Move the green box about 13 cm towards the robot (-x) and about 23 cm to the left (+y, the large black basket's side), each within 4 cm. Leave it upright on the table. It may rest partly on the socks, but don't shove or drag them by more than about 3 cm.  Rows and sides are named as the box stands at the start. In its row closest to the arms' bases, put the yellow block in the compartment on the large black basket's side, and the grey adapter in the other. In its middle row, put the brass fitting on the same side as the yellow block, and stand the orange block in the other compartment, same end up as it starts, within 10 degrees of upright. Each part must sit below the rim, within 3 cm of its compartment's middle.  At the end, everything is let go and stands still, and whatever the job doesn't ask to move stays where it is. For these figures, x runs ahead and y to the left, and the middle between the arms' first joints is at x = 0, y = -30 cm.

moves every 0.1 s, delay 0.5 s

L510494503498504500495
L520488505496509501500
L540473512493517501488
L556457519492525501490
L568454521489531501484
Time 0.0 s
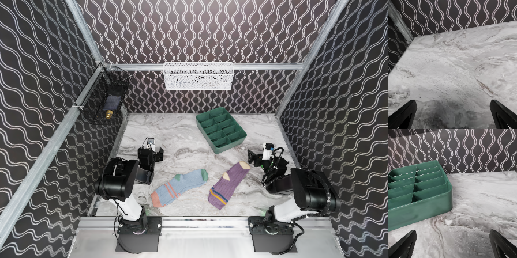C552 R588702370484525595598512514094 L436710379486539591598519507093

L572462516484533503489
L576479510479534504485
L579487506478535505491
L581501504477535505488
L581510501477535505492
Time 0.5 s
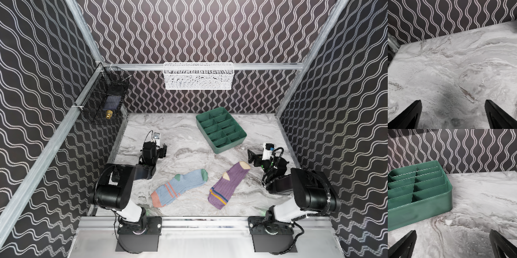C552 R588702370484525595598512514094 L450697385504542590597519487075

L582516500478534505490
L582516500480533504494
L580515501482532503491
L578514500483532503494
L567516502486526502495
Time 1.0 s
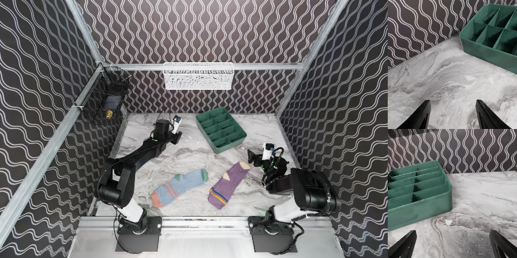C552 R588702370484525595598512514094 L477687393533557575585517449056

L558519501488521501500
L541522499490514501500
L530521501492509501500
L516513498494506500500
L508504496496504499500
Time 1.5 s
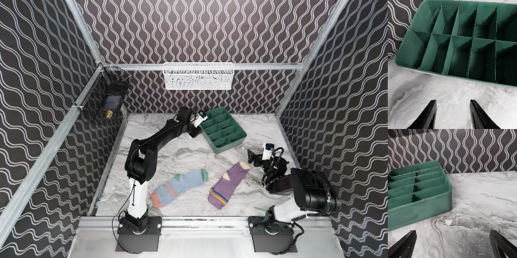C552 R588702370484525595598512514094 L510692400554572545558507419043

L503497495498503499500
L504494496499503498500
L504493497499503498500
L504493497500503498500
L504493497500503498500
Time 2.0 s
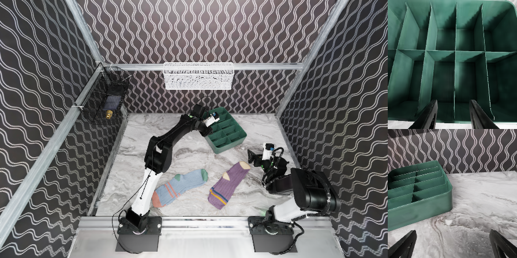C552 R588702370484525595598512514094 L525701403557577530547500412041

L505493498500503498500
L504493498500503498500
L504493498500503498500
L504493498500503498500
L504493498500503498500
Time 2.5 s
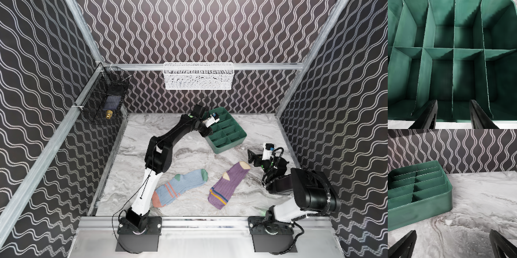C552 R588702370484525595598512514094 L525702403556577530546500411041

L504493498500503498500
L504495498
L503498498
L501500498
L501501499
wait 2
L505507505500500498500
L510513509501501497500
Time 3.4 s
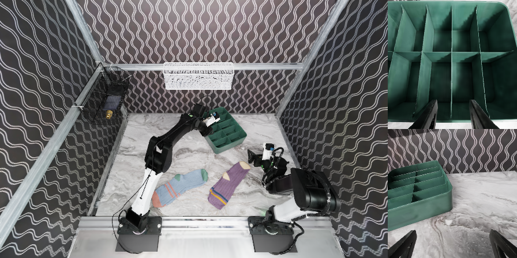C552 R588702370484525595598512514094 L526700402558576529544500410041

L515519512501501497500
L518522514501501497500
L521520513501500497494
L522517511502500497494
L516509507502500497500
L514507507
L512506508
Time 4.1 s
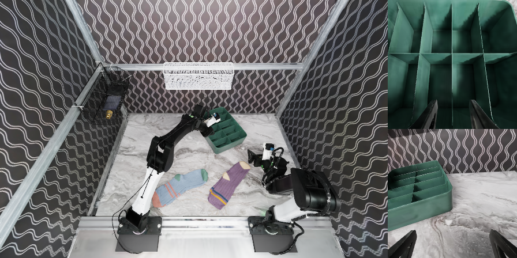C552 R588702370484525595598512514094 L528705405559575528543499410041

L513507509501498498500
L510508506
L509509504499498499494
L507509503499498500494
L506509503
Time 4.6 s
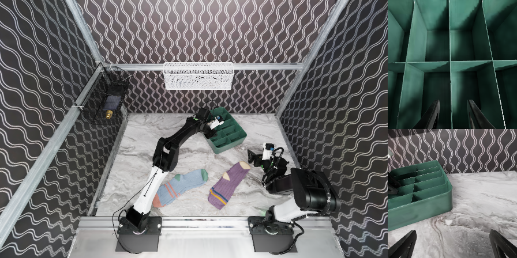C552 R588702370484525595598512514094 L533711407561575527542499409036

L505510503
L505512502498498501500
L503510502498498501500
L501508500498497501500
L499506499498497501500
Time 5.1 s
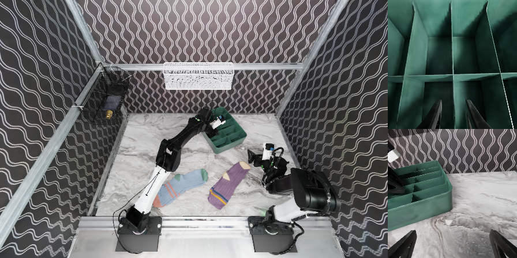C552 R588702370484525595598512514094 L537713410562573529541500409031

L499505499499497501500
L499505499
L499504500
L500498502
L499498502
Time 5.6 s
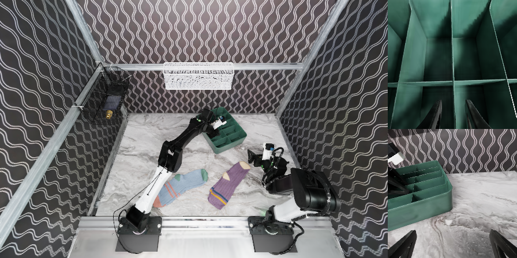C552 R588702370484525595598512514094 L539715410563573528541500409031

L499498502
L499498502
L499498502
L499498502
L499498502
L499498502
L499498502
L499498502
L499498502
L499498502
L499498502
L499498502
L499498502
L499498502
L499498502
L499498502
L499498502
L499498502
L499498502500497500469
L499498502500497500470
L499498502500498500489
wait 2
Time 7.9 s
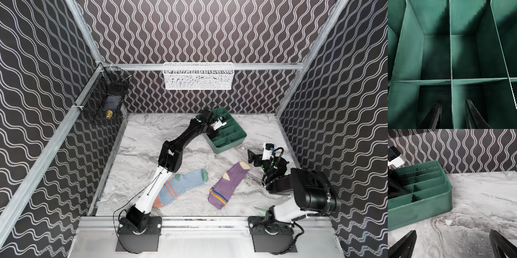C552 R588702370484525595598512514094 L539716410562573527541499409031

hold
L497488499
L494478497
L490464494
L487451491
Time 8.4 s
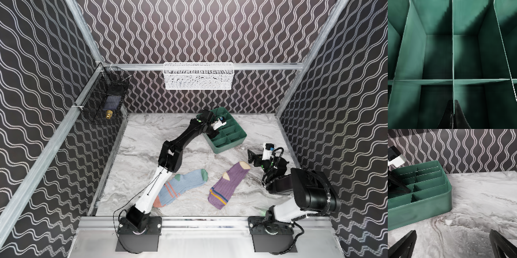C552 R588702370484525595598512514094 L539716410562573528542500409002

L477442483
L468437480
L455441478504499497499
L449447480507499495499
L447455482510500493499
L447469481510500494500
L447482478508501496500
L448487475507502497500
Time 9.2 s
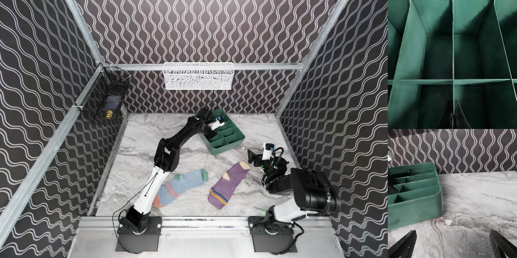C552 R588702370484525595598512514094 L531711402557579522542494409002

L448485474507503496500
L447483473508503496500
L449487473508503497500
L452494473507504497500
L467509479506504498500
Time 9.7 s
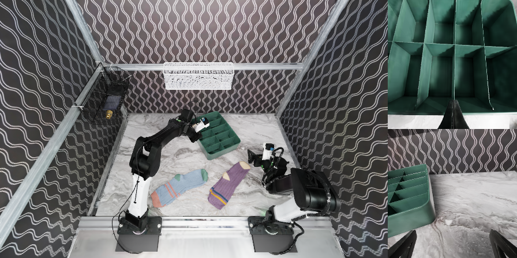C552 R588702370484525595598512514094 L508702391559577525545494411000

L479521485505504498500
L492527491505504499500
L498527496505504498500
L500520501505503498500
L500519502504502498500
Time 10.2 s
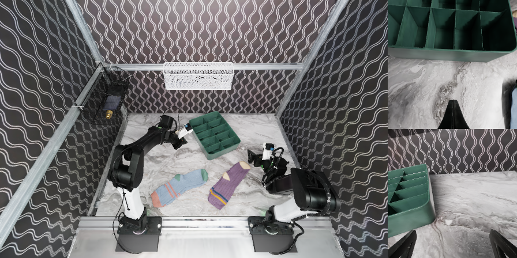C552 R588702370484525595598512514094 L484701379560575528546496411000

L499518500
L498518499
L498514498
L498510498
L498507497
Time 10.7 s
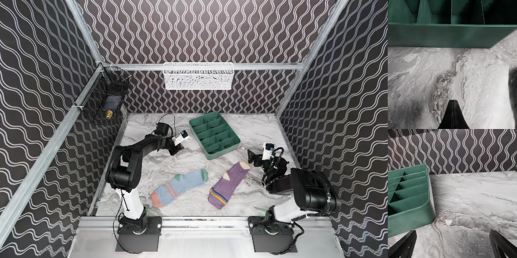C552 R588702370484525595598512514094 L483709377561574528544498410000

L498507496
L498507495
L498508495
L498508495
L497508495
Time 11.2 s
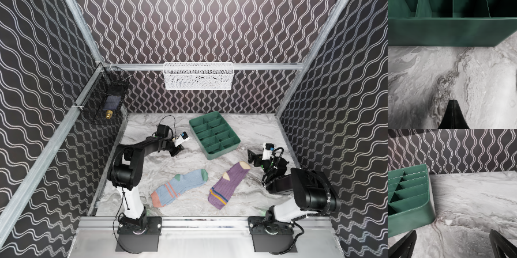C552 R588702370484525595598512514094 L483712378561573529544500410000

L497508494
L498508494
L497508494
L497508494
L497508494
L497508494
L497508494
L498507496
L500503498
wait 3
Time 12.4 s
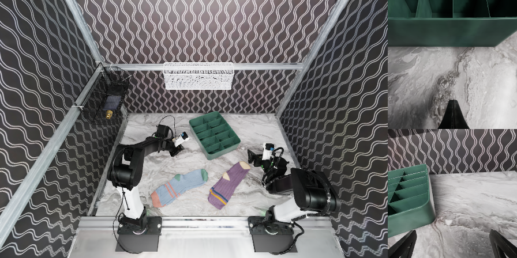C552 R588702370484525595598512514094 L483713378562573529543500410000

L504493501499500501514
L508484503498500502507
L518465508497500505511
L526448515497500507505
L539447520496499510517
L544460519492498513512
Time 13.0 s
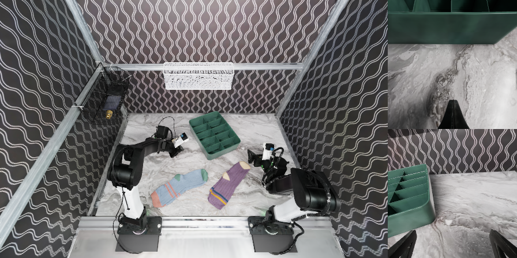C552 R588702370484525595598512514094 L482714377562573529543499410003

L548488518488496516514
L548507517486495517509
L542516515487493516510
L535516514489493515506
L523516510492493512505
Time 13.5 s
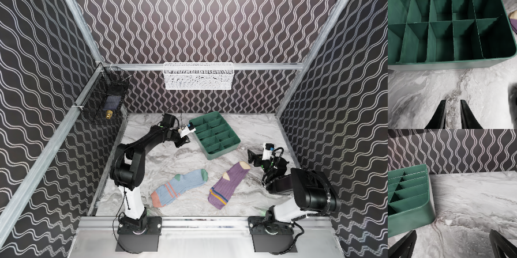C552 R588702370484525595598512514094 L496694386561574529538504408025

L515517507494494510500
L503515500495494508500
L496508499497495507500
L494501498499495505500
L496496500500496504500
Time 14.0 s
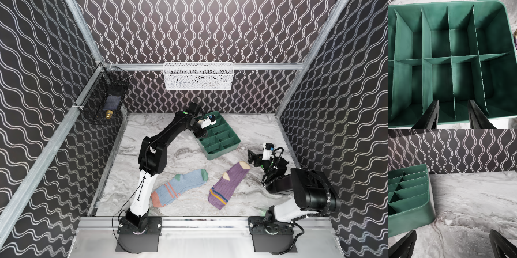C552 R588702370484525595598512514094 L518696395552583521537500407038

L497496500500497503500
L497496500500497503500
L497496501501497503500
L498495501501497503500
L498496501501497503500
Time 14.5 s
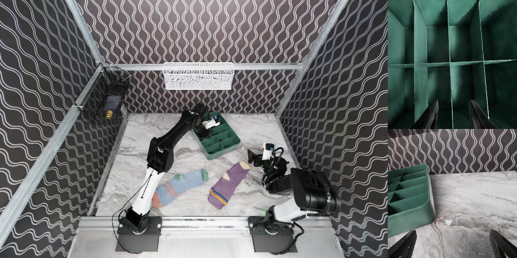C552 R588702370484525595598512514094 L521702395547587518539498408040

L498495501501497503500
L498495501501497503500
L498495501501497503500
L498495502501497502500
L498495502501497502500
L498496502501497502500
L498497501501498502500
L499497501
L498497501
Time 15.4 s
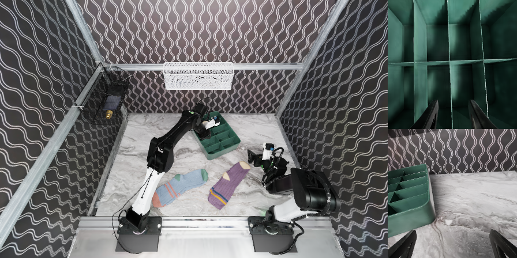C552 R588702370484525595598512514094 L520701395546587518540498408040

L499497501
L499497501
L499497501
L499497501
L499497501
L499497501
L498497501
L503505503
L507514506
L512522508
L514526510501498501500
L512517508502498501500
L512511508503498500494
L511506510504498500493
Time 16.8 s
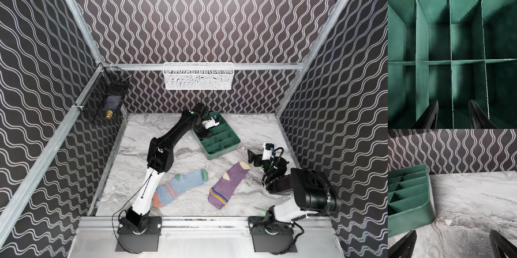C552 R588702370484525595598512514094 L520702396545587518540498409040

L511506510504498500500
L509506508503498500500
L507507506502498501500
L506505506502498501500
L506505507503498500500
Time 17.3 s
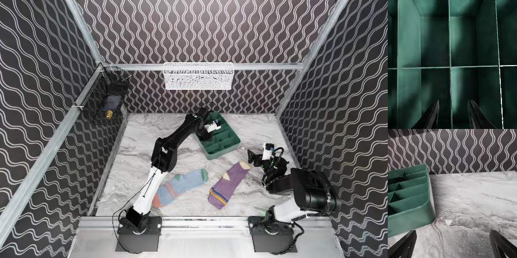C552 R588702370484525595598512514094 L524712397544588516541497409034

L506506506502498501500
L506507505
L506508504
L504505502
L503500503
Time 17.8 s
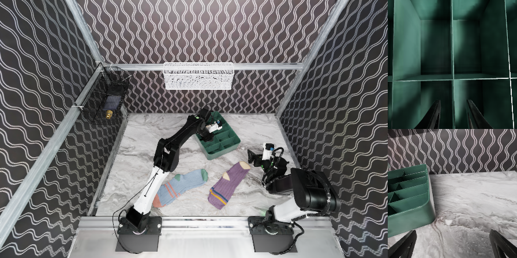C552 R588702370484525595598512514094 L526715398545588517541497409033

L502497504503498500500
L502497504503498500500
L502497504
L501496502
L501496502
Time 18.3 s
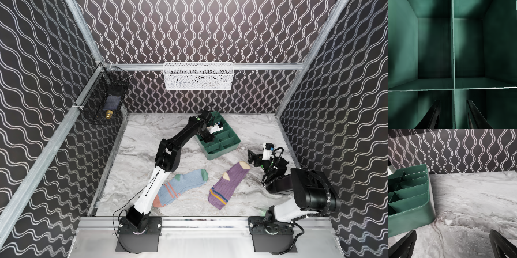C552 R588702370484525595598512514094 L527718399544588517541497409033

L501496501
L501496501
L500496501
L500496501
L500497501
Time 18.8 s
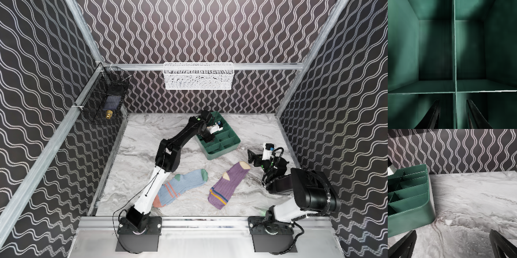C552 R588702370484525595598512514094 L528718400545588518541498409033

L500496501
L500495501
L500496501
L500496501
L501495501
L500496501
L500496501
L500496501
L500496501
L500496501
L501495501
L501495501
L501495501
L501495500501499501467
L501495500501499501467
L501495500501500501487
L500495500
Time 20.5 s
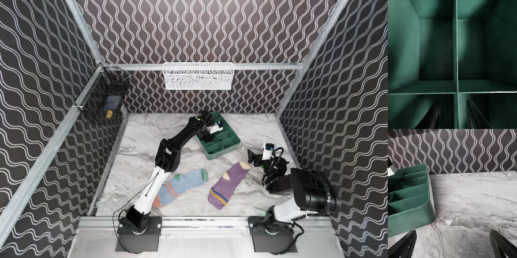C552 R588702370484525595598512514094 L528718400544588519542498409033

L501495499
L501495499
L500490499
L499484498
L498477498
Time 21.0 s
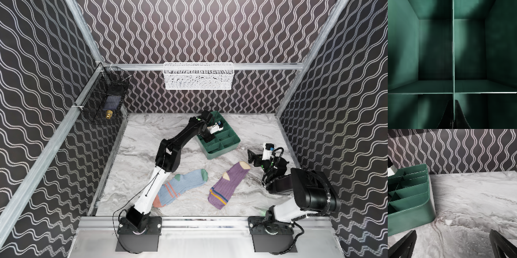C552 R588702370484525595598512514094 L528718400544588520542499409002

L497470498
L498467500
L500465501503500498499
L502470503504500497499
L503478503504500497499
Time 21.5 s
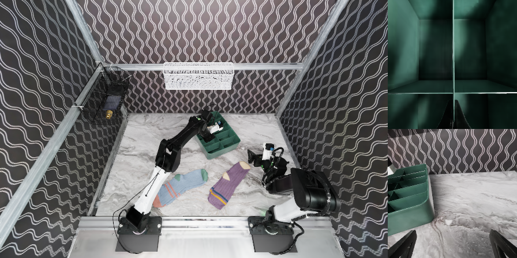C552 R588702370484525595598512514094 L527717399543589518542499409002

L503481503503500497499
L503481504504500497499
L503481504504500497499
L504480505505500497499
L504480505505500497499
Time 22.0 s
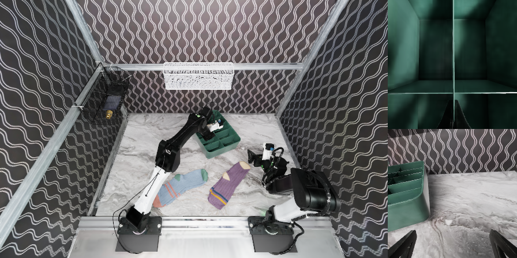C552 R588702370484525595598512514094 L526712398542589517542497409002

L504480505505500497499
L504480506505500497499
L504480505505500497499
L504481505504500497499
L504481505505500497499
L504480505505500497499
L504481506505500497499
L504481506505500497499
L504481506505500497499
L504481506505500497499
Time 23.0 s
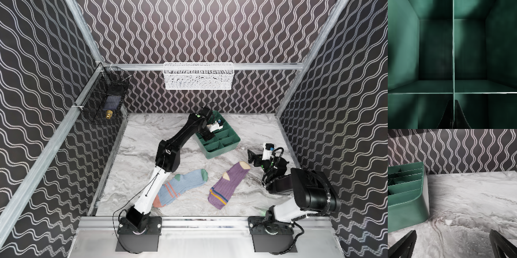C552 R588702370484525595598512514094 L526712397541590516542497409002

L504481506505500497499
L504481506505500497499
L504481506505500497499
L503483505504500497499
L502486504503500498499
L502488502502500498499
L502490501
L500495499
L500497499
L500496499
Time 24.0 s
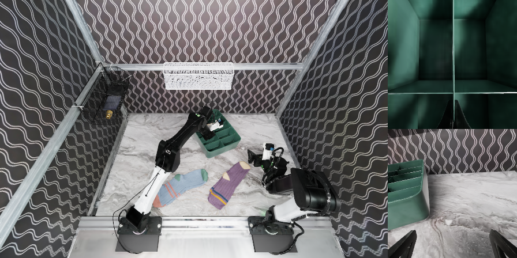C552 R588702370484525595598512514094 L526710398542589518542498409002

L491496494
L481497489
L464498481
L453492482502500498499
L446490484505501496499
L445490484506502496499
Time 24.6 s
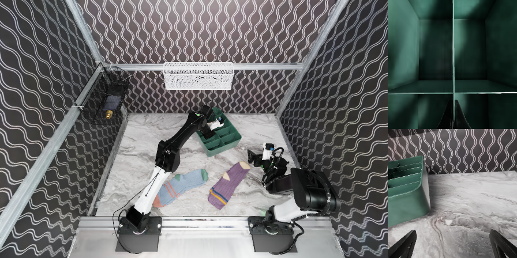C552 R588702370484525595598512514094 L527708399543588519542499409002

L447494481505503496499
L448499477504504496499
L451505474502505496499
L452510473501505497499
L467520480500505497499
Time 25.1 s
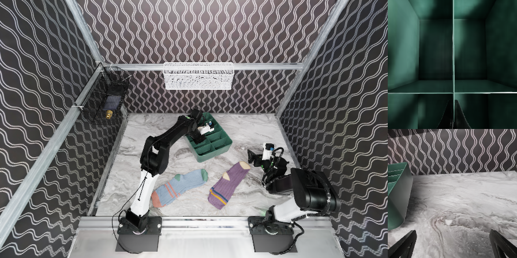C552 R588702370484525595598512514094 L509708389540590517545497411002

L481530484500505497499
L495531490499505497499
L501527491499505497499
L504521494499504497499
L503523495498504497499
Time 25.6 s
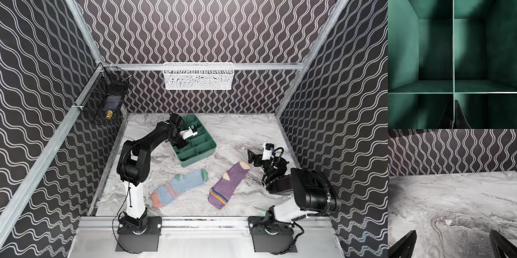C552 R588702370484525595598512514094 L486706381541589521546500411002

L502523492496503498499
L502522490495503498499
L501522489494503498499
L501522488494503498499
L501522487493503499499
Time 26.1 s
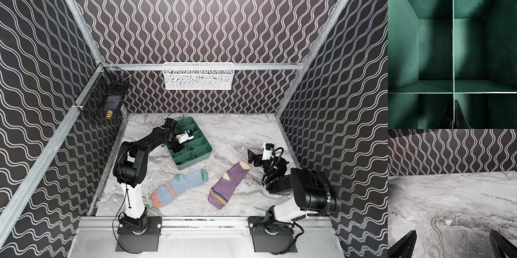C552 R588702370484525595598512514094 L483712379542588524544503410002

L500523487493502499499
L500522487493502499499
L500522487493502499499
L500522487493502499499
L500522488493502499499
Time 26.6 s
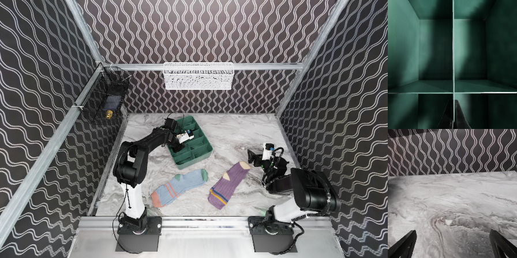C552 R588702370484525595598512514094 L483712380543587525544505410002

L500522488493502499499
L500520489494502499499
L500518490495502499499
L500517491495502499499
L500516492495502499499
L500515492495502499499
L500515492495502499499
L500515492495502499499
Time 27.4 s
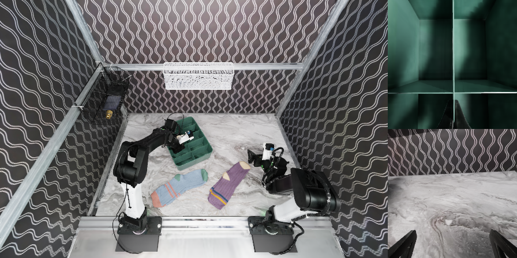C552 R588702370484525595598512514094 L483713379543587524543503410002

L500515492495501499499
L500515492495501499499
L499514493495501500499
L499512494496501500499
L499511495496501500499
L499510495497501499499
L500510495497501499499
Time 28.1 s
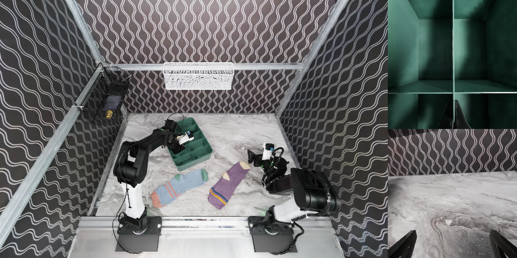C552 R588702370484525595598512514094 L483714379544587523543502410002

L500513494497501499499
L499516493496501500499
L499519492496501500499
L499520492496501500499
L499518493497501500499
L500515494497501500499
L500512495
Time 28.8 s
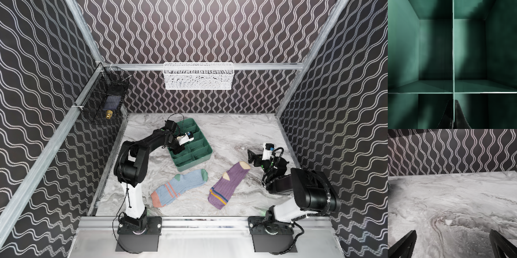C552 R588702370484525595598512514094 L483715378544587522542502409002

L500510496
L500511495497501500499
L500511494497501500499
L500511494497501500499
L500511494497501500499
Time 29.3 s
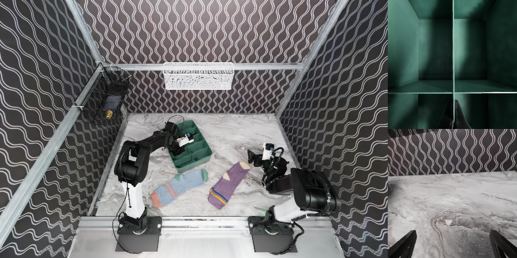C552 R588702370484525595598512514094 L483717378544587522542501409002

L499511494497501500499
L500511494496501500499
L500510494496500500499
L500508495497500500499
L500508495
L500508495
L500508495
L500508495
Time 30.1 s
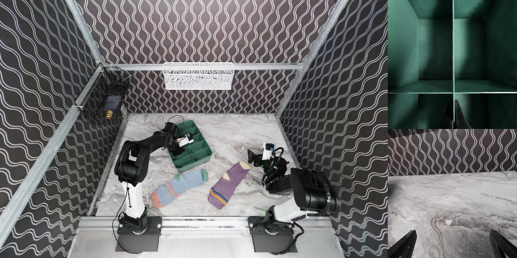C552 R588702370484525595598512514094 L483718378544587522542501409002

L499508496
L499508496
L500500500500500500499
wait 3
L500500500500500500517
L500500500500500500517
L500501500500500500513
L498502497
L497503495497500502500
L497504494497500502500
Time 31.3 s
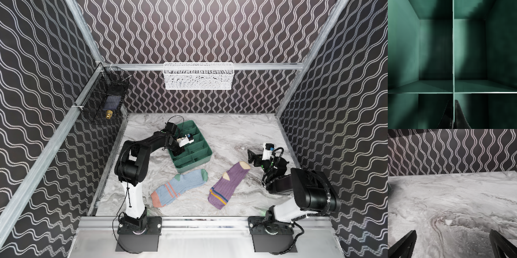C552 R588702370484525595598512514094 L484718378545587522542501409005

L497492494497500502500
L497481494497500502500
L496462494497499502500
L497443496
L490432488497494501500
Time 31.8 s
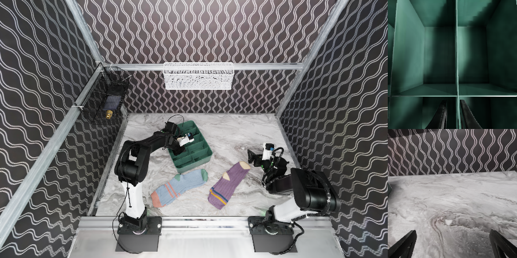C552 R588702370484525595598512514094 L484717379546586524542503409017

L482431478494488501500
L465451457488475502506
L450468445483463502506
L439488435479454503508
L434500432477449503506
L433506434477446503508
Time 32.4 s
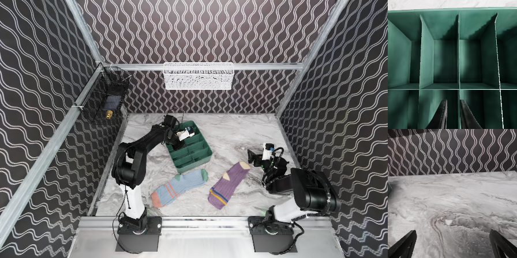C552 R588702370484525595598512514094 L484700379547585526544503410017

L433508434478445503505
L433507434478445503507
L434507431478445503505
L435508429477445503508
L436510426476446502506
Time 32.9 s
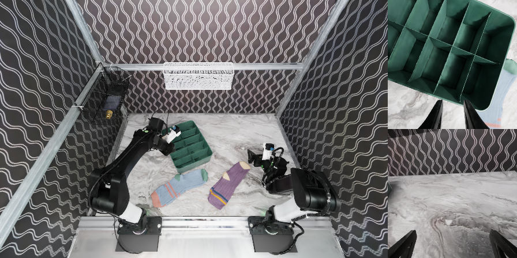C552 R588702370484525595598512514094 L466690358536588531580489441030

L437511423475447502508
L439511421474448501505
L443510418474449500507
L446509417473451499505
L450508415474453498507
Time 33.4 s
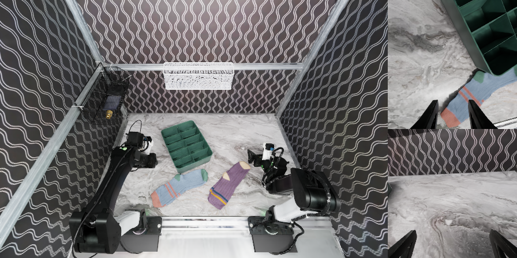C552 R588702370484525595598512514094 L443689338517593532598480506042

L455508416474455496505
L464506415478458495500
L471503416481461494500
L485503417486464494500
L496503419489466494500
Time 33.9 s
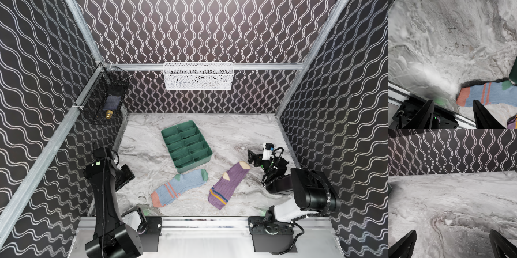C552 R588702370484525595598512514094 L419690317502598522573484567051

L507504420492465494500
L514507422494464492500
L517511422496463492500
L517513424497462491500
L515513425498461492500
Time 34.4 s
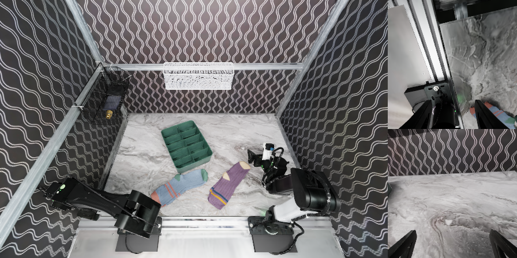C552 R588702370484525595598512514094 L400692287496600506513494599055

L512511425498460493500
L509506423497458495500
L508505422497455496500
L509506423498453495500
L510508426499451495500
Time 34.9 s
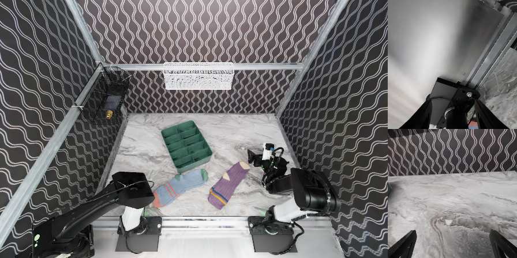C552 R588702370484525595598512514094 L401697252497600503449496586055

L510514436500455495500
L511519446501459494500
L511524468502471494500
L511527483502480494500
L511517496501489494500
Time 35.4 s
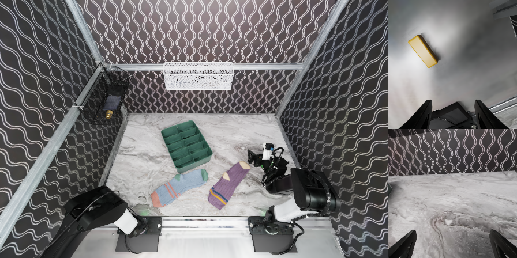C552 R588702370484525595598512514094 L401701223496600501413496549055

L512510503502493494500
L514506507503495493500
L515505509504496493500
L515505511505497492500
L516504511505497492500
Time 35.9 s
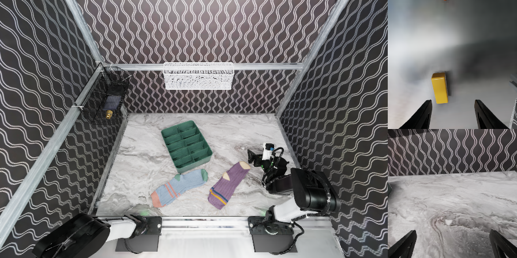C552 R588702370484525595598512514094 L401710204495600499401495512055

L516504511505497492500
L516504511505498492500
L516504511505498492500
L516504511505498492500
L516504511505498492500
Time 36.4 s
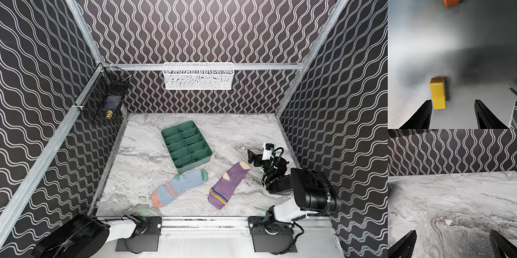C552 R588702370484525595598512514094 L400711203494600497401495509055

L515504511505498492500
L514504510505498493500
L511504509505498495500
L509503509504498496500
L508503508504499496500
L508503508504499496500
L507502507504499496500
L507502507504499496500
L507502507503499496500
L507501507503499496500
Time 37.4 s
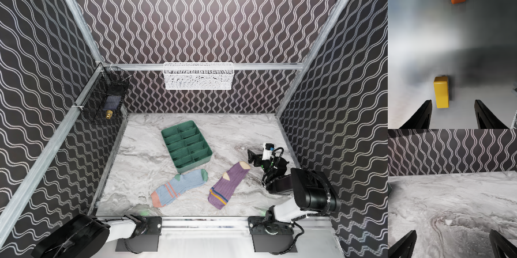C552 R588702370484525595598512514094 L402712204497600499400497508055

L507501507503499496500
L507501507503499497500
L507501507503499497500
L507501507503499497500
L512508505503500496500
L518514503502500496500
L516513502502500497500
L512516499
L506516497
L504518498
L504515499
L503512498500502498492
L502510498499502498492
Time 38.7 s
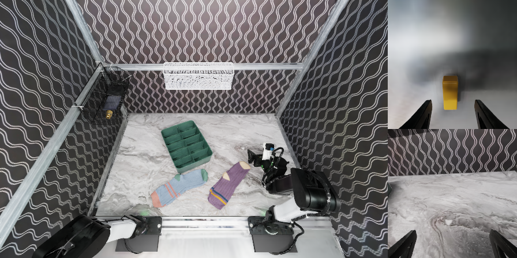C552 R588702370484525595598512514094 L406715205499600501400499505055

L502511499500502498495
L503512501
L502512501
L502509501
L502506500
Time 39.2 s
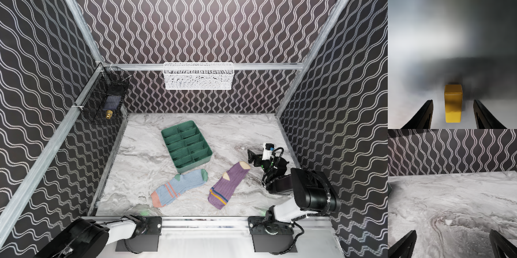C552 R588702370484525595598512514094 L407720204499600500400499506048

L502503500
L502503501
L503503502
L503503502
L503503502
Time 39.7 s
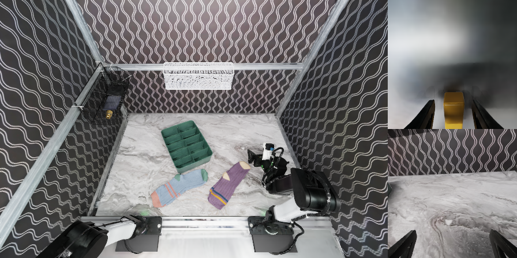C552 R588702370484525595598512514094 L407723204499600500400499506048

L503503503
L503503502
L503503503
L503503503
L503503503
L503502502
L503502502
L502502502
L502502502
L502502502
L502501502
L502501502
L502501502
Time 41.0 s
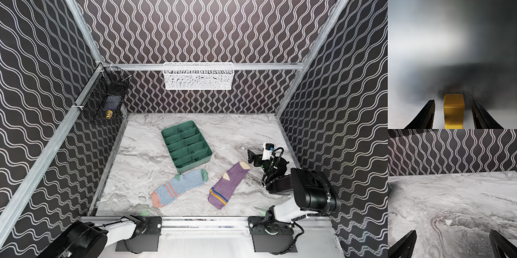C552 R588702370484525595598512514094 L407724204500600500400500507047

L502501502
L501501502
L501501502
L501501502
L501501502
L501501502
L501502503
L501503504
L501503504501500500460
L500502502500500500460
L499500500499500500473
L499500500499500500476
L499500500499500500476
L500500500499500500476
L500489500
L500477500
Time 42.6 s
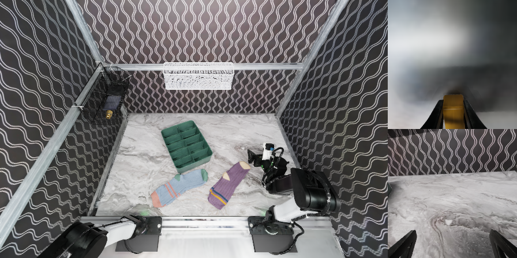C552 R588702370484525595598512514094 L408725205501600501400501507024

L500458501
L498438499498501501490
L496428510497511502490
L497429528498520501490
L498447554501534500490
L497461568503544499490
L498475575503550499490
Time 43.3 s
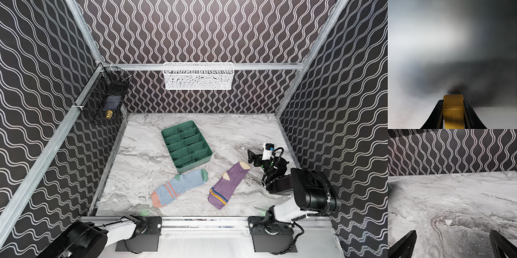C552 R588702370484525595598512514094 L408721206502600503400502507024

L499483577503553498490
L499486574502553499490
L498487571502553499490
L499487570502553499490
L499488570502552499490
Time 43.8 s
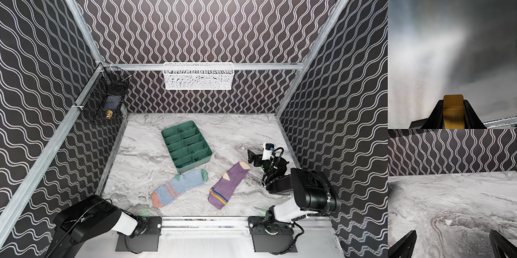C552 R588702370484525595598512514094 L406700218500600498408501539024

L501489571502551499490
L502489572502550499490
L502487573502541500490
L502485572503532501490
L502473569506522505490
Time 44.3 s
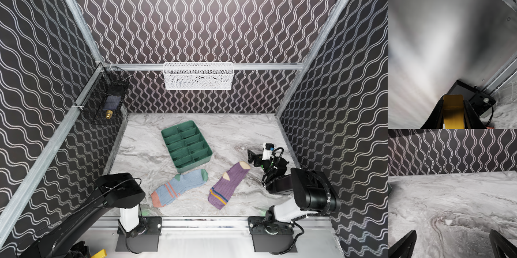C552 R588702370484525595598512514094 L403695250501600498462502593024

L500459567509515510490
L496447566513512515490
L497443566515511515490
L499444566515512514490
L498445566515513513490
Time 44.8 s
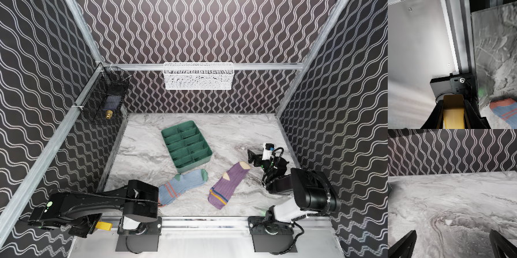C552 R588702370484525595598512514094 L402691277500600498523502597024

L496446566515513513490
L494445566515514514490
L492443567515515516490
L491441568516516517490
L489440568517517518490
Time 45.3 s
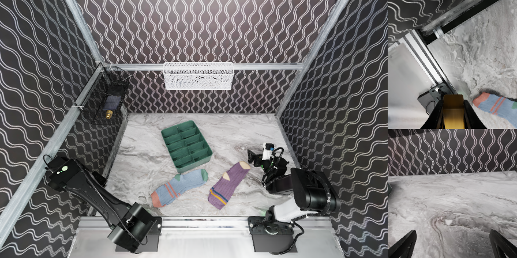C552 R588702370484525595598512514094 L401671306484598514555497584024

L489438569517518518490
L490437570517520519490
L491436571517522519490
L492436569517523519490
L493435568517523519490
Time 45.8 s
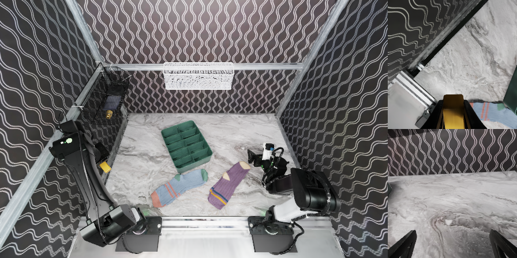C552 R588702370484525595598512514094 L400655330477592531573496568024

L496443557516520516490
L500453545513518514490
L503470523509512508490
L505478511507508505490
L506484503505505503490
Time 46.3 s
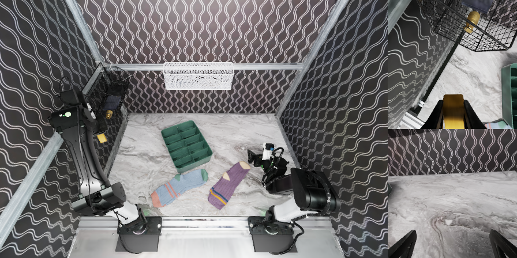C552 R588702370484525595598512514094 L396633360470580553589504545024

L506483503506504502490
L505483504507503502490
L504484505507503502490
L504484505507503502490
L504484505507503502490
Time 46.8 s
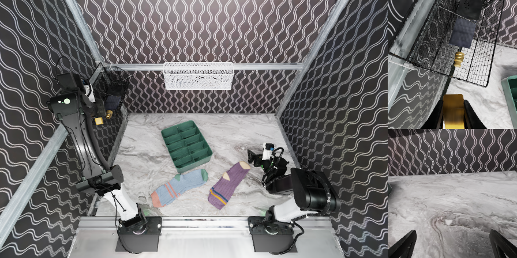C552 R588702370484525595598512514094 L395626370470574560594511533024

L504484505507503502490
L504484505507503502490
L504484506507503502490
L504484506508503502490
L504484506508503502490
L504484506508503502490
L504479506509503502490
L504477505510502502490
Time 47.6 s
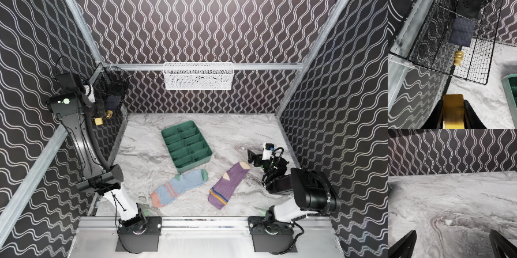C552 R588702370484525595598512514094 L395626370470574560594511532024

L504477505510502502490
L504481505509502502490
L504481505509502502490
L504481505509502502490
L504479505509502502490
L504478505510502502490
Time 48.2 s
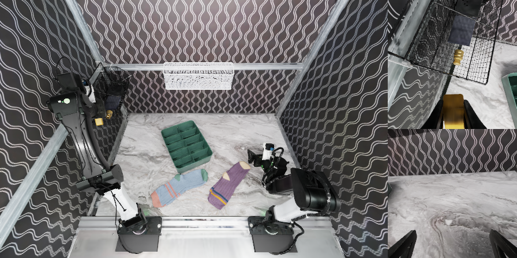C552 R588702370484525595598512514094 L395626370471575560594511532024

L503479505509502502490
L503481504508502502490
L503481504508502502490
L502484504507502502490
L502485504507502502490
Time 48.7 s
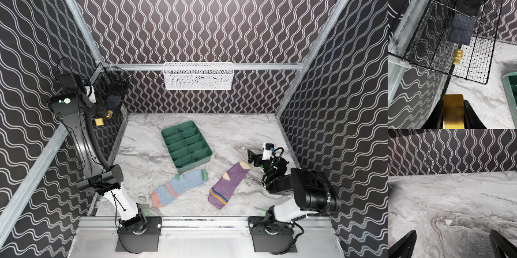C552 R588702370484525595598512514094 L395627370471575560594511532024

L502485504507501502490
L500480513508505507490
L498475521510508512490
L495469531512511518490
L492467538513512522490
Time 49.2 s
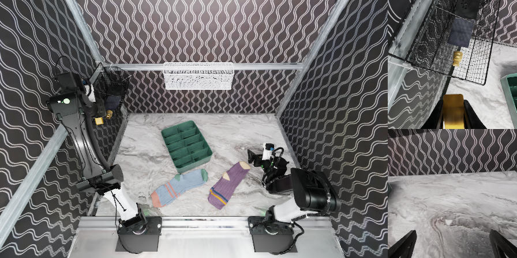C552 R588702370484525595598512514094 L395625370471574561594511532024

L487468547514512524490
L485468552514512525490
L483484552510509519490
L483501549506505512490
L487514535501503506490
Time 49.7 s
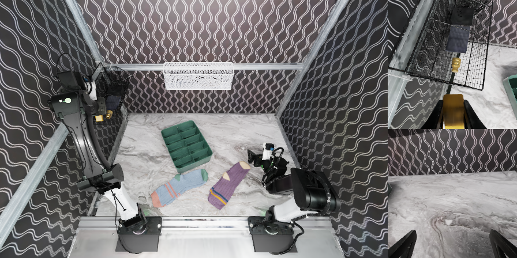C552 R588702370484525595598512514094 L396623374471570565595517525024

L491517523498501502490
L495519515496501500490
L496521511495501499490
L498520507494501499490
L499517504495500499490
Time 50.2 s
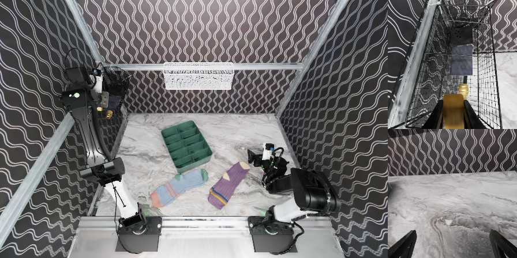C552 R588702370484525595598512514094 L391625391467563571593533514024

L499515503495500499490
L499514503496500499490
L499512504497500499490
L499510504498500499490
L498510505498500499490
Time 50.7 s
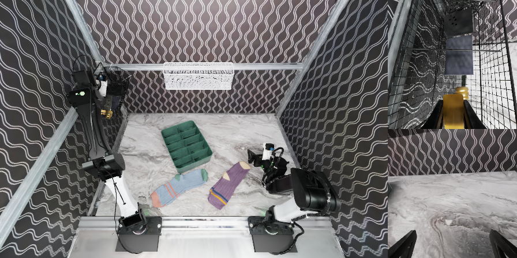C552 R588702370484525595598512514094 L389636395469570564594532510024

L498512506497500499490
L498513507497500499490
L498514506497500499490
L497511507498498501490
L496509510499496503490
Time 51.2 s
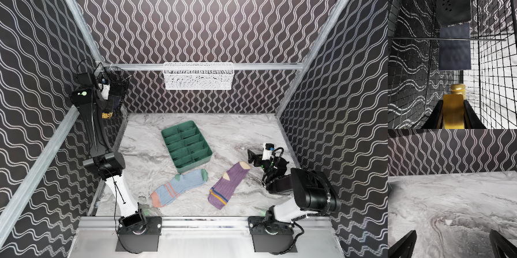C552 R588702370484525595598512514094 L389643395471576559595530507024

L495506513500494505490
L491504515502493506490
L493501513503494504490
L493495510505496503490
L494492508505497502490
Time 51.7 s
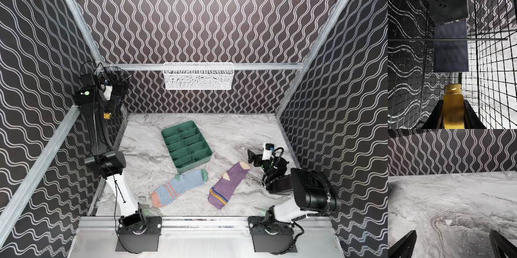C552 R588702370484525595598512514094 L389645397472577557595531506024

L495493508505497502490
L496493508505498502490
L496493507505498501490
L496493507505498501490
L497493507505498501490
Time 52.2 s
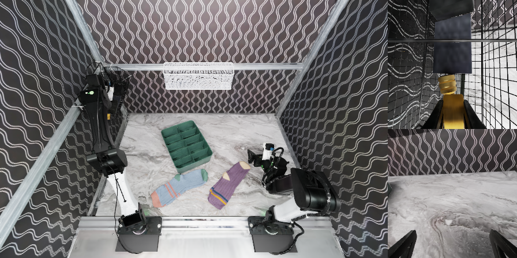C552 R588702370484525595598512514094 L388649399466577554593535508024

L498492507505498501490
L497492506505498501490
L497493506505498501490
L497493506505498501490
L497492506505499501490
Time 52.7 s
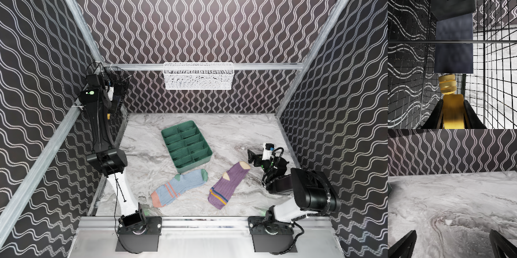C552 R588702370484525595598512514094 L388649399465577554593535509024

L498489505505499501490
L499489505505499501490
L499489505505499501490
L499489505505499501490
L499489505505499501490
L499489505505499501490
L499489505505499501490
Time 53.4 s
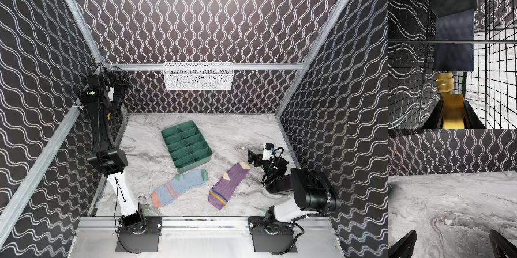C552 R588702370484525595598512514094 L387650399465577553593536510024

L499489504505499501490
L499490504505499500490
L499493504504499500490
L499493504504499500490
L499493504503500501490
L499486500505499501490
L500480495505499501490
L501469489508499502490
L503457483511499502490
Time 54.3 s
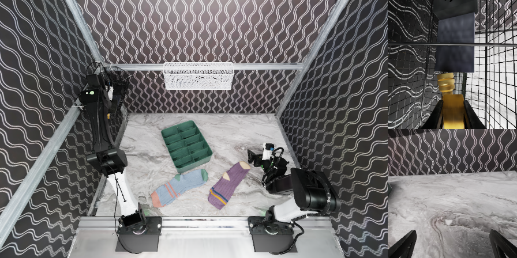C552 R588702370484525595598512514094 L387649399465576554593536511024

L507435479518501504490
L511415477526502505490
L522410474528505503490
L532416474527507501490
L551450478516510493490
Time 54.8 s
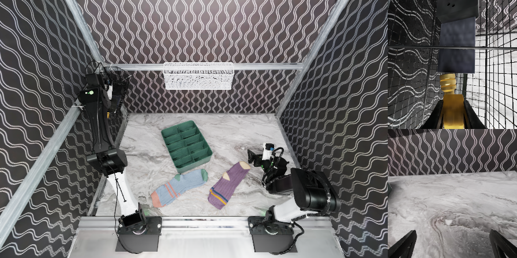C552 R588702370484525595598512514094 L387646399464575556593536511024

L567483482505512487490
L578510482494515483490
L579527476487515481490
L573534469483516485490
L570537464483517489490
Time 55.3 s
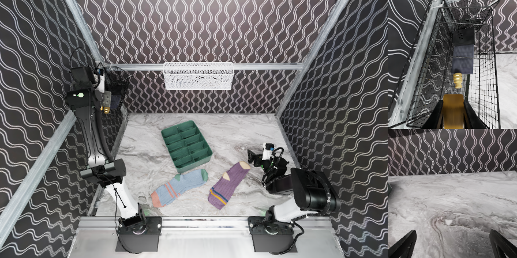C552 R588702370484525595598512514094 L394621389463558573592536517024

L566539465484521495490
L563542468485523499490
L560545474486526502490
L559547479487527504490
L558547482488529505490
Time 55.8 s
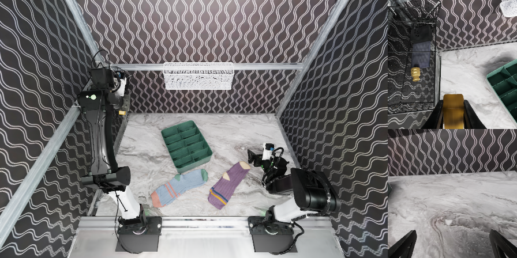C552 R588702370484525595598512514094 L423626383488570570598521496024

L558546483490529504490
L557545483490529504490
L557545482490529504490
L558546483489529504490
L558554484486529504490
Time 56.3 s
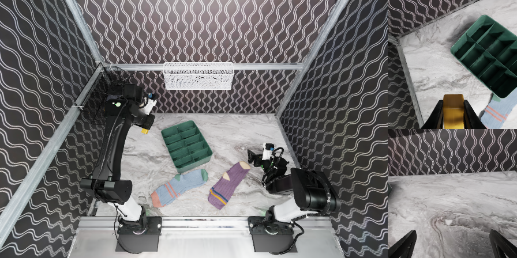C552 R588702370484525595598512514094 L448648371507587550591515462024

L554559485485527504490
L551559484485526504490
L540554485488521503490
L532550487490517501490
L517544490493511500490
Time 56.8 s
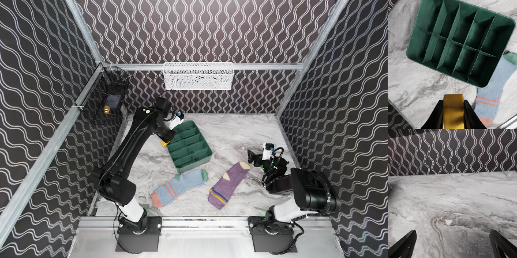C552 R588702370484525595598512514094 L474668364515595528566511426024

L509538493495507499490
L504525496497504499490
L503514496498503498490
L503507496498503498490
L501506494497502499490
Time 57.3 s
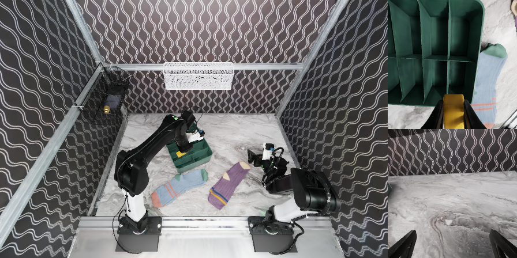C552 R588702370484525595598512514094 L490688359514598510546503411024

L500505492496502499490
L499505492496502500490
L499505491496502500490
L499505491496502500490
L499505491496502500490
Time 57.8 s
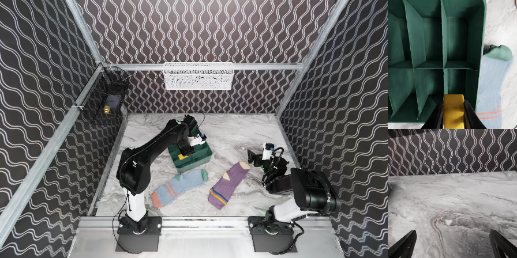C552 R588702370484525595598512514094 L491695360515598510543503410024

L498505492496502500490
L498505492496502500490
L499505492496502500490
L499505491496502500490
L499505492496501500490
L499505492496501500490
L498505492496501500490
L498505492496501500490
L498505492496501500490
L499505492496501500490
L499505492496501500490
L499505492496501500490
L498505492496501500490
L498505492496501500490
L499504493496501500490
L499503494497501500490
L499503494497501500490
L499506494497501500490
L499509494497501500490
L500511494
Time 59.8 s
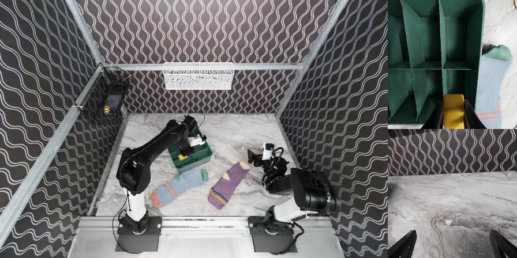C552 R588702370484525595598512514094 L492695359516598509543501410024

L501511496
L502511497
L502511497
L502512497
L501510497
L501510498
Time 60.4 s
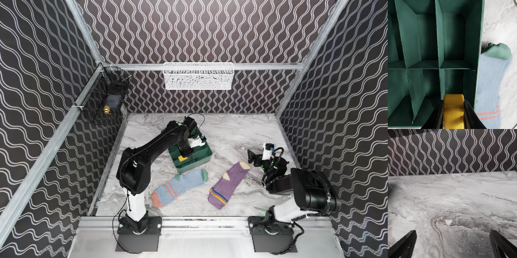C552 R588702370484525595598512514094 L491698358515599507543500409024

L501511498
L501512498
L501513497
L501514497
L501513498
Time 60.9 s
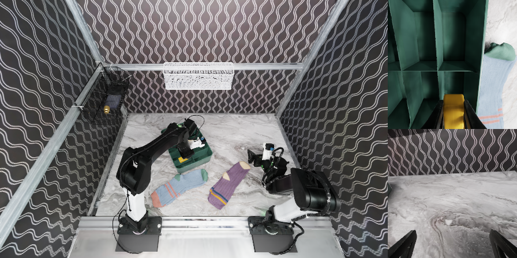C552 R588702370484525595598512514094 L491701358515599508543500409024

L501513498
L501513498
L501513497
L501513497
L501513498
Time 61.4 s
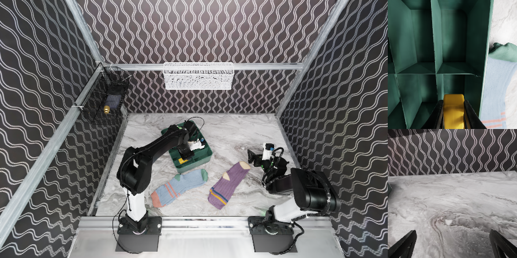C552 R588702370484525595598512514094 L491704358515599508543500409024

L501513497
L501513497
L501513497
L501513498
L501513497
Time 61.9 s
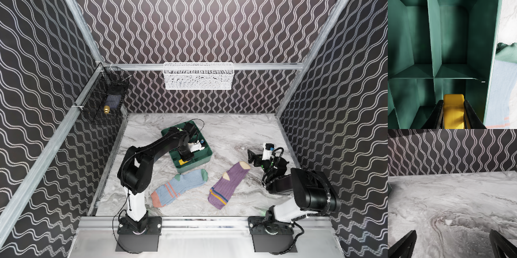C552 R588702370484525595598512514094 L491708358515599508543500409024

L501513497
L501513497
L501513497
L501513497
L501513497
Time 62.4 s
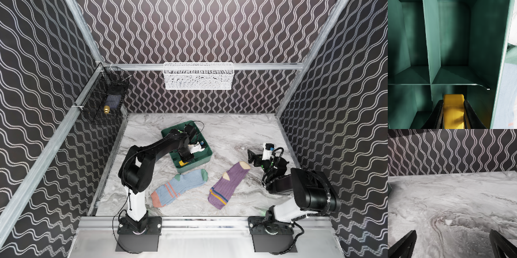C552 R588702370484525595598512514094 L491711358515598508543500409024

L501513497
L500513497
L500514496
L501513496
L500513497
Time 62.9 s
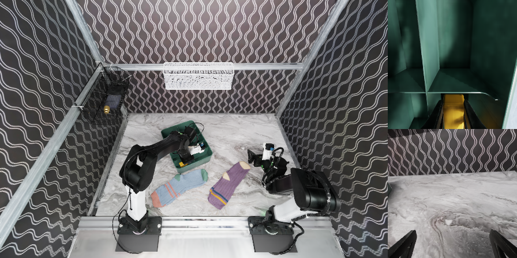C552 R588702370484525595598512514094 L491715358516598508543500409024

L501513498
L500513498
L500514499
L500516499
L500500500
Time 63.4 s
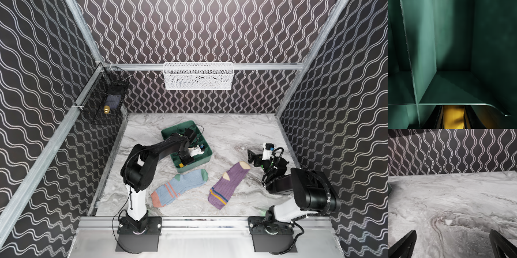C552 R588702370484525595598512514094 L491718358516598507542500409024

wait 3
L500500500500500500514
L501500500500500500507
L501500500500500500506
L500501501501500500505
L499501501501500500505
L499501501501500500505
L499491501501500500505
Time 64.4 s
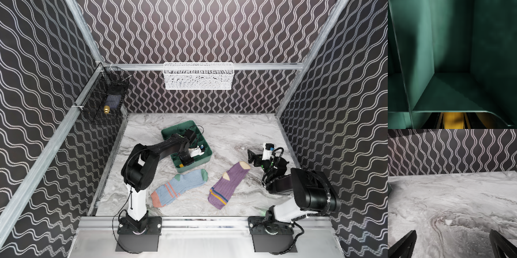C552 R588702370484525595598512514094 L491719358516598507542499409025

L500480501501500500505
L500461501501500500505
L499445501
L495433501502498500500
L490427498502497500500
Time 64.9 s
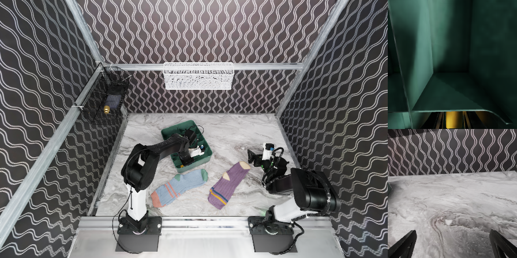C552 R588702370484525595598512514094 L492719358516598506542499409025

L478428496503492500500
L467431496504488500500
L451434499506480499508
L443435504509475498508
L439436507511472497509
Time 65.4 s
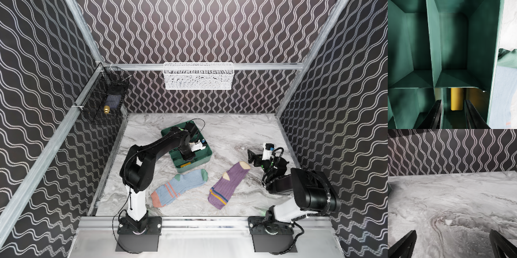C552 R588702370484525595598512514094 L493703360518598509542500409030

L439436508512471496505
L440437509513471496508
L441438509513471496506
L441438509513471496508
L441438509513471495505
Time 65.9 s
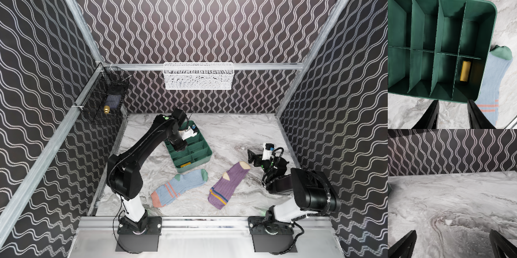C552 R588702370484525595598512514094 L481681362519596519558505419038

L440438508514470495507
L441439506514470495505
L441443510514471496507
L441447515513472496505
L439461527512474498505
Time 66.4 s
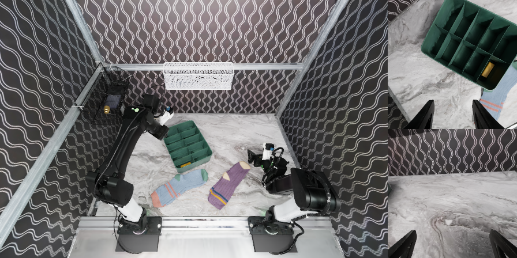C552 R588702370484525595598512514094 L456656370513590543586512450051

L438472534512476500500
L437483539512480503500
L436486544514482506500
L432483547517484509500
L430479548520484511500
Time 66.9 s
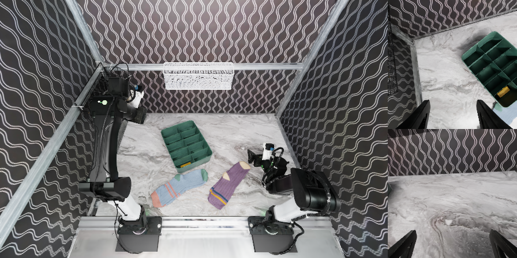C552 R588702370484525595598512514094 L435634375500579562598513482060

L427476544521485513500
L426475541520486514500
L433483534516488513500
L441492530511489511500
L461504520504493507500
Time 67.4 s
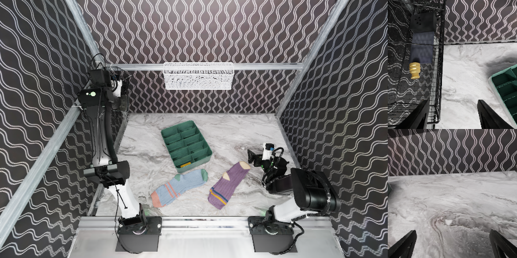C552 R588702370484525595598512514094 L410632390483572567598516508062

L475511515500496504500
L486514508497497502500
L490514504496498501500
L491505500498498502500
L492499498500498502500
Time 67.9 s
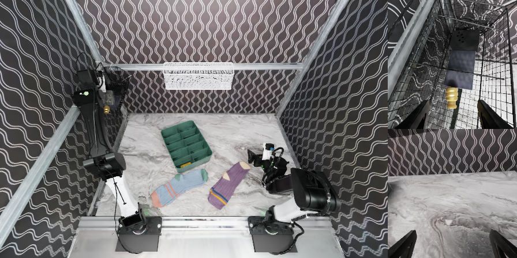C552 R588702370484525595598512514094 L385636404465562570594524526062

L493493498502498503500
L493492498502498503500
L492491498502498503500
L492489498503498504500
L493489499503498504500
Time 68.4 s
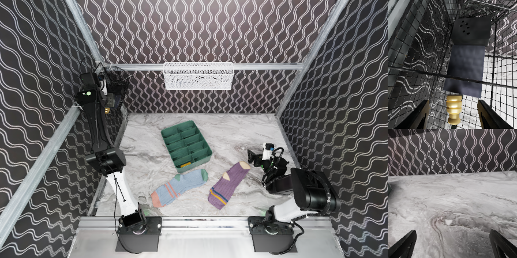C552 R588702370484525595598512514094 L383643406465567566594524525062

L492490499503498503500
L492487499504498503500
L493487499504498503500
L493487499504498504500
L492487499504498504500
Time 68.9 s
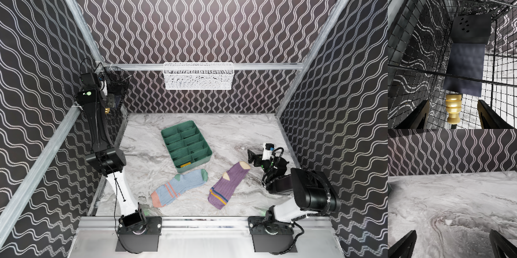C552 R588702370484525595598512514094 L383644406466568565594524524062

L492487499504498503500
L493485499504498504500
L493485499504498504500
L493485499504498504500
L493486499504498503500
L493487499504498503500
L493488499504498503500
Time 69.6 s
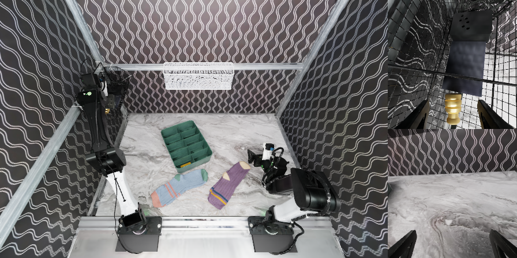C552 R588702370484525595598512514094 L383645406466569564594524524062

L493489499503498503500
L493489499503498503500
L493488499504498503500
L493490500503498503500
L493490500503498503500
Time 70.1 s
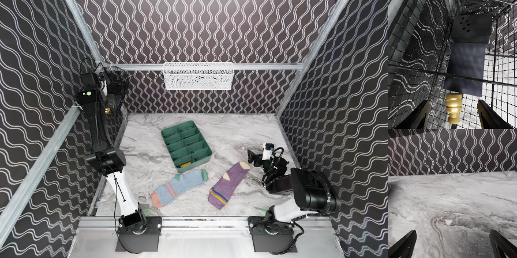C552 R588702370484525595598512514094 L383644406465568565594525524062

L493489500503498503500
L492490500503498503500
L493491500503498503500
L493493500502498503500
L493494500502498503500
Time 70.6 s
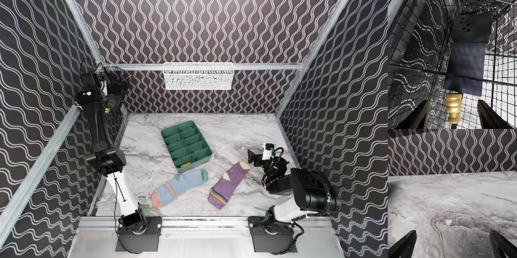C552 R588702370484525595598512514094 L383644406465568565594525524062

L493493500502498503500
L493493500502498503500
L492496500502499503500
L491499501501500503500
L491499501
L491492501503500504493
L491493502502501504493
L491492502503501504500
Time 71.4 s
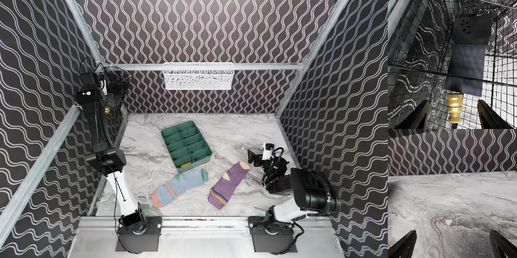C552 R588702370484525595598512514094 L383643406465567565594525525062

L491493502502501503500
L491497503501501502500
L492498503
L493502502500502502493
L494504501499502502493
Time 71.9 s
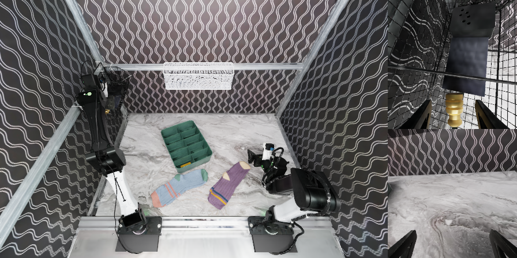C552 R588702370484525595598512514094 L382647406466570563594526522056

L493501501
L493501501500501502500
L493503501500501501500
L493502501
L493505500499501500500
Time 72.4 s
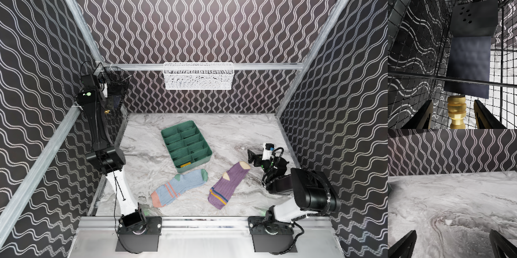C552 R588702370484525595598512514094 L381649407466571562594527520051

L494505500
L494499499500500501500
L495501499500500501500
L495499498500499501500
L495501498499499501500
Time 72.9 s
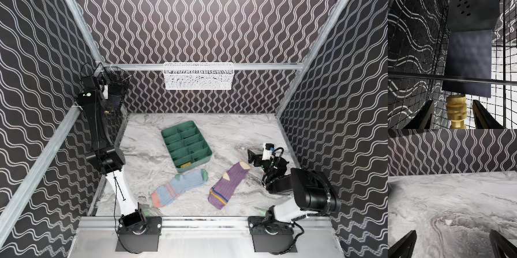C552 R588702370484525595598512514094 L381653406468574560595527517049

L495503497498499500500
L494505496
L494504497498499500500
L494501497
L494500497
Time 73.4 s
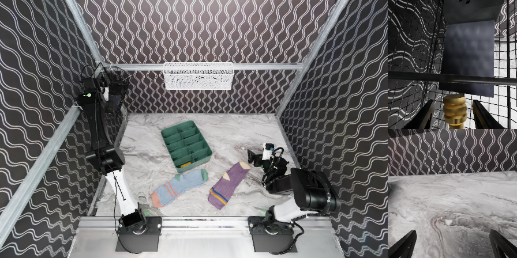C552 R588702370484525595598512514094 L380655406469575558595527516049

L494500497
L494499498
L494499498
L494499498
L494499498
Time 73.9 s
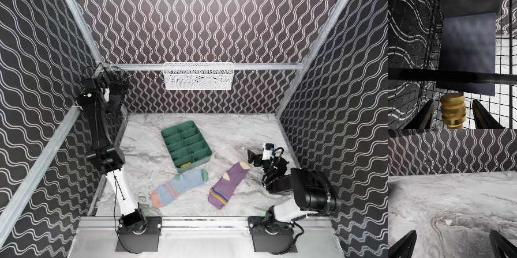C552 R588702370484525595598512514094 L381656405470577556595526515049

L494499498
L494500498
L494499498
L494500498
L494500498
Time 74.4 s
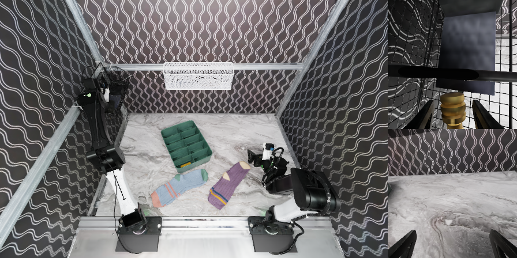C552 R588702370484525595598512514094 L380656405470577556595526515049

L494500498
L494500498
L494499498
L494500498
L494500498
L494500498
L494500498
L494500498
L494500498
L494500498
L494500498
L494500498
L495500498
L495500498
L495500498500499501460
L495500498500499501460
L495498498500499501469
L495502496499499501474
L495501496499499501474
L495502496498499501474
L496493495501499502490
L496485496503499503490
L497471497508499505490
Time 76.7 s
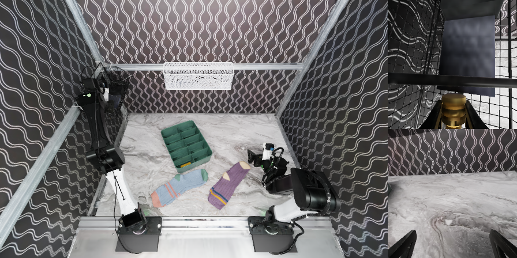C552 R588702370484525595598512514094 L380656406471576557596525515027

L499457498512499507490
L502433501521501510490
L505408504530502513490
L525404498529505510490
L545408491525507506490
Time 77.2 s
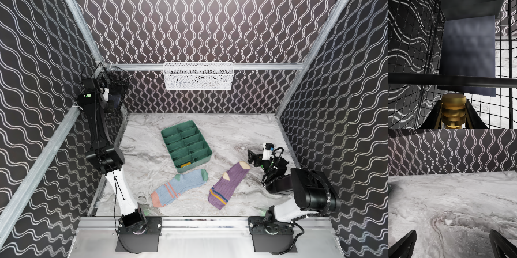C552 R588702370484525595598512514094 L380656406470576558595525515027

L563434480513509499490
L573461472503510493490
L572483461494509490490
L567491451490507489490
L565495445488508490490
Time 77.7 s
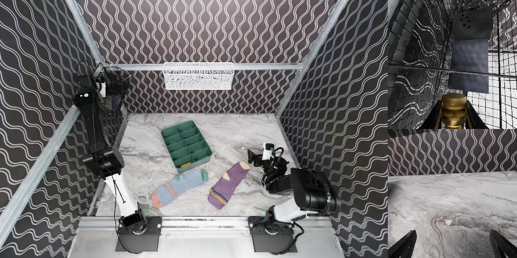C552 R588702370484525595598512514094 L382642405467566568594529518027

L563498441487508491490
L563512448484513495490
L561526458482518498490
L557541476481523502490
L552549489482527506490
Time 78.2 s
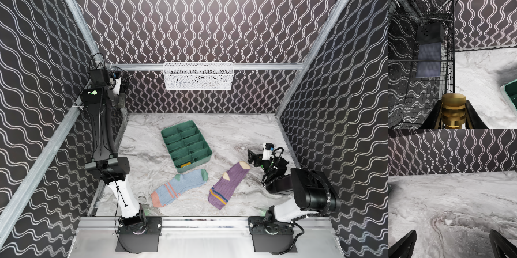C552 R588702370484525595598512514094 L409634395482571569598522503027

L550551498485529508490
L549551503486531508490
L549553508486532508490
L549556512486532508490
L549558510485532509490
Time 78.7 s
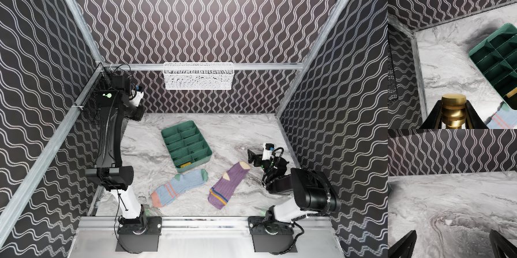C552 R588702370484525595598512514094 L434645380499587550596515477027

L549558507485532508490
L545554506486530508490
L540549505487528507490
L530542503490523506490
L521539500491518505490
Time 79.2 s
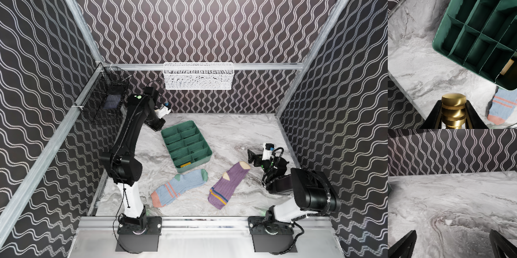C552 R588702370484525595598512514094 L457671380505597523575512434027

L510532497493512504490
L505528499495507503490
L500517499498504502490
L499510498498502502490
L499505498
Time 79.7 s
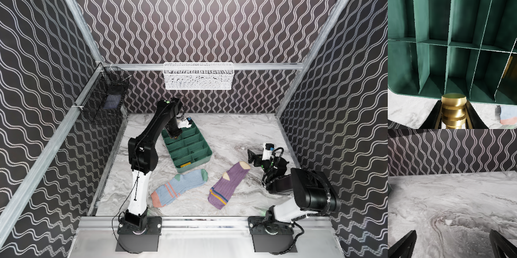C552 R588702370484525595598512514094 L474694383501600503548502412027

L499502498
L499501498
L499501498
L499501497
L499501498
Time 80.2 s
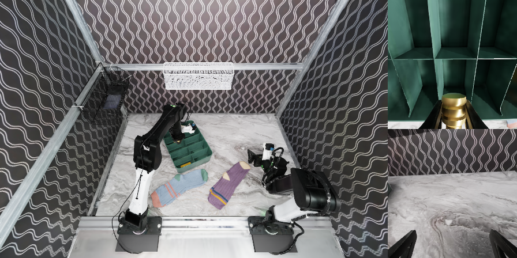C552 R588702370484525595598512514094 L475701383500600499543499410027

L499501498
L499501497
L499501497
L499501497
L498501497
L498501497
L498501497
L499501497
L498501497
L498501497
L498501497
L498501497
L498501497
L498501497
L498501497
L498501497
L498501497
L499501497
L499500498
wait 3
L501498501
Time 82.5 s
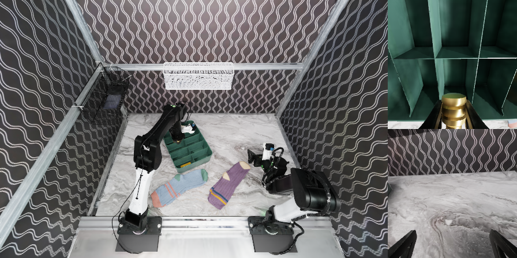C552 R588702370484525595598512514094 L475701383499600499542500409027

L501498501
L501501501
L501504501
L501507500
L501510500
L501509501
L502506503503500499490
L502506504504500498490
L502505504504500498490
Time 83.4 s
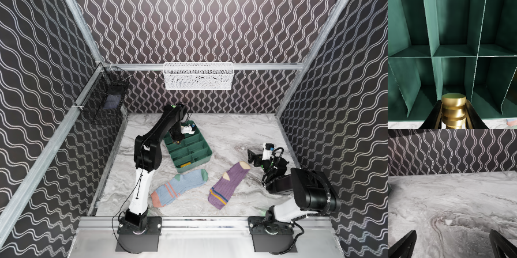C552 R588702370484525595598512514094 L474703382498600497542498409027

L502503504504500498490
L503500505505500498490
L502500505505500498490
L502500504504500498490
L502499505505500498490
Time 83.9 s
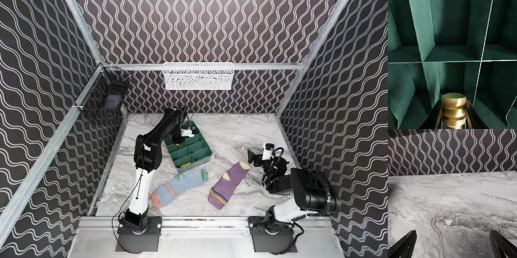C552 R588702370484525595598512514094 L474708381497600495542496409027

L502499505505500498490
L502500504504500498490
L502497504504500498490
L502497504504500498490
L502500503504500498490
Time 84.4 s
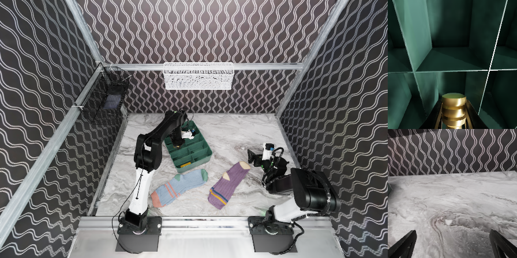C552 R588702370484525595598512514094 L474712381497600495542497409027

L502501503504500499490
L502501503504500498490
L502500505504500498490
L502501504504499498490
L503501504504500498490
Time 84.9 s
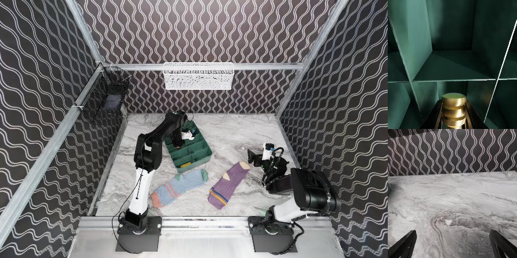C552 R588702370484525595598512514094 L474715381498600496542497409027

L502503503503500499490
L502503504503499498490
L502504504503499498490
L502504503503499499490
L503505504503500499490
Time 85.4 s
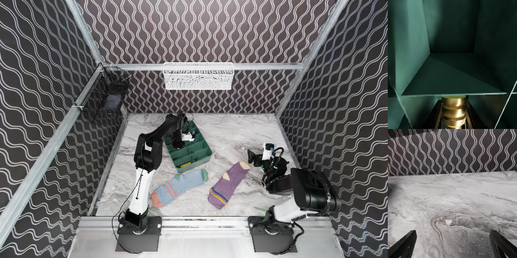C552 R588702370484525595598512514094 L474718381498600496542497409027

L500500500500500500490
L500500500
hold
hold
L501500501501500500514
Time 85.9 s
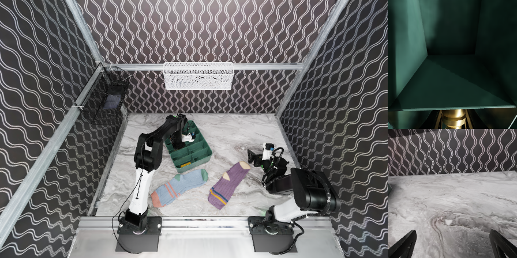C552 R588702370484525595598512514094 L474720381498600496542497409027

L501500501501500500507
L501500501501500500506
L501500501501500500506
L501500501501500500506
L501488501501500500506
L500476501502500499506
L500457501503500499506
L501441501503500498500
L495429493504497498500
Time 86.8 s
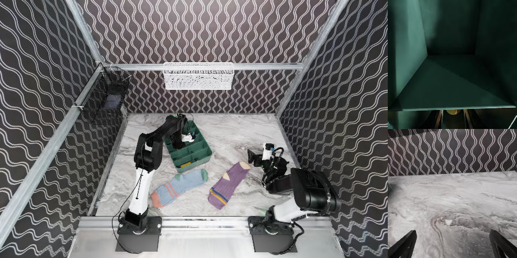C552 R588702370484525595598512514094 L474720381498600496542498409027

L489425483504494498500
L473438460502486498505
L462449447502479498505
L451468436501472499506
L448482439502468498500
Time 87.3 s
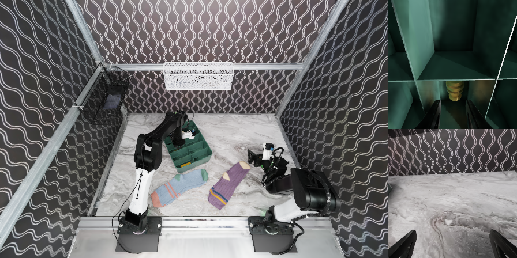C552 R588702370484525595598512514094 L475709383498600499542500409033

L449492442503467498506
L451496445504466498500
L452496445504466498506
L453495445505466498500
L453496443504467498506
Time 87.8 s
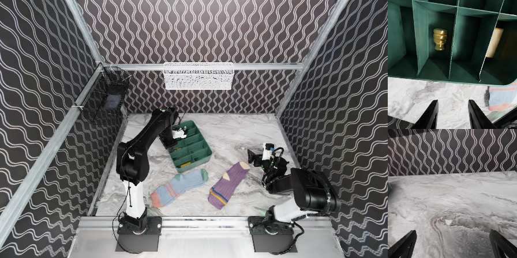C552 R588702370484525595598512514094 L460693361498600498560500420040

L453498441503468499500
L453500439501468498506
L454501435500469498500
L455501434499471498506
L458502433498474497500
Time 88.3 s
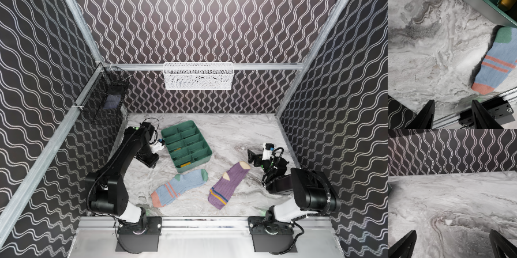C552 R588702370484525595598512514094 L441692339498600499585501448048

L462502436498478497505
L465503438498481496500
L473503439500484497500
L479503438500485497500
L491505436501486498500
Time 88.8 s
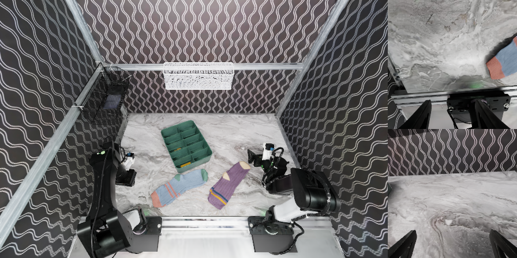C552 R588702370484525595598512514094 L419691314497600502600503494057

L499505436501486498500
L505507434502486499500
L507506433502486500500
L506508429501485500500
L502508427501484501500
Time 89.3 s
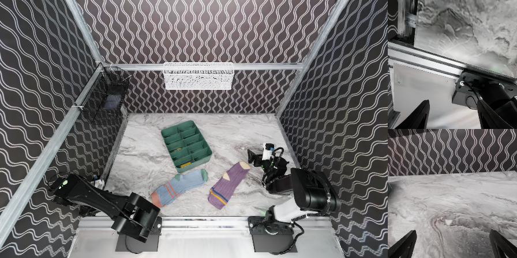C552 R588702370484525595598512514094 L403692286500600499594501535061

L498506423500483502500
L494502418497481504500
L494500416495480505500
L495500415495478504500
L494501415496475504500
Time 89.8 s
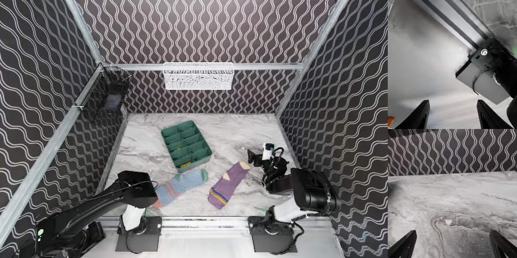C552 R588702370484525595598512514094 L407695254505600502573495568061

L492502416497473503500
L489502418497471503500
L486503420497469502500
L484504423498468502500
L484504426499467501500
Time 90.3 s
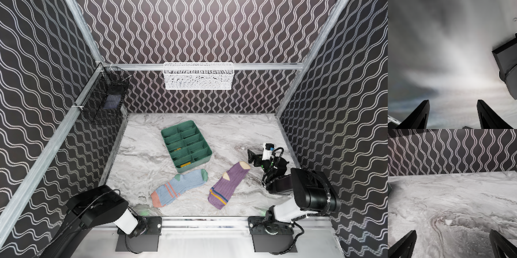C552 R588702370484525595598512514094 L406698221504600504548495587061

L487509437501469501500
L491515448502471500500
L498522471504478500500
L502526487504485500500
L505517500504490500500
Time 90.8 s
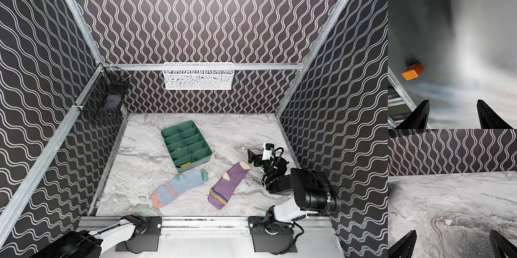C552 R588702370484525595598512514094 L400701189502600500519500598061

L503508500501494501500
L502504499501495501500
L503504500501496501500
L503502499501497501500
L502502500501497501500
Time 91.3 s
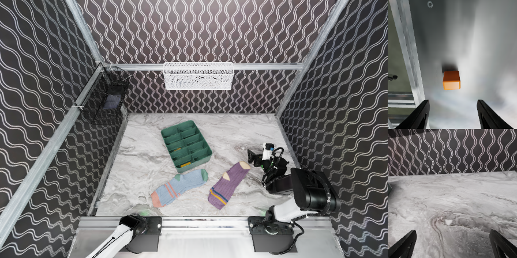C552 R588702370484525595598512514094 L396709172502600501493499600061

L502502500501497501500
L503502500501497501500
L503502499501497501500
L502502500501497501500
L502502500501497501500
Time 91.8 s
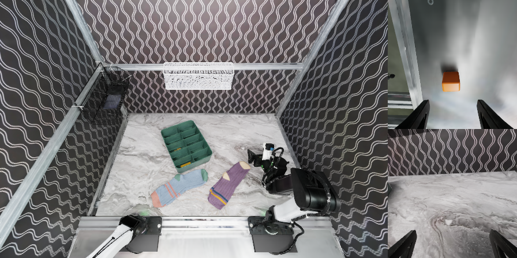C552 R588702370484525595598512514094 L396710172502600501492499600061

L502502500501497501500
L502502500501497501500
L503502500501497501500
L502502500
L502502500
L501502500
L500502500
L500502500
L500502500
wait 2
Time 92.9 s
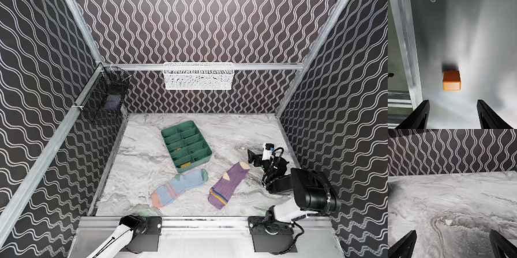C552 R588702370484525595598512514094 L397710171502600502490499599061

hold
L502509499
L504515499
L504521499500499501496
L502521499
L499517497
L498512496
L498511497498501502495
L498512499499501501495
L499512500
L498511499
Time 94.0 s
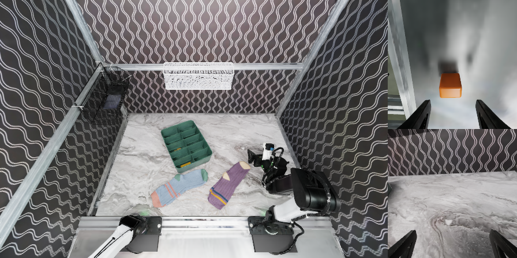C552 R588702370484525595598512514094 L399716172502600503488497599058

L499510499
L499508500
L499506501
L499504501
L499503501
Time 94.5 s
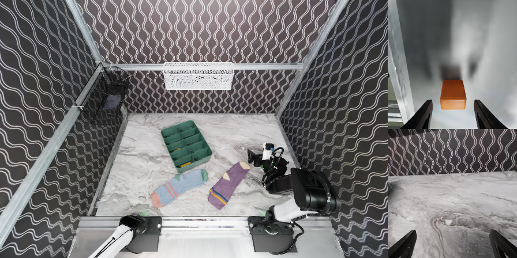C552 R588702370484525595598512514094 L399720171501600501488499599053

L499503501
L499503501
L499503501
L499502501
L499502501
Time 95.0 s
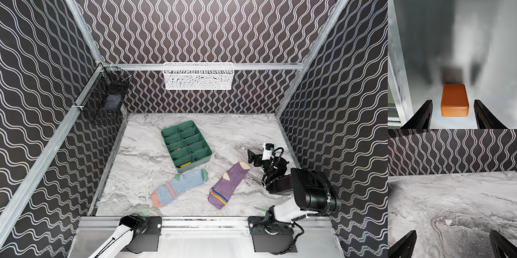C552 R588702370484525595598512514094 L399721171501600501488499599053

L499502501
L499502501
L499502501
L499502501
L499502501
L499502501
L500502502
L500502502
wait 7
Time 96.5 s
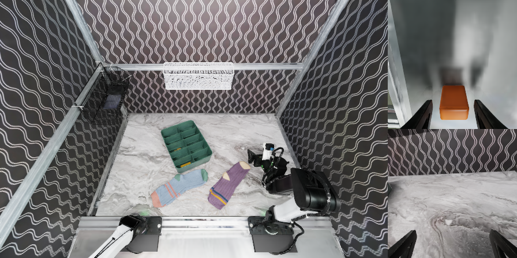C552 R588702370484525595598512514094 L399722171501600501488499599053

L499498500500500500460
L500498500500500500460
L499498500500500500466
L499499500500500500471
L500498500500500500471
L500498500500500500471
L500487500
L500476500
L500457502
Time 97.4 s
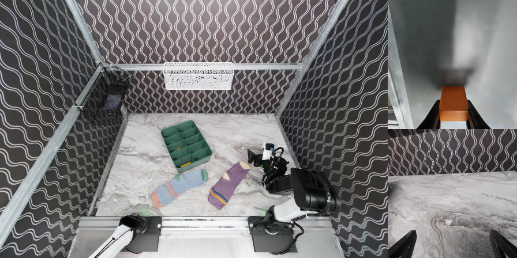C552 R588702370484525595598512514094 L399722171501600502488499599030

L500442504
L505440524499503501490
L509442545500506500490
L513451567500509500490
L513460573498511501490
L511473575497512501490
L507480571496513502490
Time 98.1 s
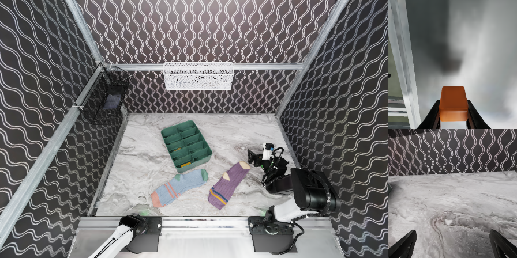C552 R588702370484525595598512514094 L398715171501600502488498599030

L503483568495513503490
L501485568495513503490
L498486569495512503490
L496487571496512502490
L495488572497511502490
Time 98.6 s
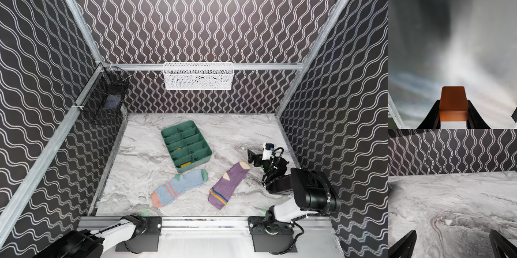C552 R588702370484525595598512514094 L406701202503600506500494600030

L496489575499509501490
L499490578500507500490
L501491579501506499490
L503491578502504498490
L504492577502501498490
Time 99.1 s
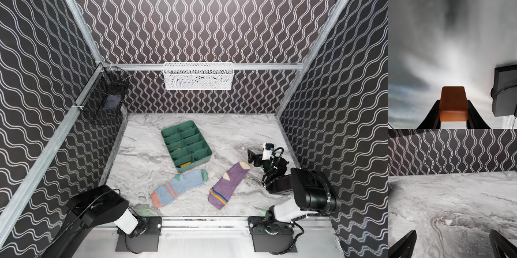C552 R588702370484525595598512514094 L406697229501600501519499598030

L506493573502499498490
L507494569501497498490
L513495564500495498490
L517495562500494498490
L528495558501494499490
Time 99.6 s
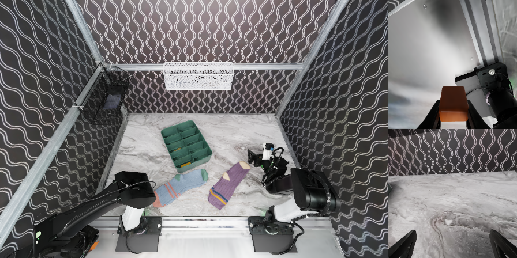C552 R588702370484525595598512514094 L402694264499600499543501590030

L535495555502494499490
L543494553503494500490
L547494551504494500490
L548494553505494500490
L547493556507494501490
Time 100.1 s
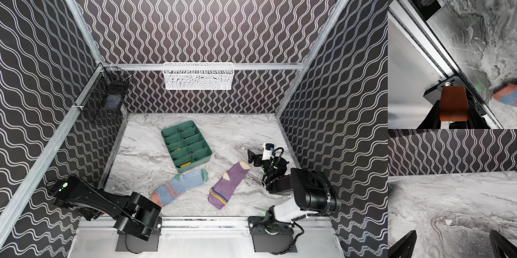C552 R588702370484525595598512514094 L406693291501600500557500582030

L546491562508495501490
L546491565510496501490
L547491567511497500490
L548491567512498500490
L549490568512500500490
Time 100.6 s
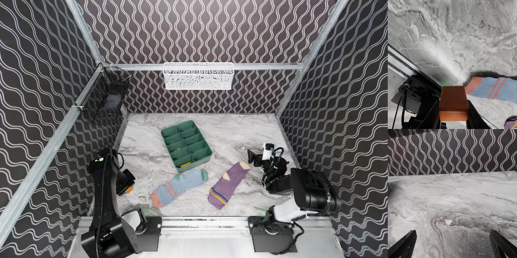C552 R588702370484525595598512514094 L426693312503600501568497573030

L550490568512502499490
L551490568511504499490
L551490567511505499490
L552490566511506499490
L552490566511506500490
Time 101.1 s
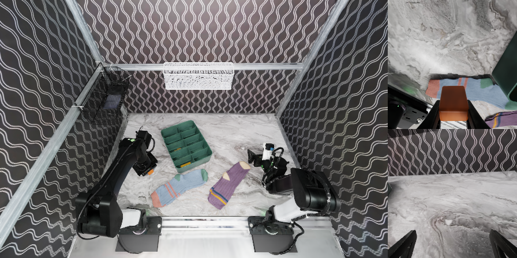C552 R588702370484525595598512514094 L447694335505600505574493567030

L552490565511507500490
L551490564510507500490
L550491562510508500490
L549491559509508501490
L541499549505509503490
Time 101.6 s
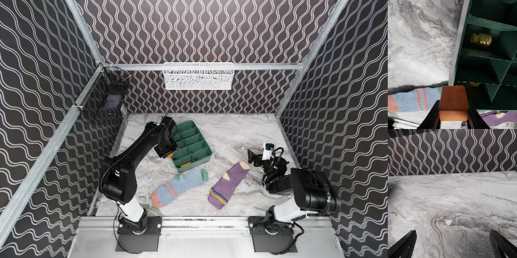C552 R588702370484525595598512514094 L469694359508599511581487557029

L535507540502508504490
L518517521497506506490
L506523507494503508490
L497515496495502507490
L496503495498501505490
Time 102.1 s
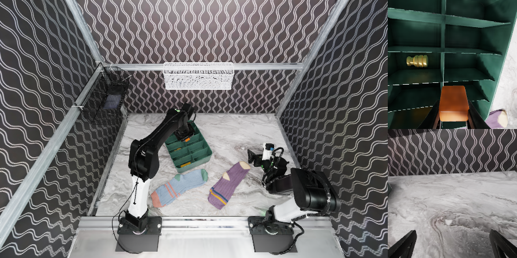C552 R588702370484525595598512514094 L494694388514597521587478545029

L497493497501501503490
L498492499502500503490
L499492500503500503490
L499491501503500502490
L500491502503500502490
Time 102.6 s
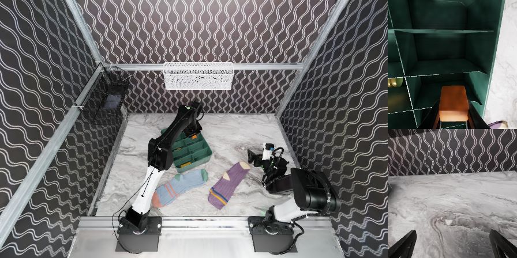C552 R588702370484525595598512514094 L499703393511598514589484542029

L500491502503500502490
L500491502504500502490
L500494502503500502490
L500495502503500502490
L500493502503500502490
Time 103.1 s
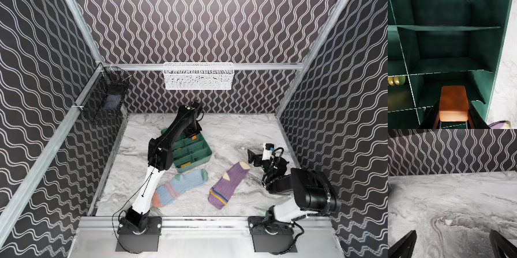C552 R588702370484525595598512514094 L498703393510599513590485542029

L500493502503500502490
L500493502503500502490
L500493502503500502490
L500493503503500502490
L500494503503500502490
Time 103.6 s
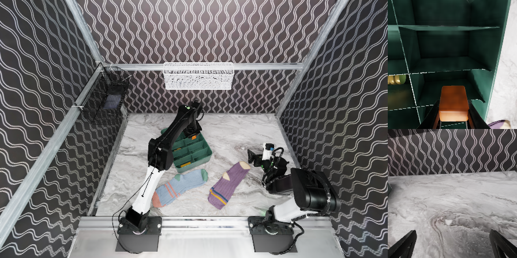C552 R588702370484525595598512514094 L498702393510599513590485542029

L500497502
hold
hold
hold
hold
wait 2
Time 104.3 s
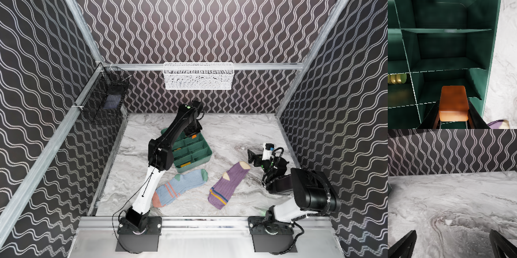C552 R588702370484525595598512514094 L498700393510598516590485541029

hold
hold
hold
hold
hold
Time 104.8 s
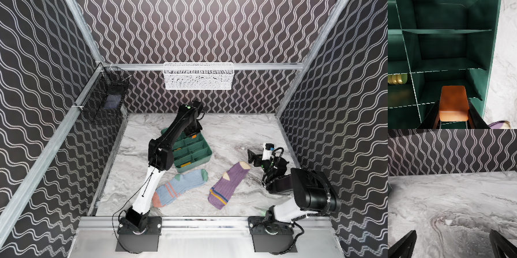C552 R588702370484525595598512514094 L498700393509598516590485541029

hold
L500503501
L500506501
L501509501499501500490
L501510502
L501507503
L501507503500501500490
L501510502
L501511502498501500490
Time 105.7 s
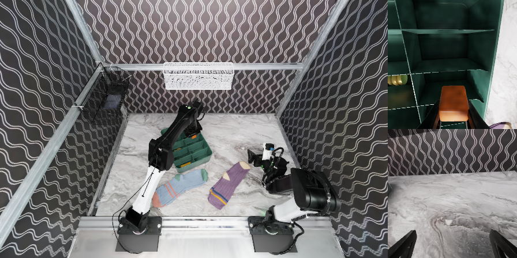C552 R588702370484525595598512514094 L498702393508599515590487541029

L501512502
L501512501
L500509500499501500490
L500508501
L501505502500501500490
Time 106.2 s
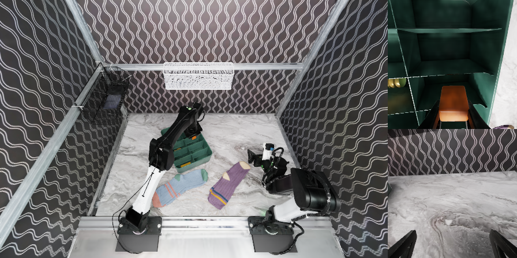C552 R588702370484525595598512514094 L498704393507599514590487541029

L501507501
L500509501498501500490
L500510501
L501509501
L501507501499501500490
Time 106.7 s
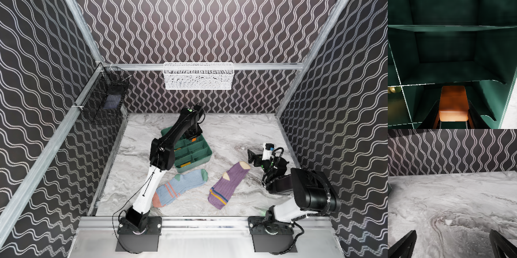C552 R588702370484525595598512514094 L498709393506599512590489542029

L500508500
L500510500498501500490
L500510500
L500512500498501501490
L500511501
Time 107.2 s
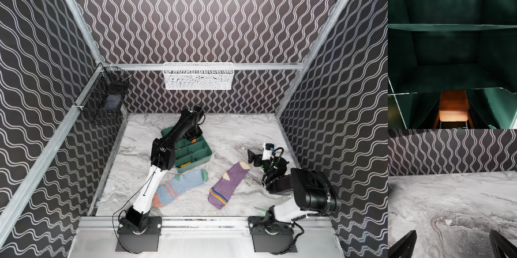C552 R588702370484525595598512514094 L498712393505599510590491542029

L500511501
L501509502499501500490
L501508502
L500511501
L500510501499501500490
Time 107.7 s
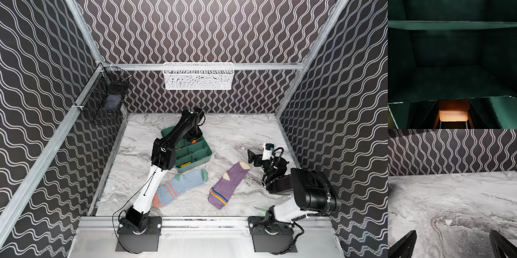C552 R588702370484525595598512514094 L498715393504600508591493542029

L500508500
L500507501
L500508501
L500510501
L500512499
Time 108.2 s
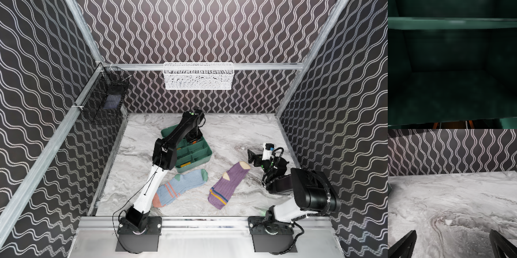C552 R588702370484525595598512514094 L498720393503600507591494542029

L500500500500500500490
L500500500
hold
hold
hold
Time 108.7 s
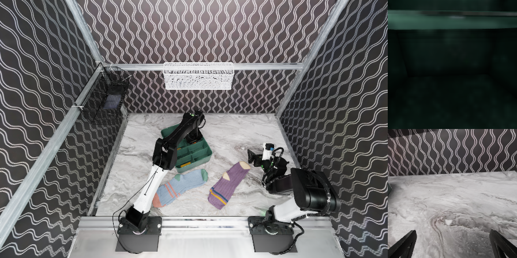C552 R588702370484525595598512514094 L498722394503600507591494542029

L499500498
hold
hold
hold
hold
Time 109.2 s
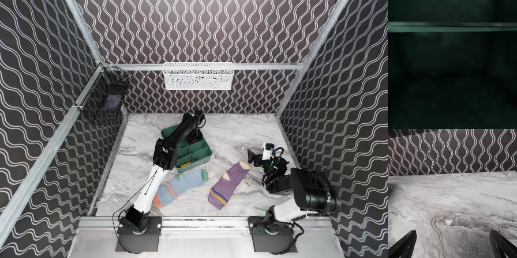C552 R588702370484525595598512514094 L499722394504600507591494542029

R490500505497498500500 L500500500500500500514
R480500510493495500500 L500500500501500500514
R462495513488492498488 L500489500503500498513
R450490514484490497488 L500478501505500497500
R443489502480489494486 L501455501508500495500
R445495490475490492492 L502437502511500493500
R449499472472490489488 L500422502514500491500
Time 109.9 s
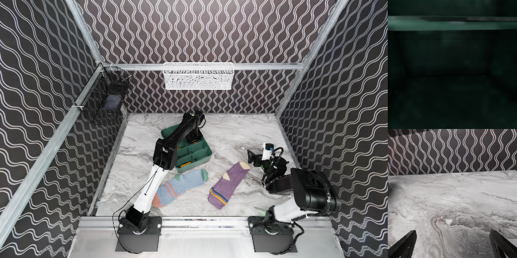C552 R586703371482526595598512515094 L499722394503600507591494542036

R453498460471489486492 L497416500515500491500
R459498445472488483490 L481426491511500493506
R465498434474487481493 L466440480507500495506
R472504425475485479493 L448461469501501498509
R478507420476484478500 L437471468499501499506
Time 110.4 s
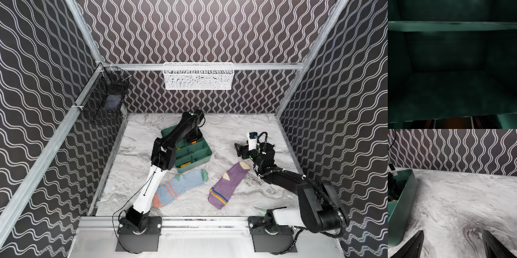C552 R563692375466538586594511532073 L498716394505599510590491542042

R482512419477482477500 L434477468498501500510
R483513419478481477500 L435481466498502500507
R482516421479481478500 L436484463497503500510
R481516423480481479500 L436485460496504501506
R480518425482481480500 L435485459496504501509
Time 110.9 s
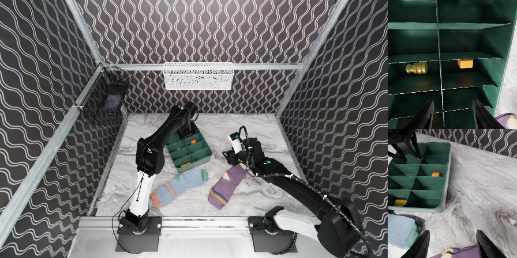C552 R541685355457563564586506551058 L487695385508599515590487542051

R481518427484482481500 L435487456495505502507
R483515427487483484500 L436489454494505502510
R483513428489484486500 L437490454494505502506
R485511428493485489500 L448492460494505502506
R486511429495486491500 L459493466495506502500
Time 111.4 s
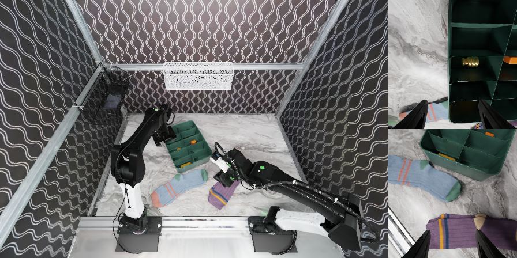C552 R525687321459586530562502578058 L456690370503600508589494545067

R488511429498487493500 L478495477497506501500
R487510431500488495500 L491497484499505500500
R485509432501489498500 L498497490500504500500
R482508434502489500500 L499497492
R479508435502489501500 L499496492
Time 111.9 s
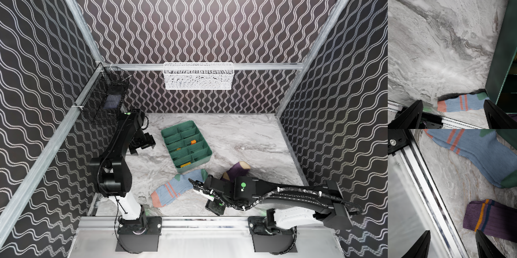C552 R515692293465593510539505592058 L433687357501600500589499546079

R477507434503488502500 L499496493
R476508433503488502500 L499496493
R477508433503488502500 L499496493
R477508433503487502500 L499496493
R478508433503487502500 L499496493
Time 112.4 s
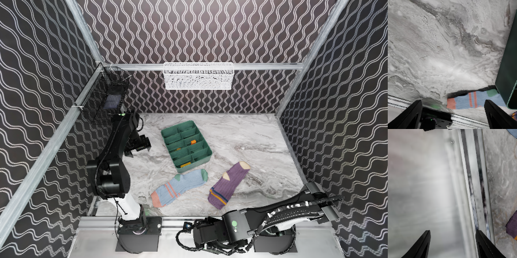C552 R509698259468595499513505599058 L430687354500600498591501542079

R479509434504486502500 L499497494
R480511435504486502500 L499499496
R483518444505487501500 L499501498
R487524453505488501500 L499502499
R493529473505492500500
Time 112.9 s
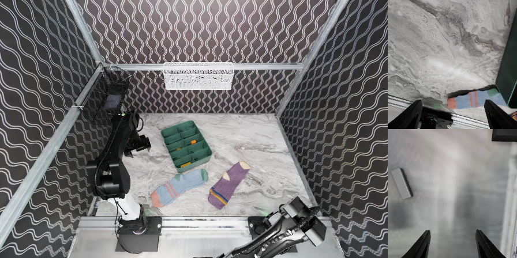C552 R500702231467594494492504600058 L430686354500600498591501542079

R497531488504495500500
R498520498504498500500
R500512501503499500500
R503510504504499499500
R504510505504499498500
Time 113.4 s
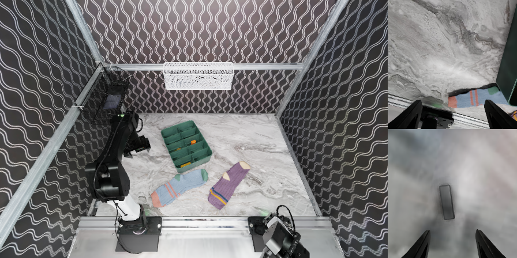C552 R492708205465593488474503597058 L430685352500600499591501541079

R505511506505499498500
R506511506505500497500
R506511507505500497500
R506511507505500497500
R506511507505500497500
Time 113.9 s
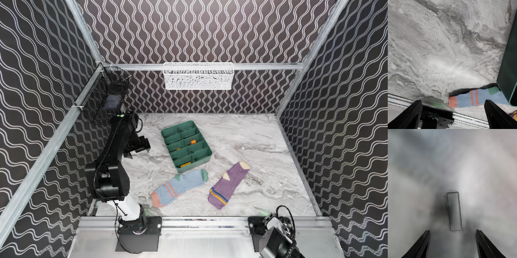C552 R490712202464592487472503596058 L430686352500600498591501541079

R506511507505500497500
R506511507505500497500
R506511506505500497500
R506508506504500497500
R505505504503500498500
R504503503
R503502502
R503502502
R503502501
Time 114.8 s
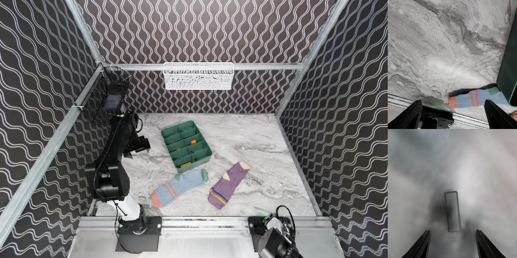C552 R490714203465593489472501596058 L429686352500600499591501541079

R503502501
R503502501
R503502501
R503502501
R503501501
R503501501
R503501500
R498508498501495500500
R493514496501491500500
R493513496500492500500
R494515495499493500493
R495512494498495500493
R494512495497496500500
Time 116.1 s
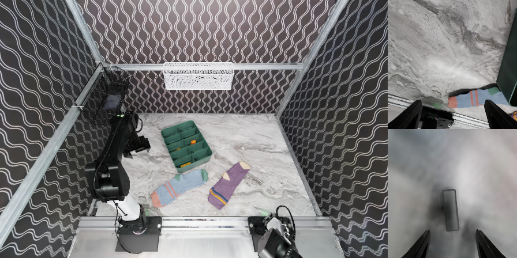C552 R491714204466593490472500596058 L429686352500600499591501541079

R496513497497497499500
R497512499498498499495
R498510499498499499495
R497509499
R498510500
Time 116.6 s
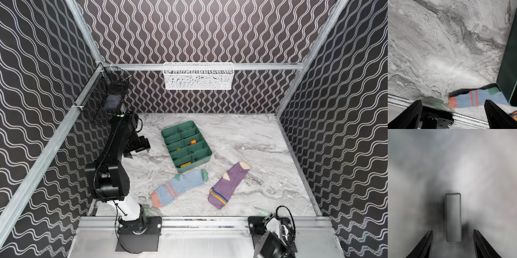C552 R490720202466594490464497593051 L429686352500600499591501541079

R499511500
R499508500
R498505500
R498502500
R498502500
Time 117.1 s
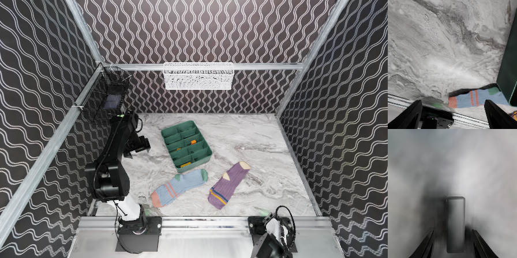C552 R489724201467594489462497592047 L429686352500600499591501541079

R499502501
R499502501
R499502501
R499502501
R499502501
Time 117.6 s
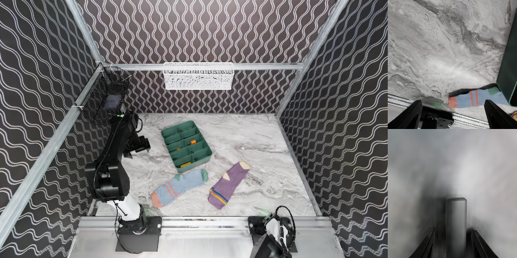C552 R489726201467594489462497592047 L429686352500600499591501541079

R499502501
R499502501
R499502501
hold
hold
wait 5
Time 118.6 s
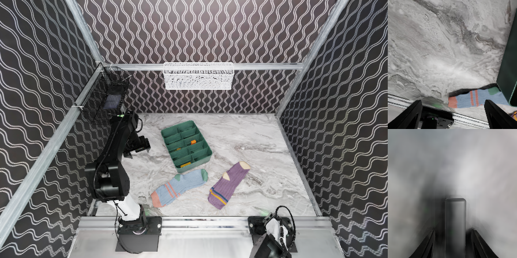C552 R489726202467594488462498592047 L429686352500600499591501541079

hold
R500500500500500500460
R500500500500500500460
R500500500500500500474
R500500500500500500477
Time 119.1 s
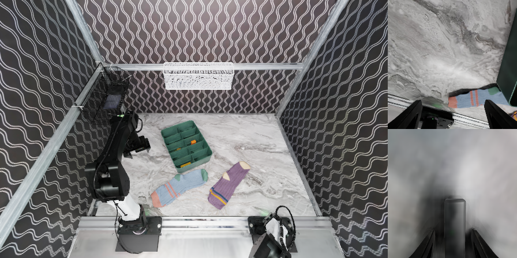C552 R489726202467594487462499592047 L429686352500600499591501541079

R500500500500500500477
R500500500500500500477
R500489500
R500478500
R500459501
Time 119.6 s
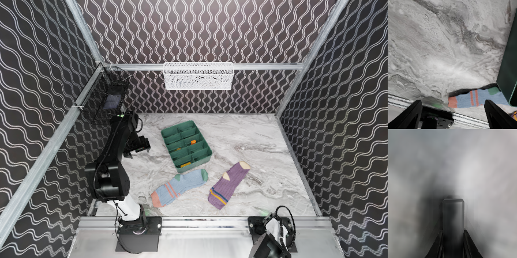C552 R489726202467594487462500592023 L429686352500600499591501541079

R500441501
R501428512499500501490
R504421525499500500490
R510429548500500498490
R513439562501500496490
R518455572502499493490
R525469576504497491490
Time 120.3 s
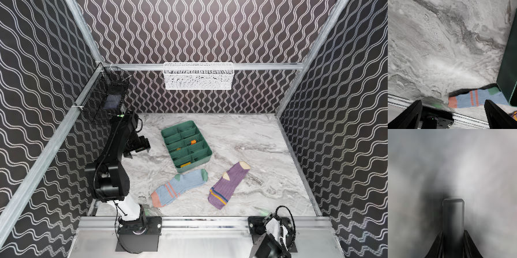C552 R489720202470595489461499592023 L429686352500600499591501541079

R528476575504496489490
R529477573504495490490
R528474571503495491490
R529474572503494491490
R529475571503494490490
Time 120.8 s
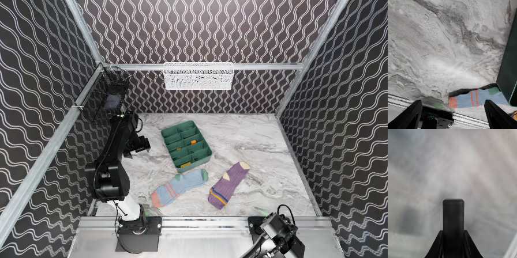C552 R490702223474596491465499593023 L429686352500600499591501541079

R529477572503494490490
R529478571503494490490
R528477571503493492490
R525475570503493494490
R521474570503492497490
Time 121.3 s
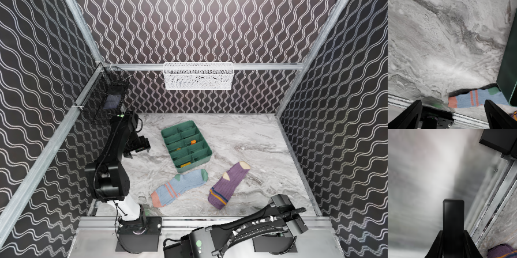C552 R496697255486599496465499594023 L429686352500600499591501541079

R519475571504492499490
R519478572504492499490
R518482572505492500490
R515486572504492500490
R513491572504492499490
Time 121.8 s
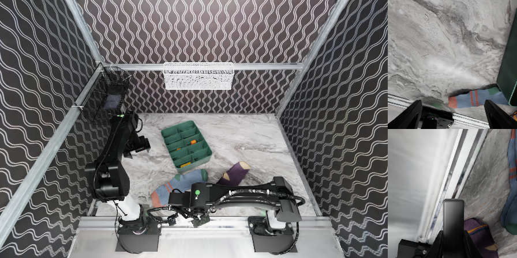C552 R503694286498600499466500594023 L429686352500600499591501541079

R511493572504493499490
R511493571504493499490
R511491571504493500490
R511492570503493500490
R511493568503493499490
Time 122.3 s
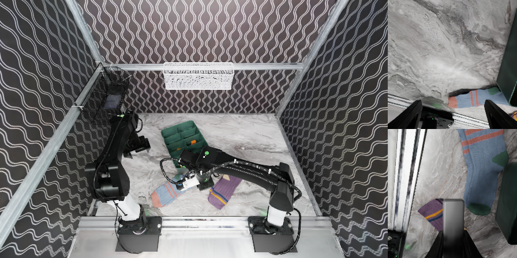C552 R508689321495600503465495593023 L429686352500600499591501541079

R511501557500494498490
R510508547497494496490
R509517524494494494490
R508522506491495493490
R508514490491496493490
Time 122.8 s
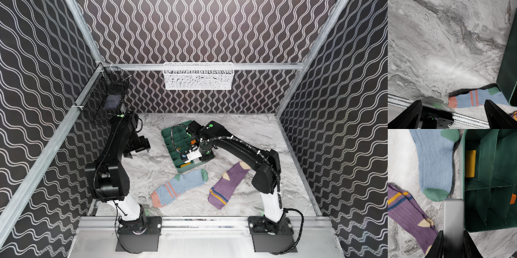C552 R510689355492599509464488592023 L429686352500600499591501541079

R504501488494497496490
R503492490497498499490
R502489490
R502490490
R502490490
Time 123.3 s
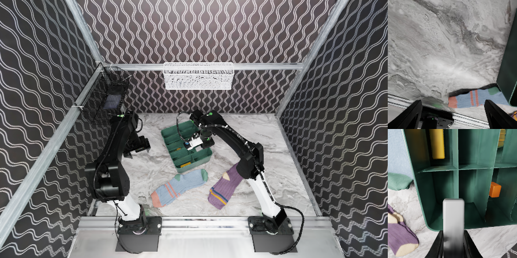C552 R512697370496600507461492592023 L429686352500600499591501541079

R502490490
R502490490
R502490490
R502490491
R501490493
R500490495
R500490495
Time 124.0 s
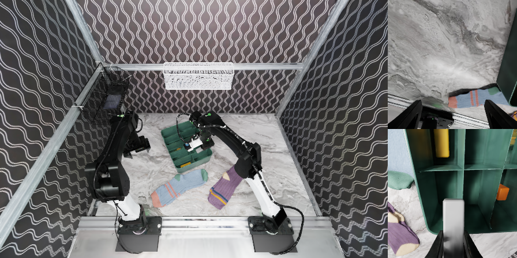C552 R513699370497600504459495591023 L429686352500600499591501541079

R499490496
R499490496
R499490496
R499490496
R499490496
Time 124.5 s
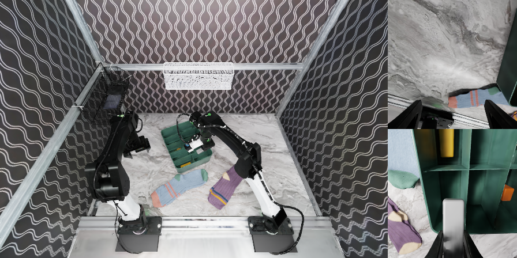C552 R513699369498600502459497591023 L429686352500600499591501541079

R499490496
R499490496
R499490496
R499490496
R499490497
R499490498
R499491499
R500493499
R500493499
R499496499
R498499499501500500490
R497502498500499500490
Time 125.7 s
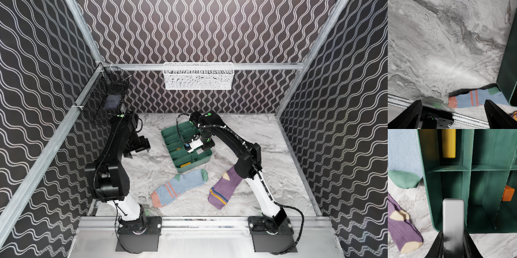C552 R513698368498600502459498591023 L429686352500600499591501541079

R497506498
R497508499499499499490
R497511499
R496511500499499499490
R497512500
R497515500
R498517501
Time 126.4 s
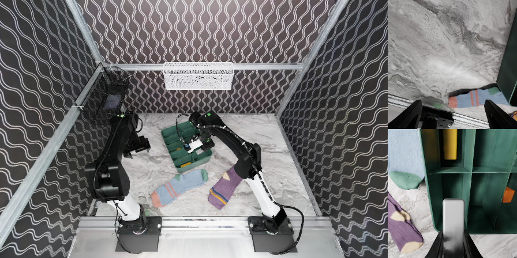C552 R513699367499600501458498591023 L429686352500600499591501541079

R499519500498500498490
R498518501
R498518501
R499520500
R499520500
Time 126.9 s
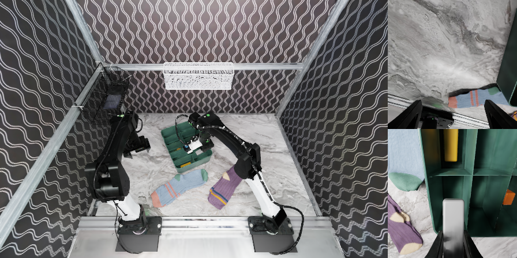C552 R512700367499600501457499590023 L429686352500600499591501541079

R498518501
R498515502
R498514502
R498513501500500500490
R498512501
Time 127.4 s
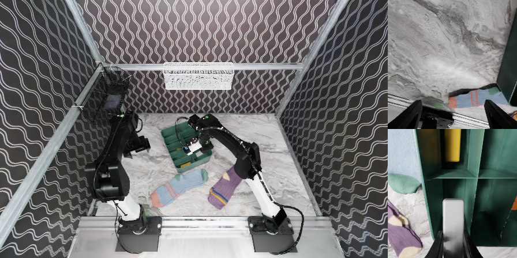C552 R512704367500600499457501590023 L429686352500600499591501541079

R498512501
R499512500
R500512500
R499512500
R499513500
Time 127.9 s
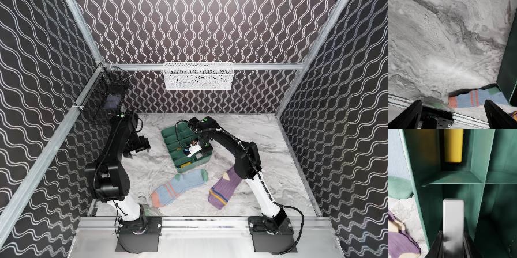C552 R512708367501600499457501590023 L429686352500600499591501541079

R499512500
R499511501
R499512501
R499511501
R499512500
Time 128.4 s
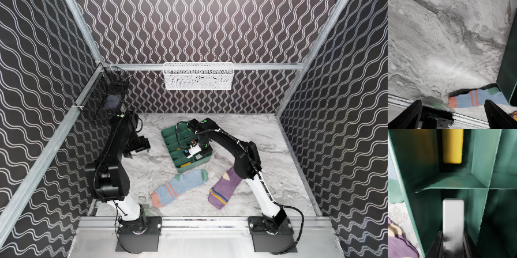C552 R512712367501600499457502590023 L429686352500600499591501541079

R499511500
R499511500
R499510501
R499511501
R499512500
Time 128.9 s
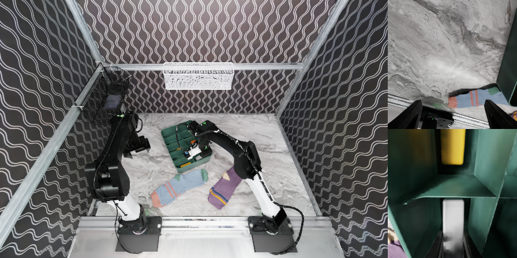C552 R512716367501600499457502590023 L429686352500600499591501541079

R500510500
R500511500
R500511500
R500512500
R500513500
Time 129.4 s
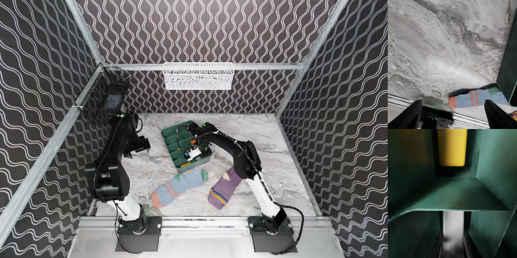C552 R512719367501600499457502590023 L429686352500600499591501541079

R500513500
R500514500
R500500500
hold
hold
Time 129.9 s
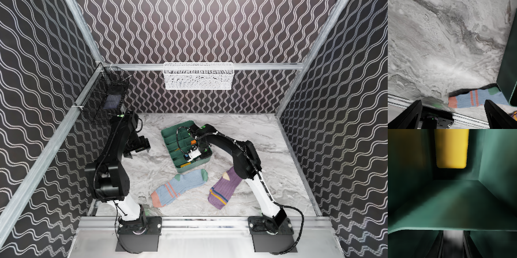C552 R512722367500600499457501590023 L429686352500600499591501541079

hold
R500501500500500500514
R500501500500500500507
R500501500500500500506
R500502501500500500505
R500502501500500500505
R500502501500500500505
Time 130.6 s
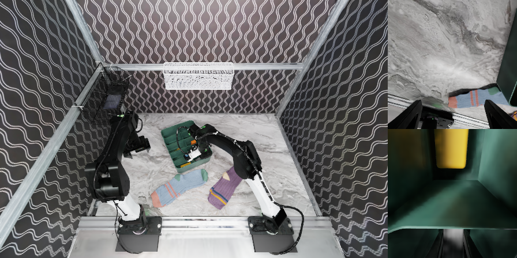C552 R512722367500600499457501590024 L429686352500600499591501541079

R500492501501500501505
R500482501502500501505
R500465501503500502505
R499449501505500503500
R502437500506500504500
R505433497505501504500
R522441488503503502509
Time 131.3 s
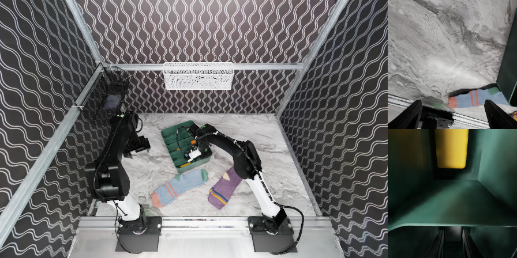C552 R512721367500600499457501590025 L429686352500600499591501541079

R536451481500506500509
R555468472497509497517
R566479470496512496513
R572491470495514496519
R570495472496515497513
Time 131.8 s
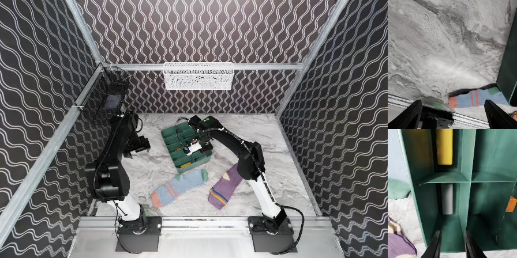C552 R511702368494600506457493590031 L429686352500600499591501541080

R566496474497514498518
R563497475498514498512
R551498480499511498512
R541500484498509498506
R523504491498505498500
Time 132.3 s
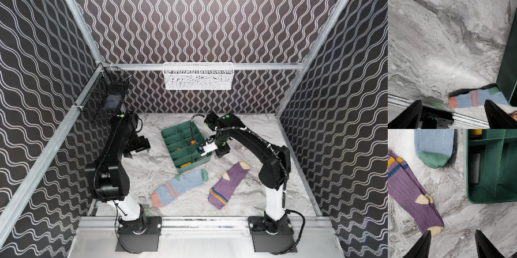C552 R533689356498600502466497594059 L429686352500600499591501541080

R514507494497502498500
R507508496497501498500
R506508497498501498500
R506507497498501498500
R506507497
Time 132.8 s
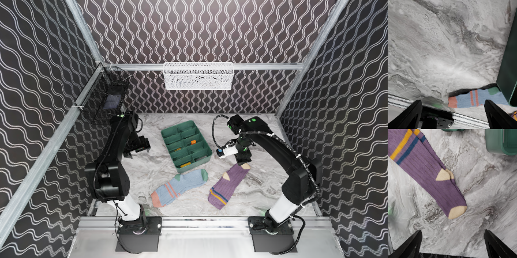C552 R554685347499600501481498598079 L429686352500600499591501541080

R506507497
R506507497
R506507497
R505506498
R505506498
R505505499
R505504499
R505504499
R504504500
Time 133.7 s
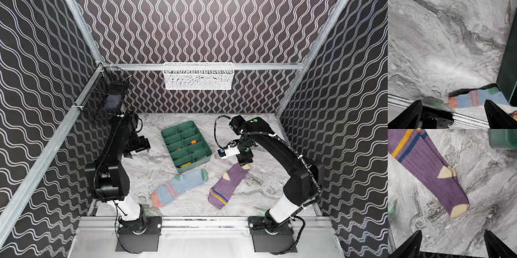C552 R555686346499600500482500598079 L429686352500600499591501541080

R504504500
R504504500
R504504500
R504504500
R504503500
R503502501
R502500501
R501500502
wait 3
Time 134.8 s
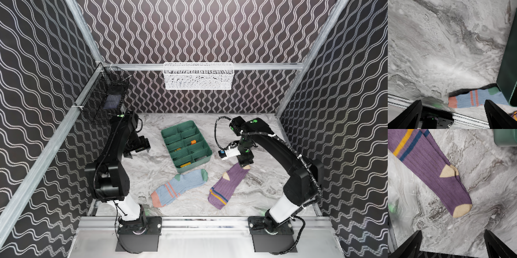C552 R556687345500600498483502598079 L429686352500600499591501541080

hold
hold
hold
hold
hold
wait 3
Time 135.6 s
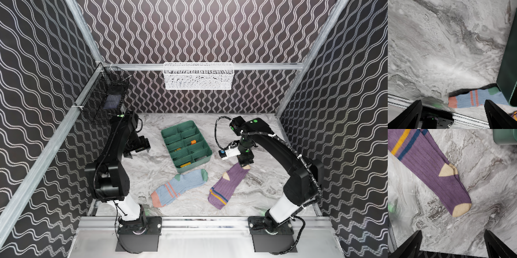C552 R556687346501600499483501598079 L429686352500600499591501541080

done
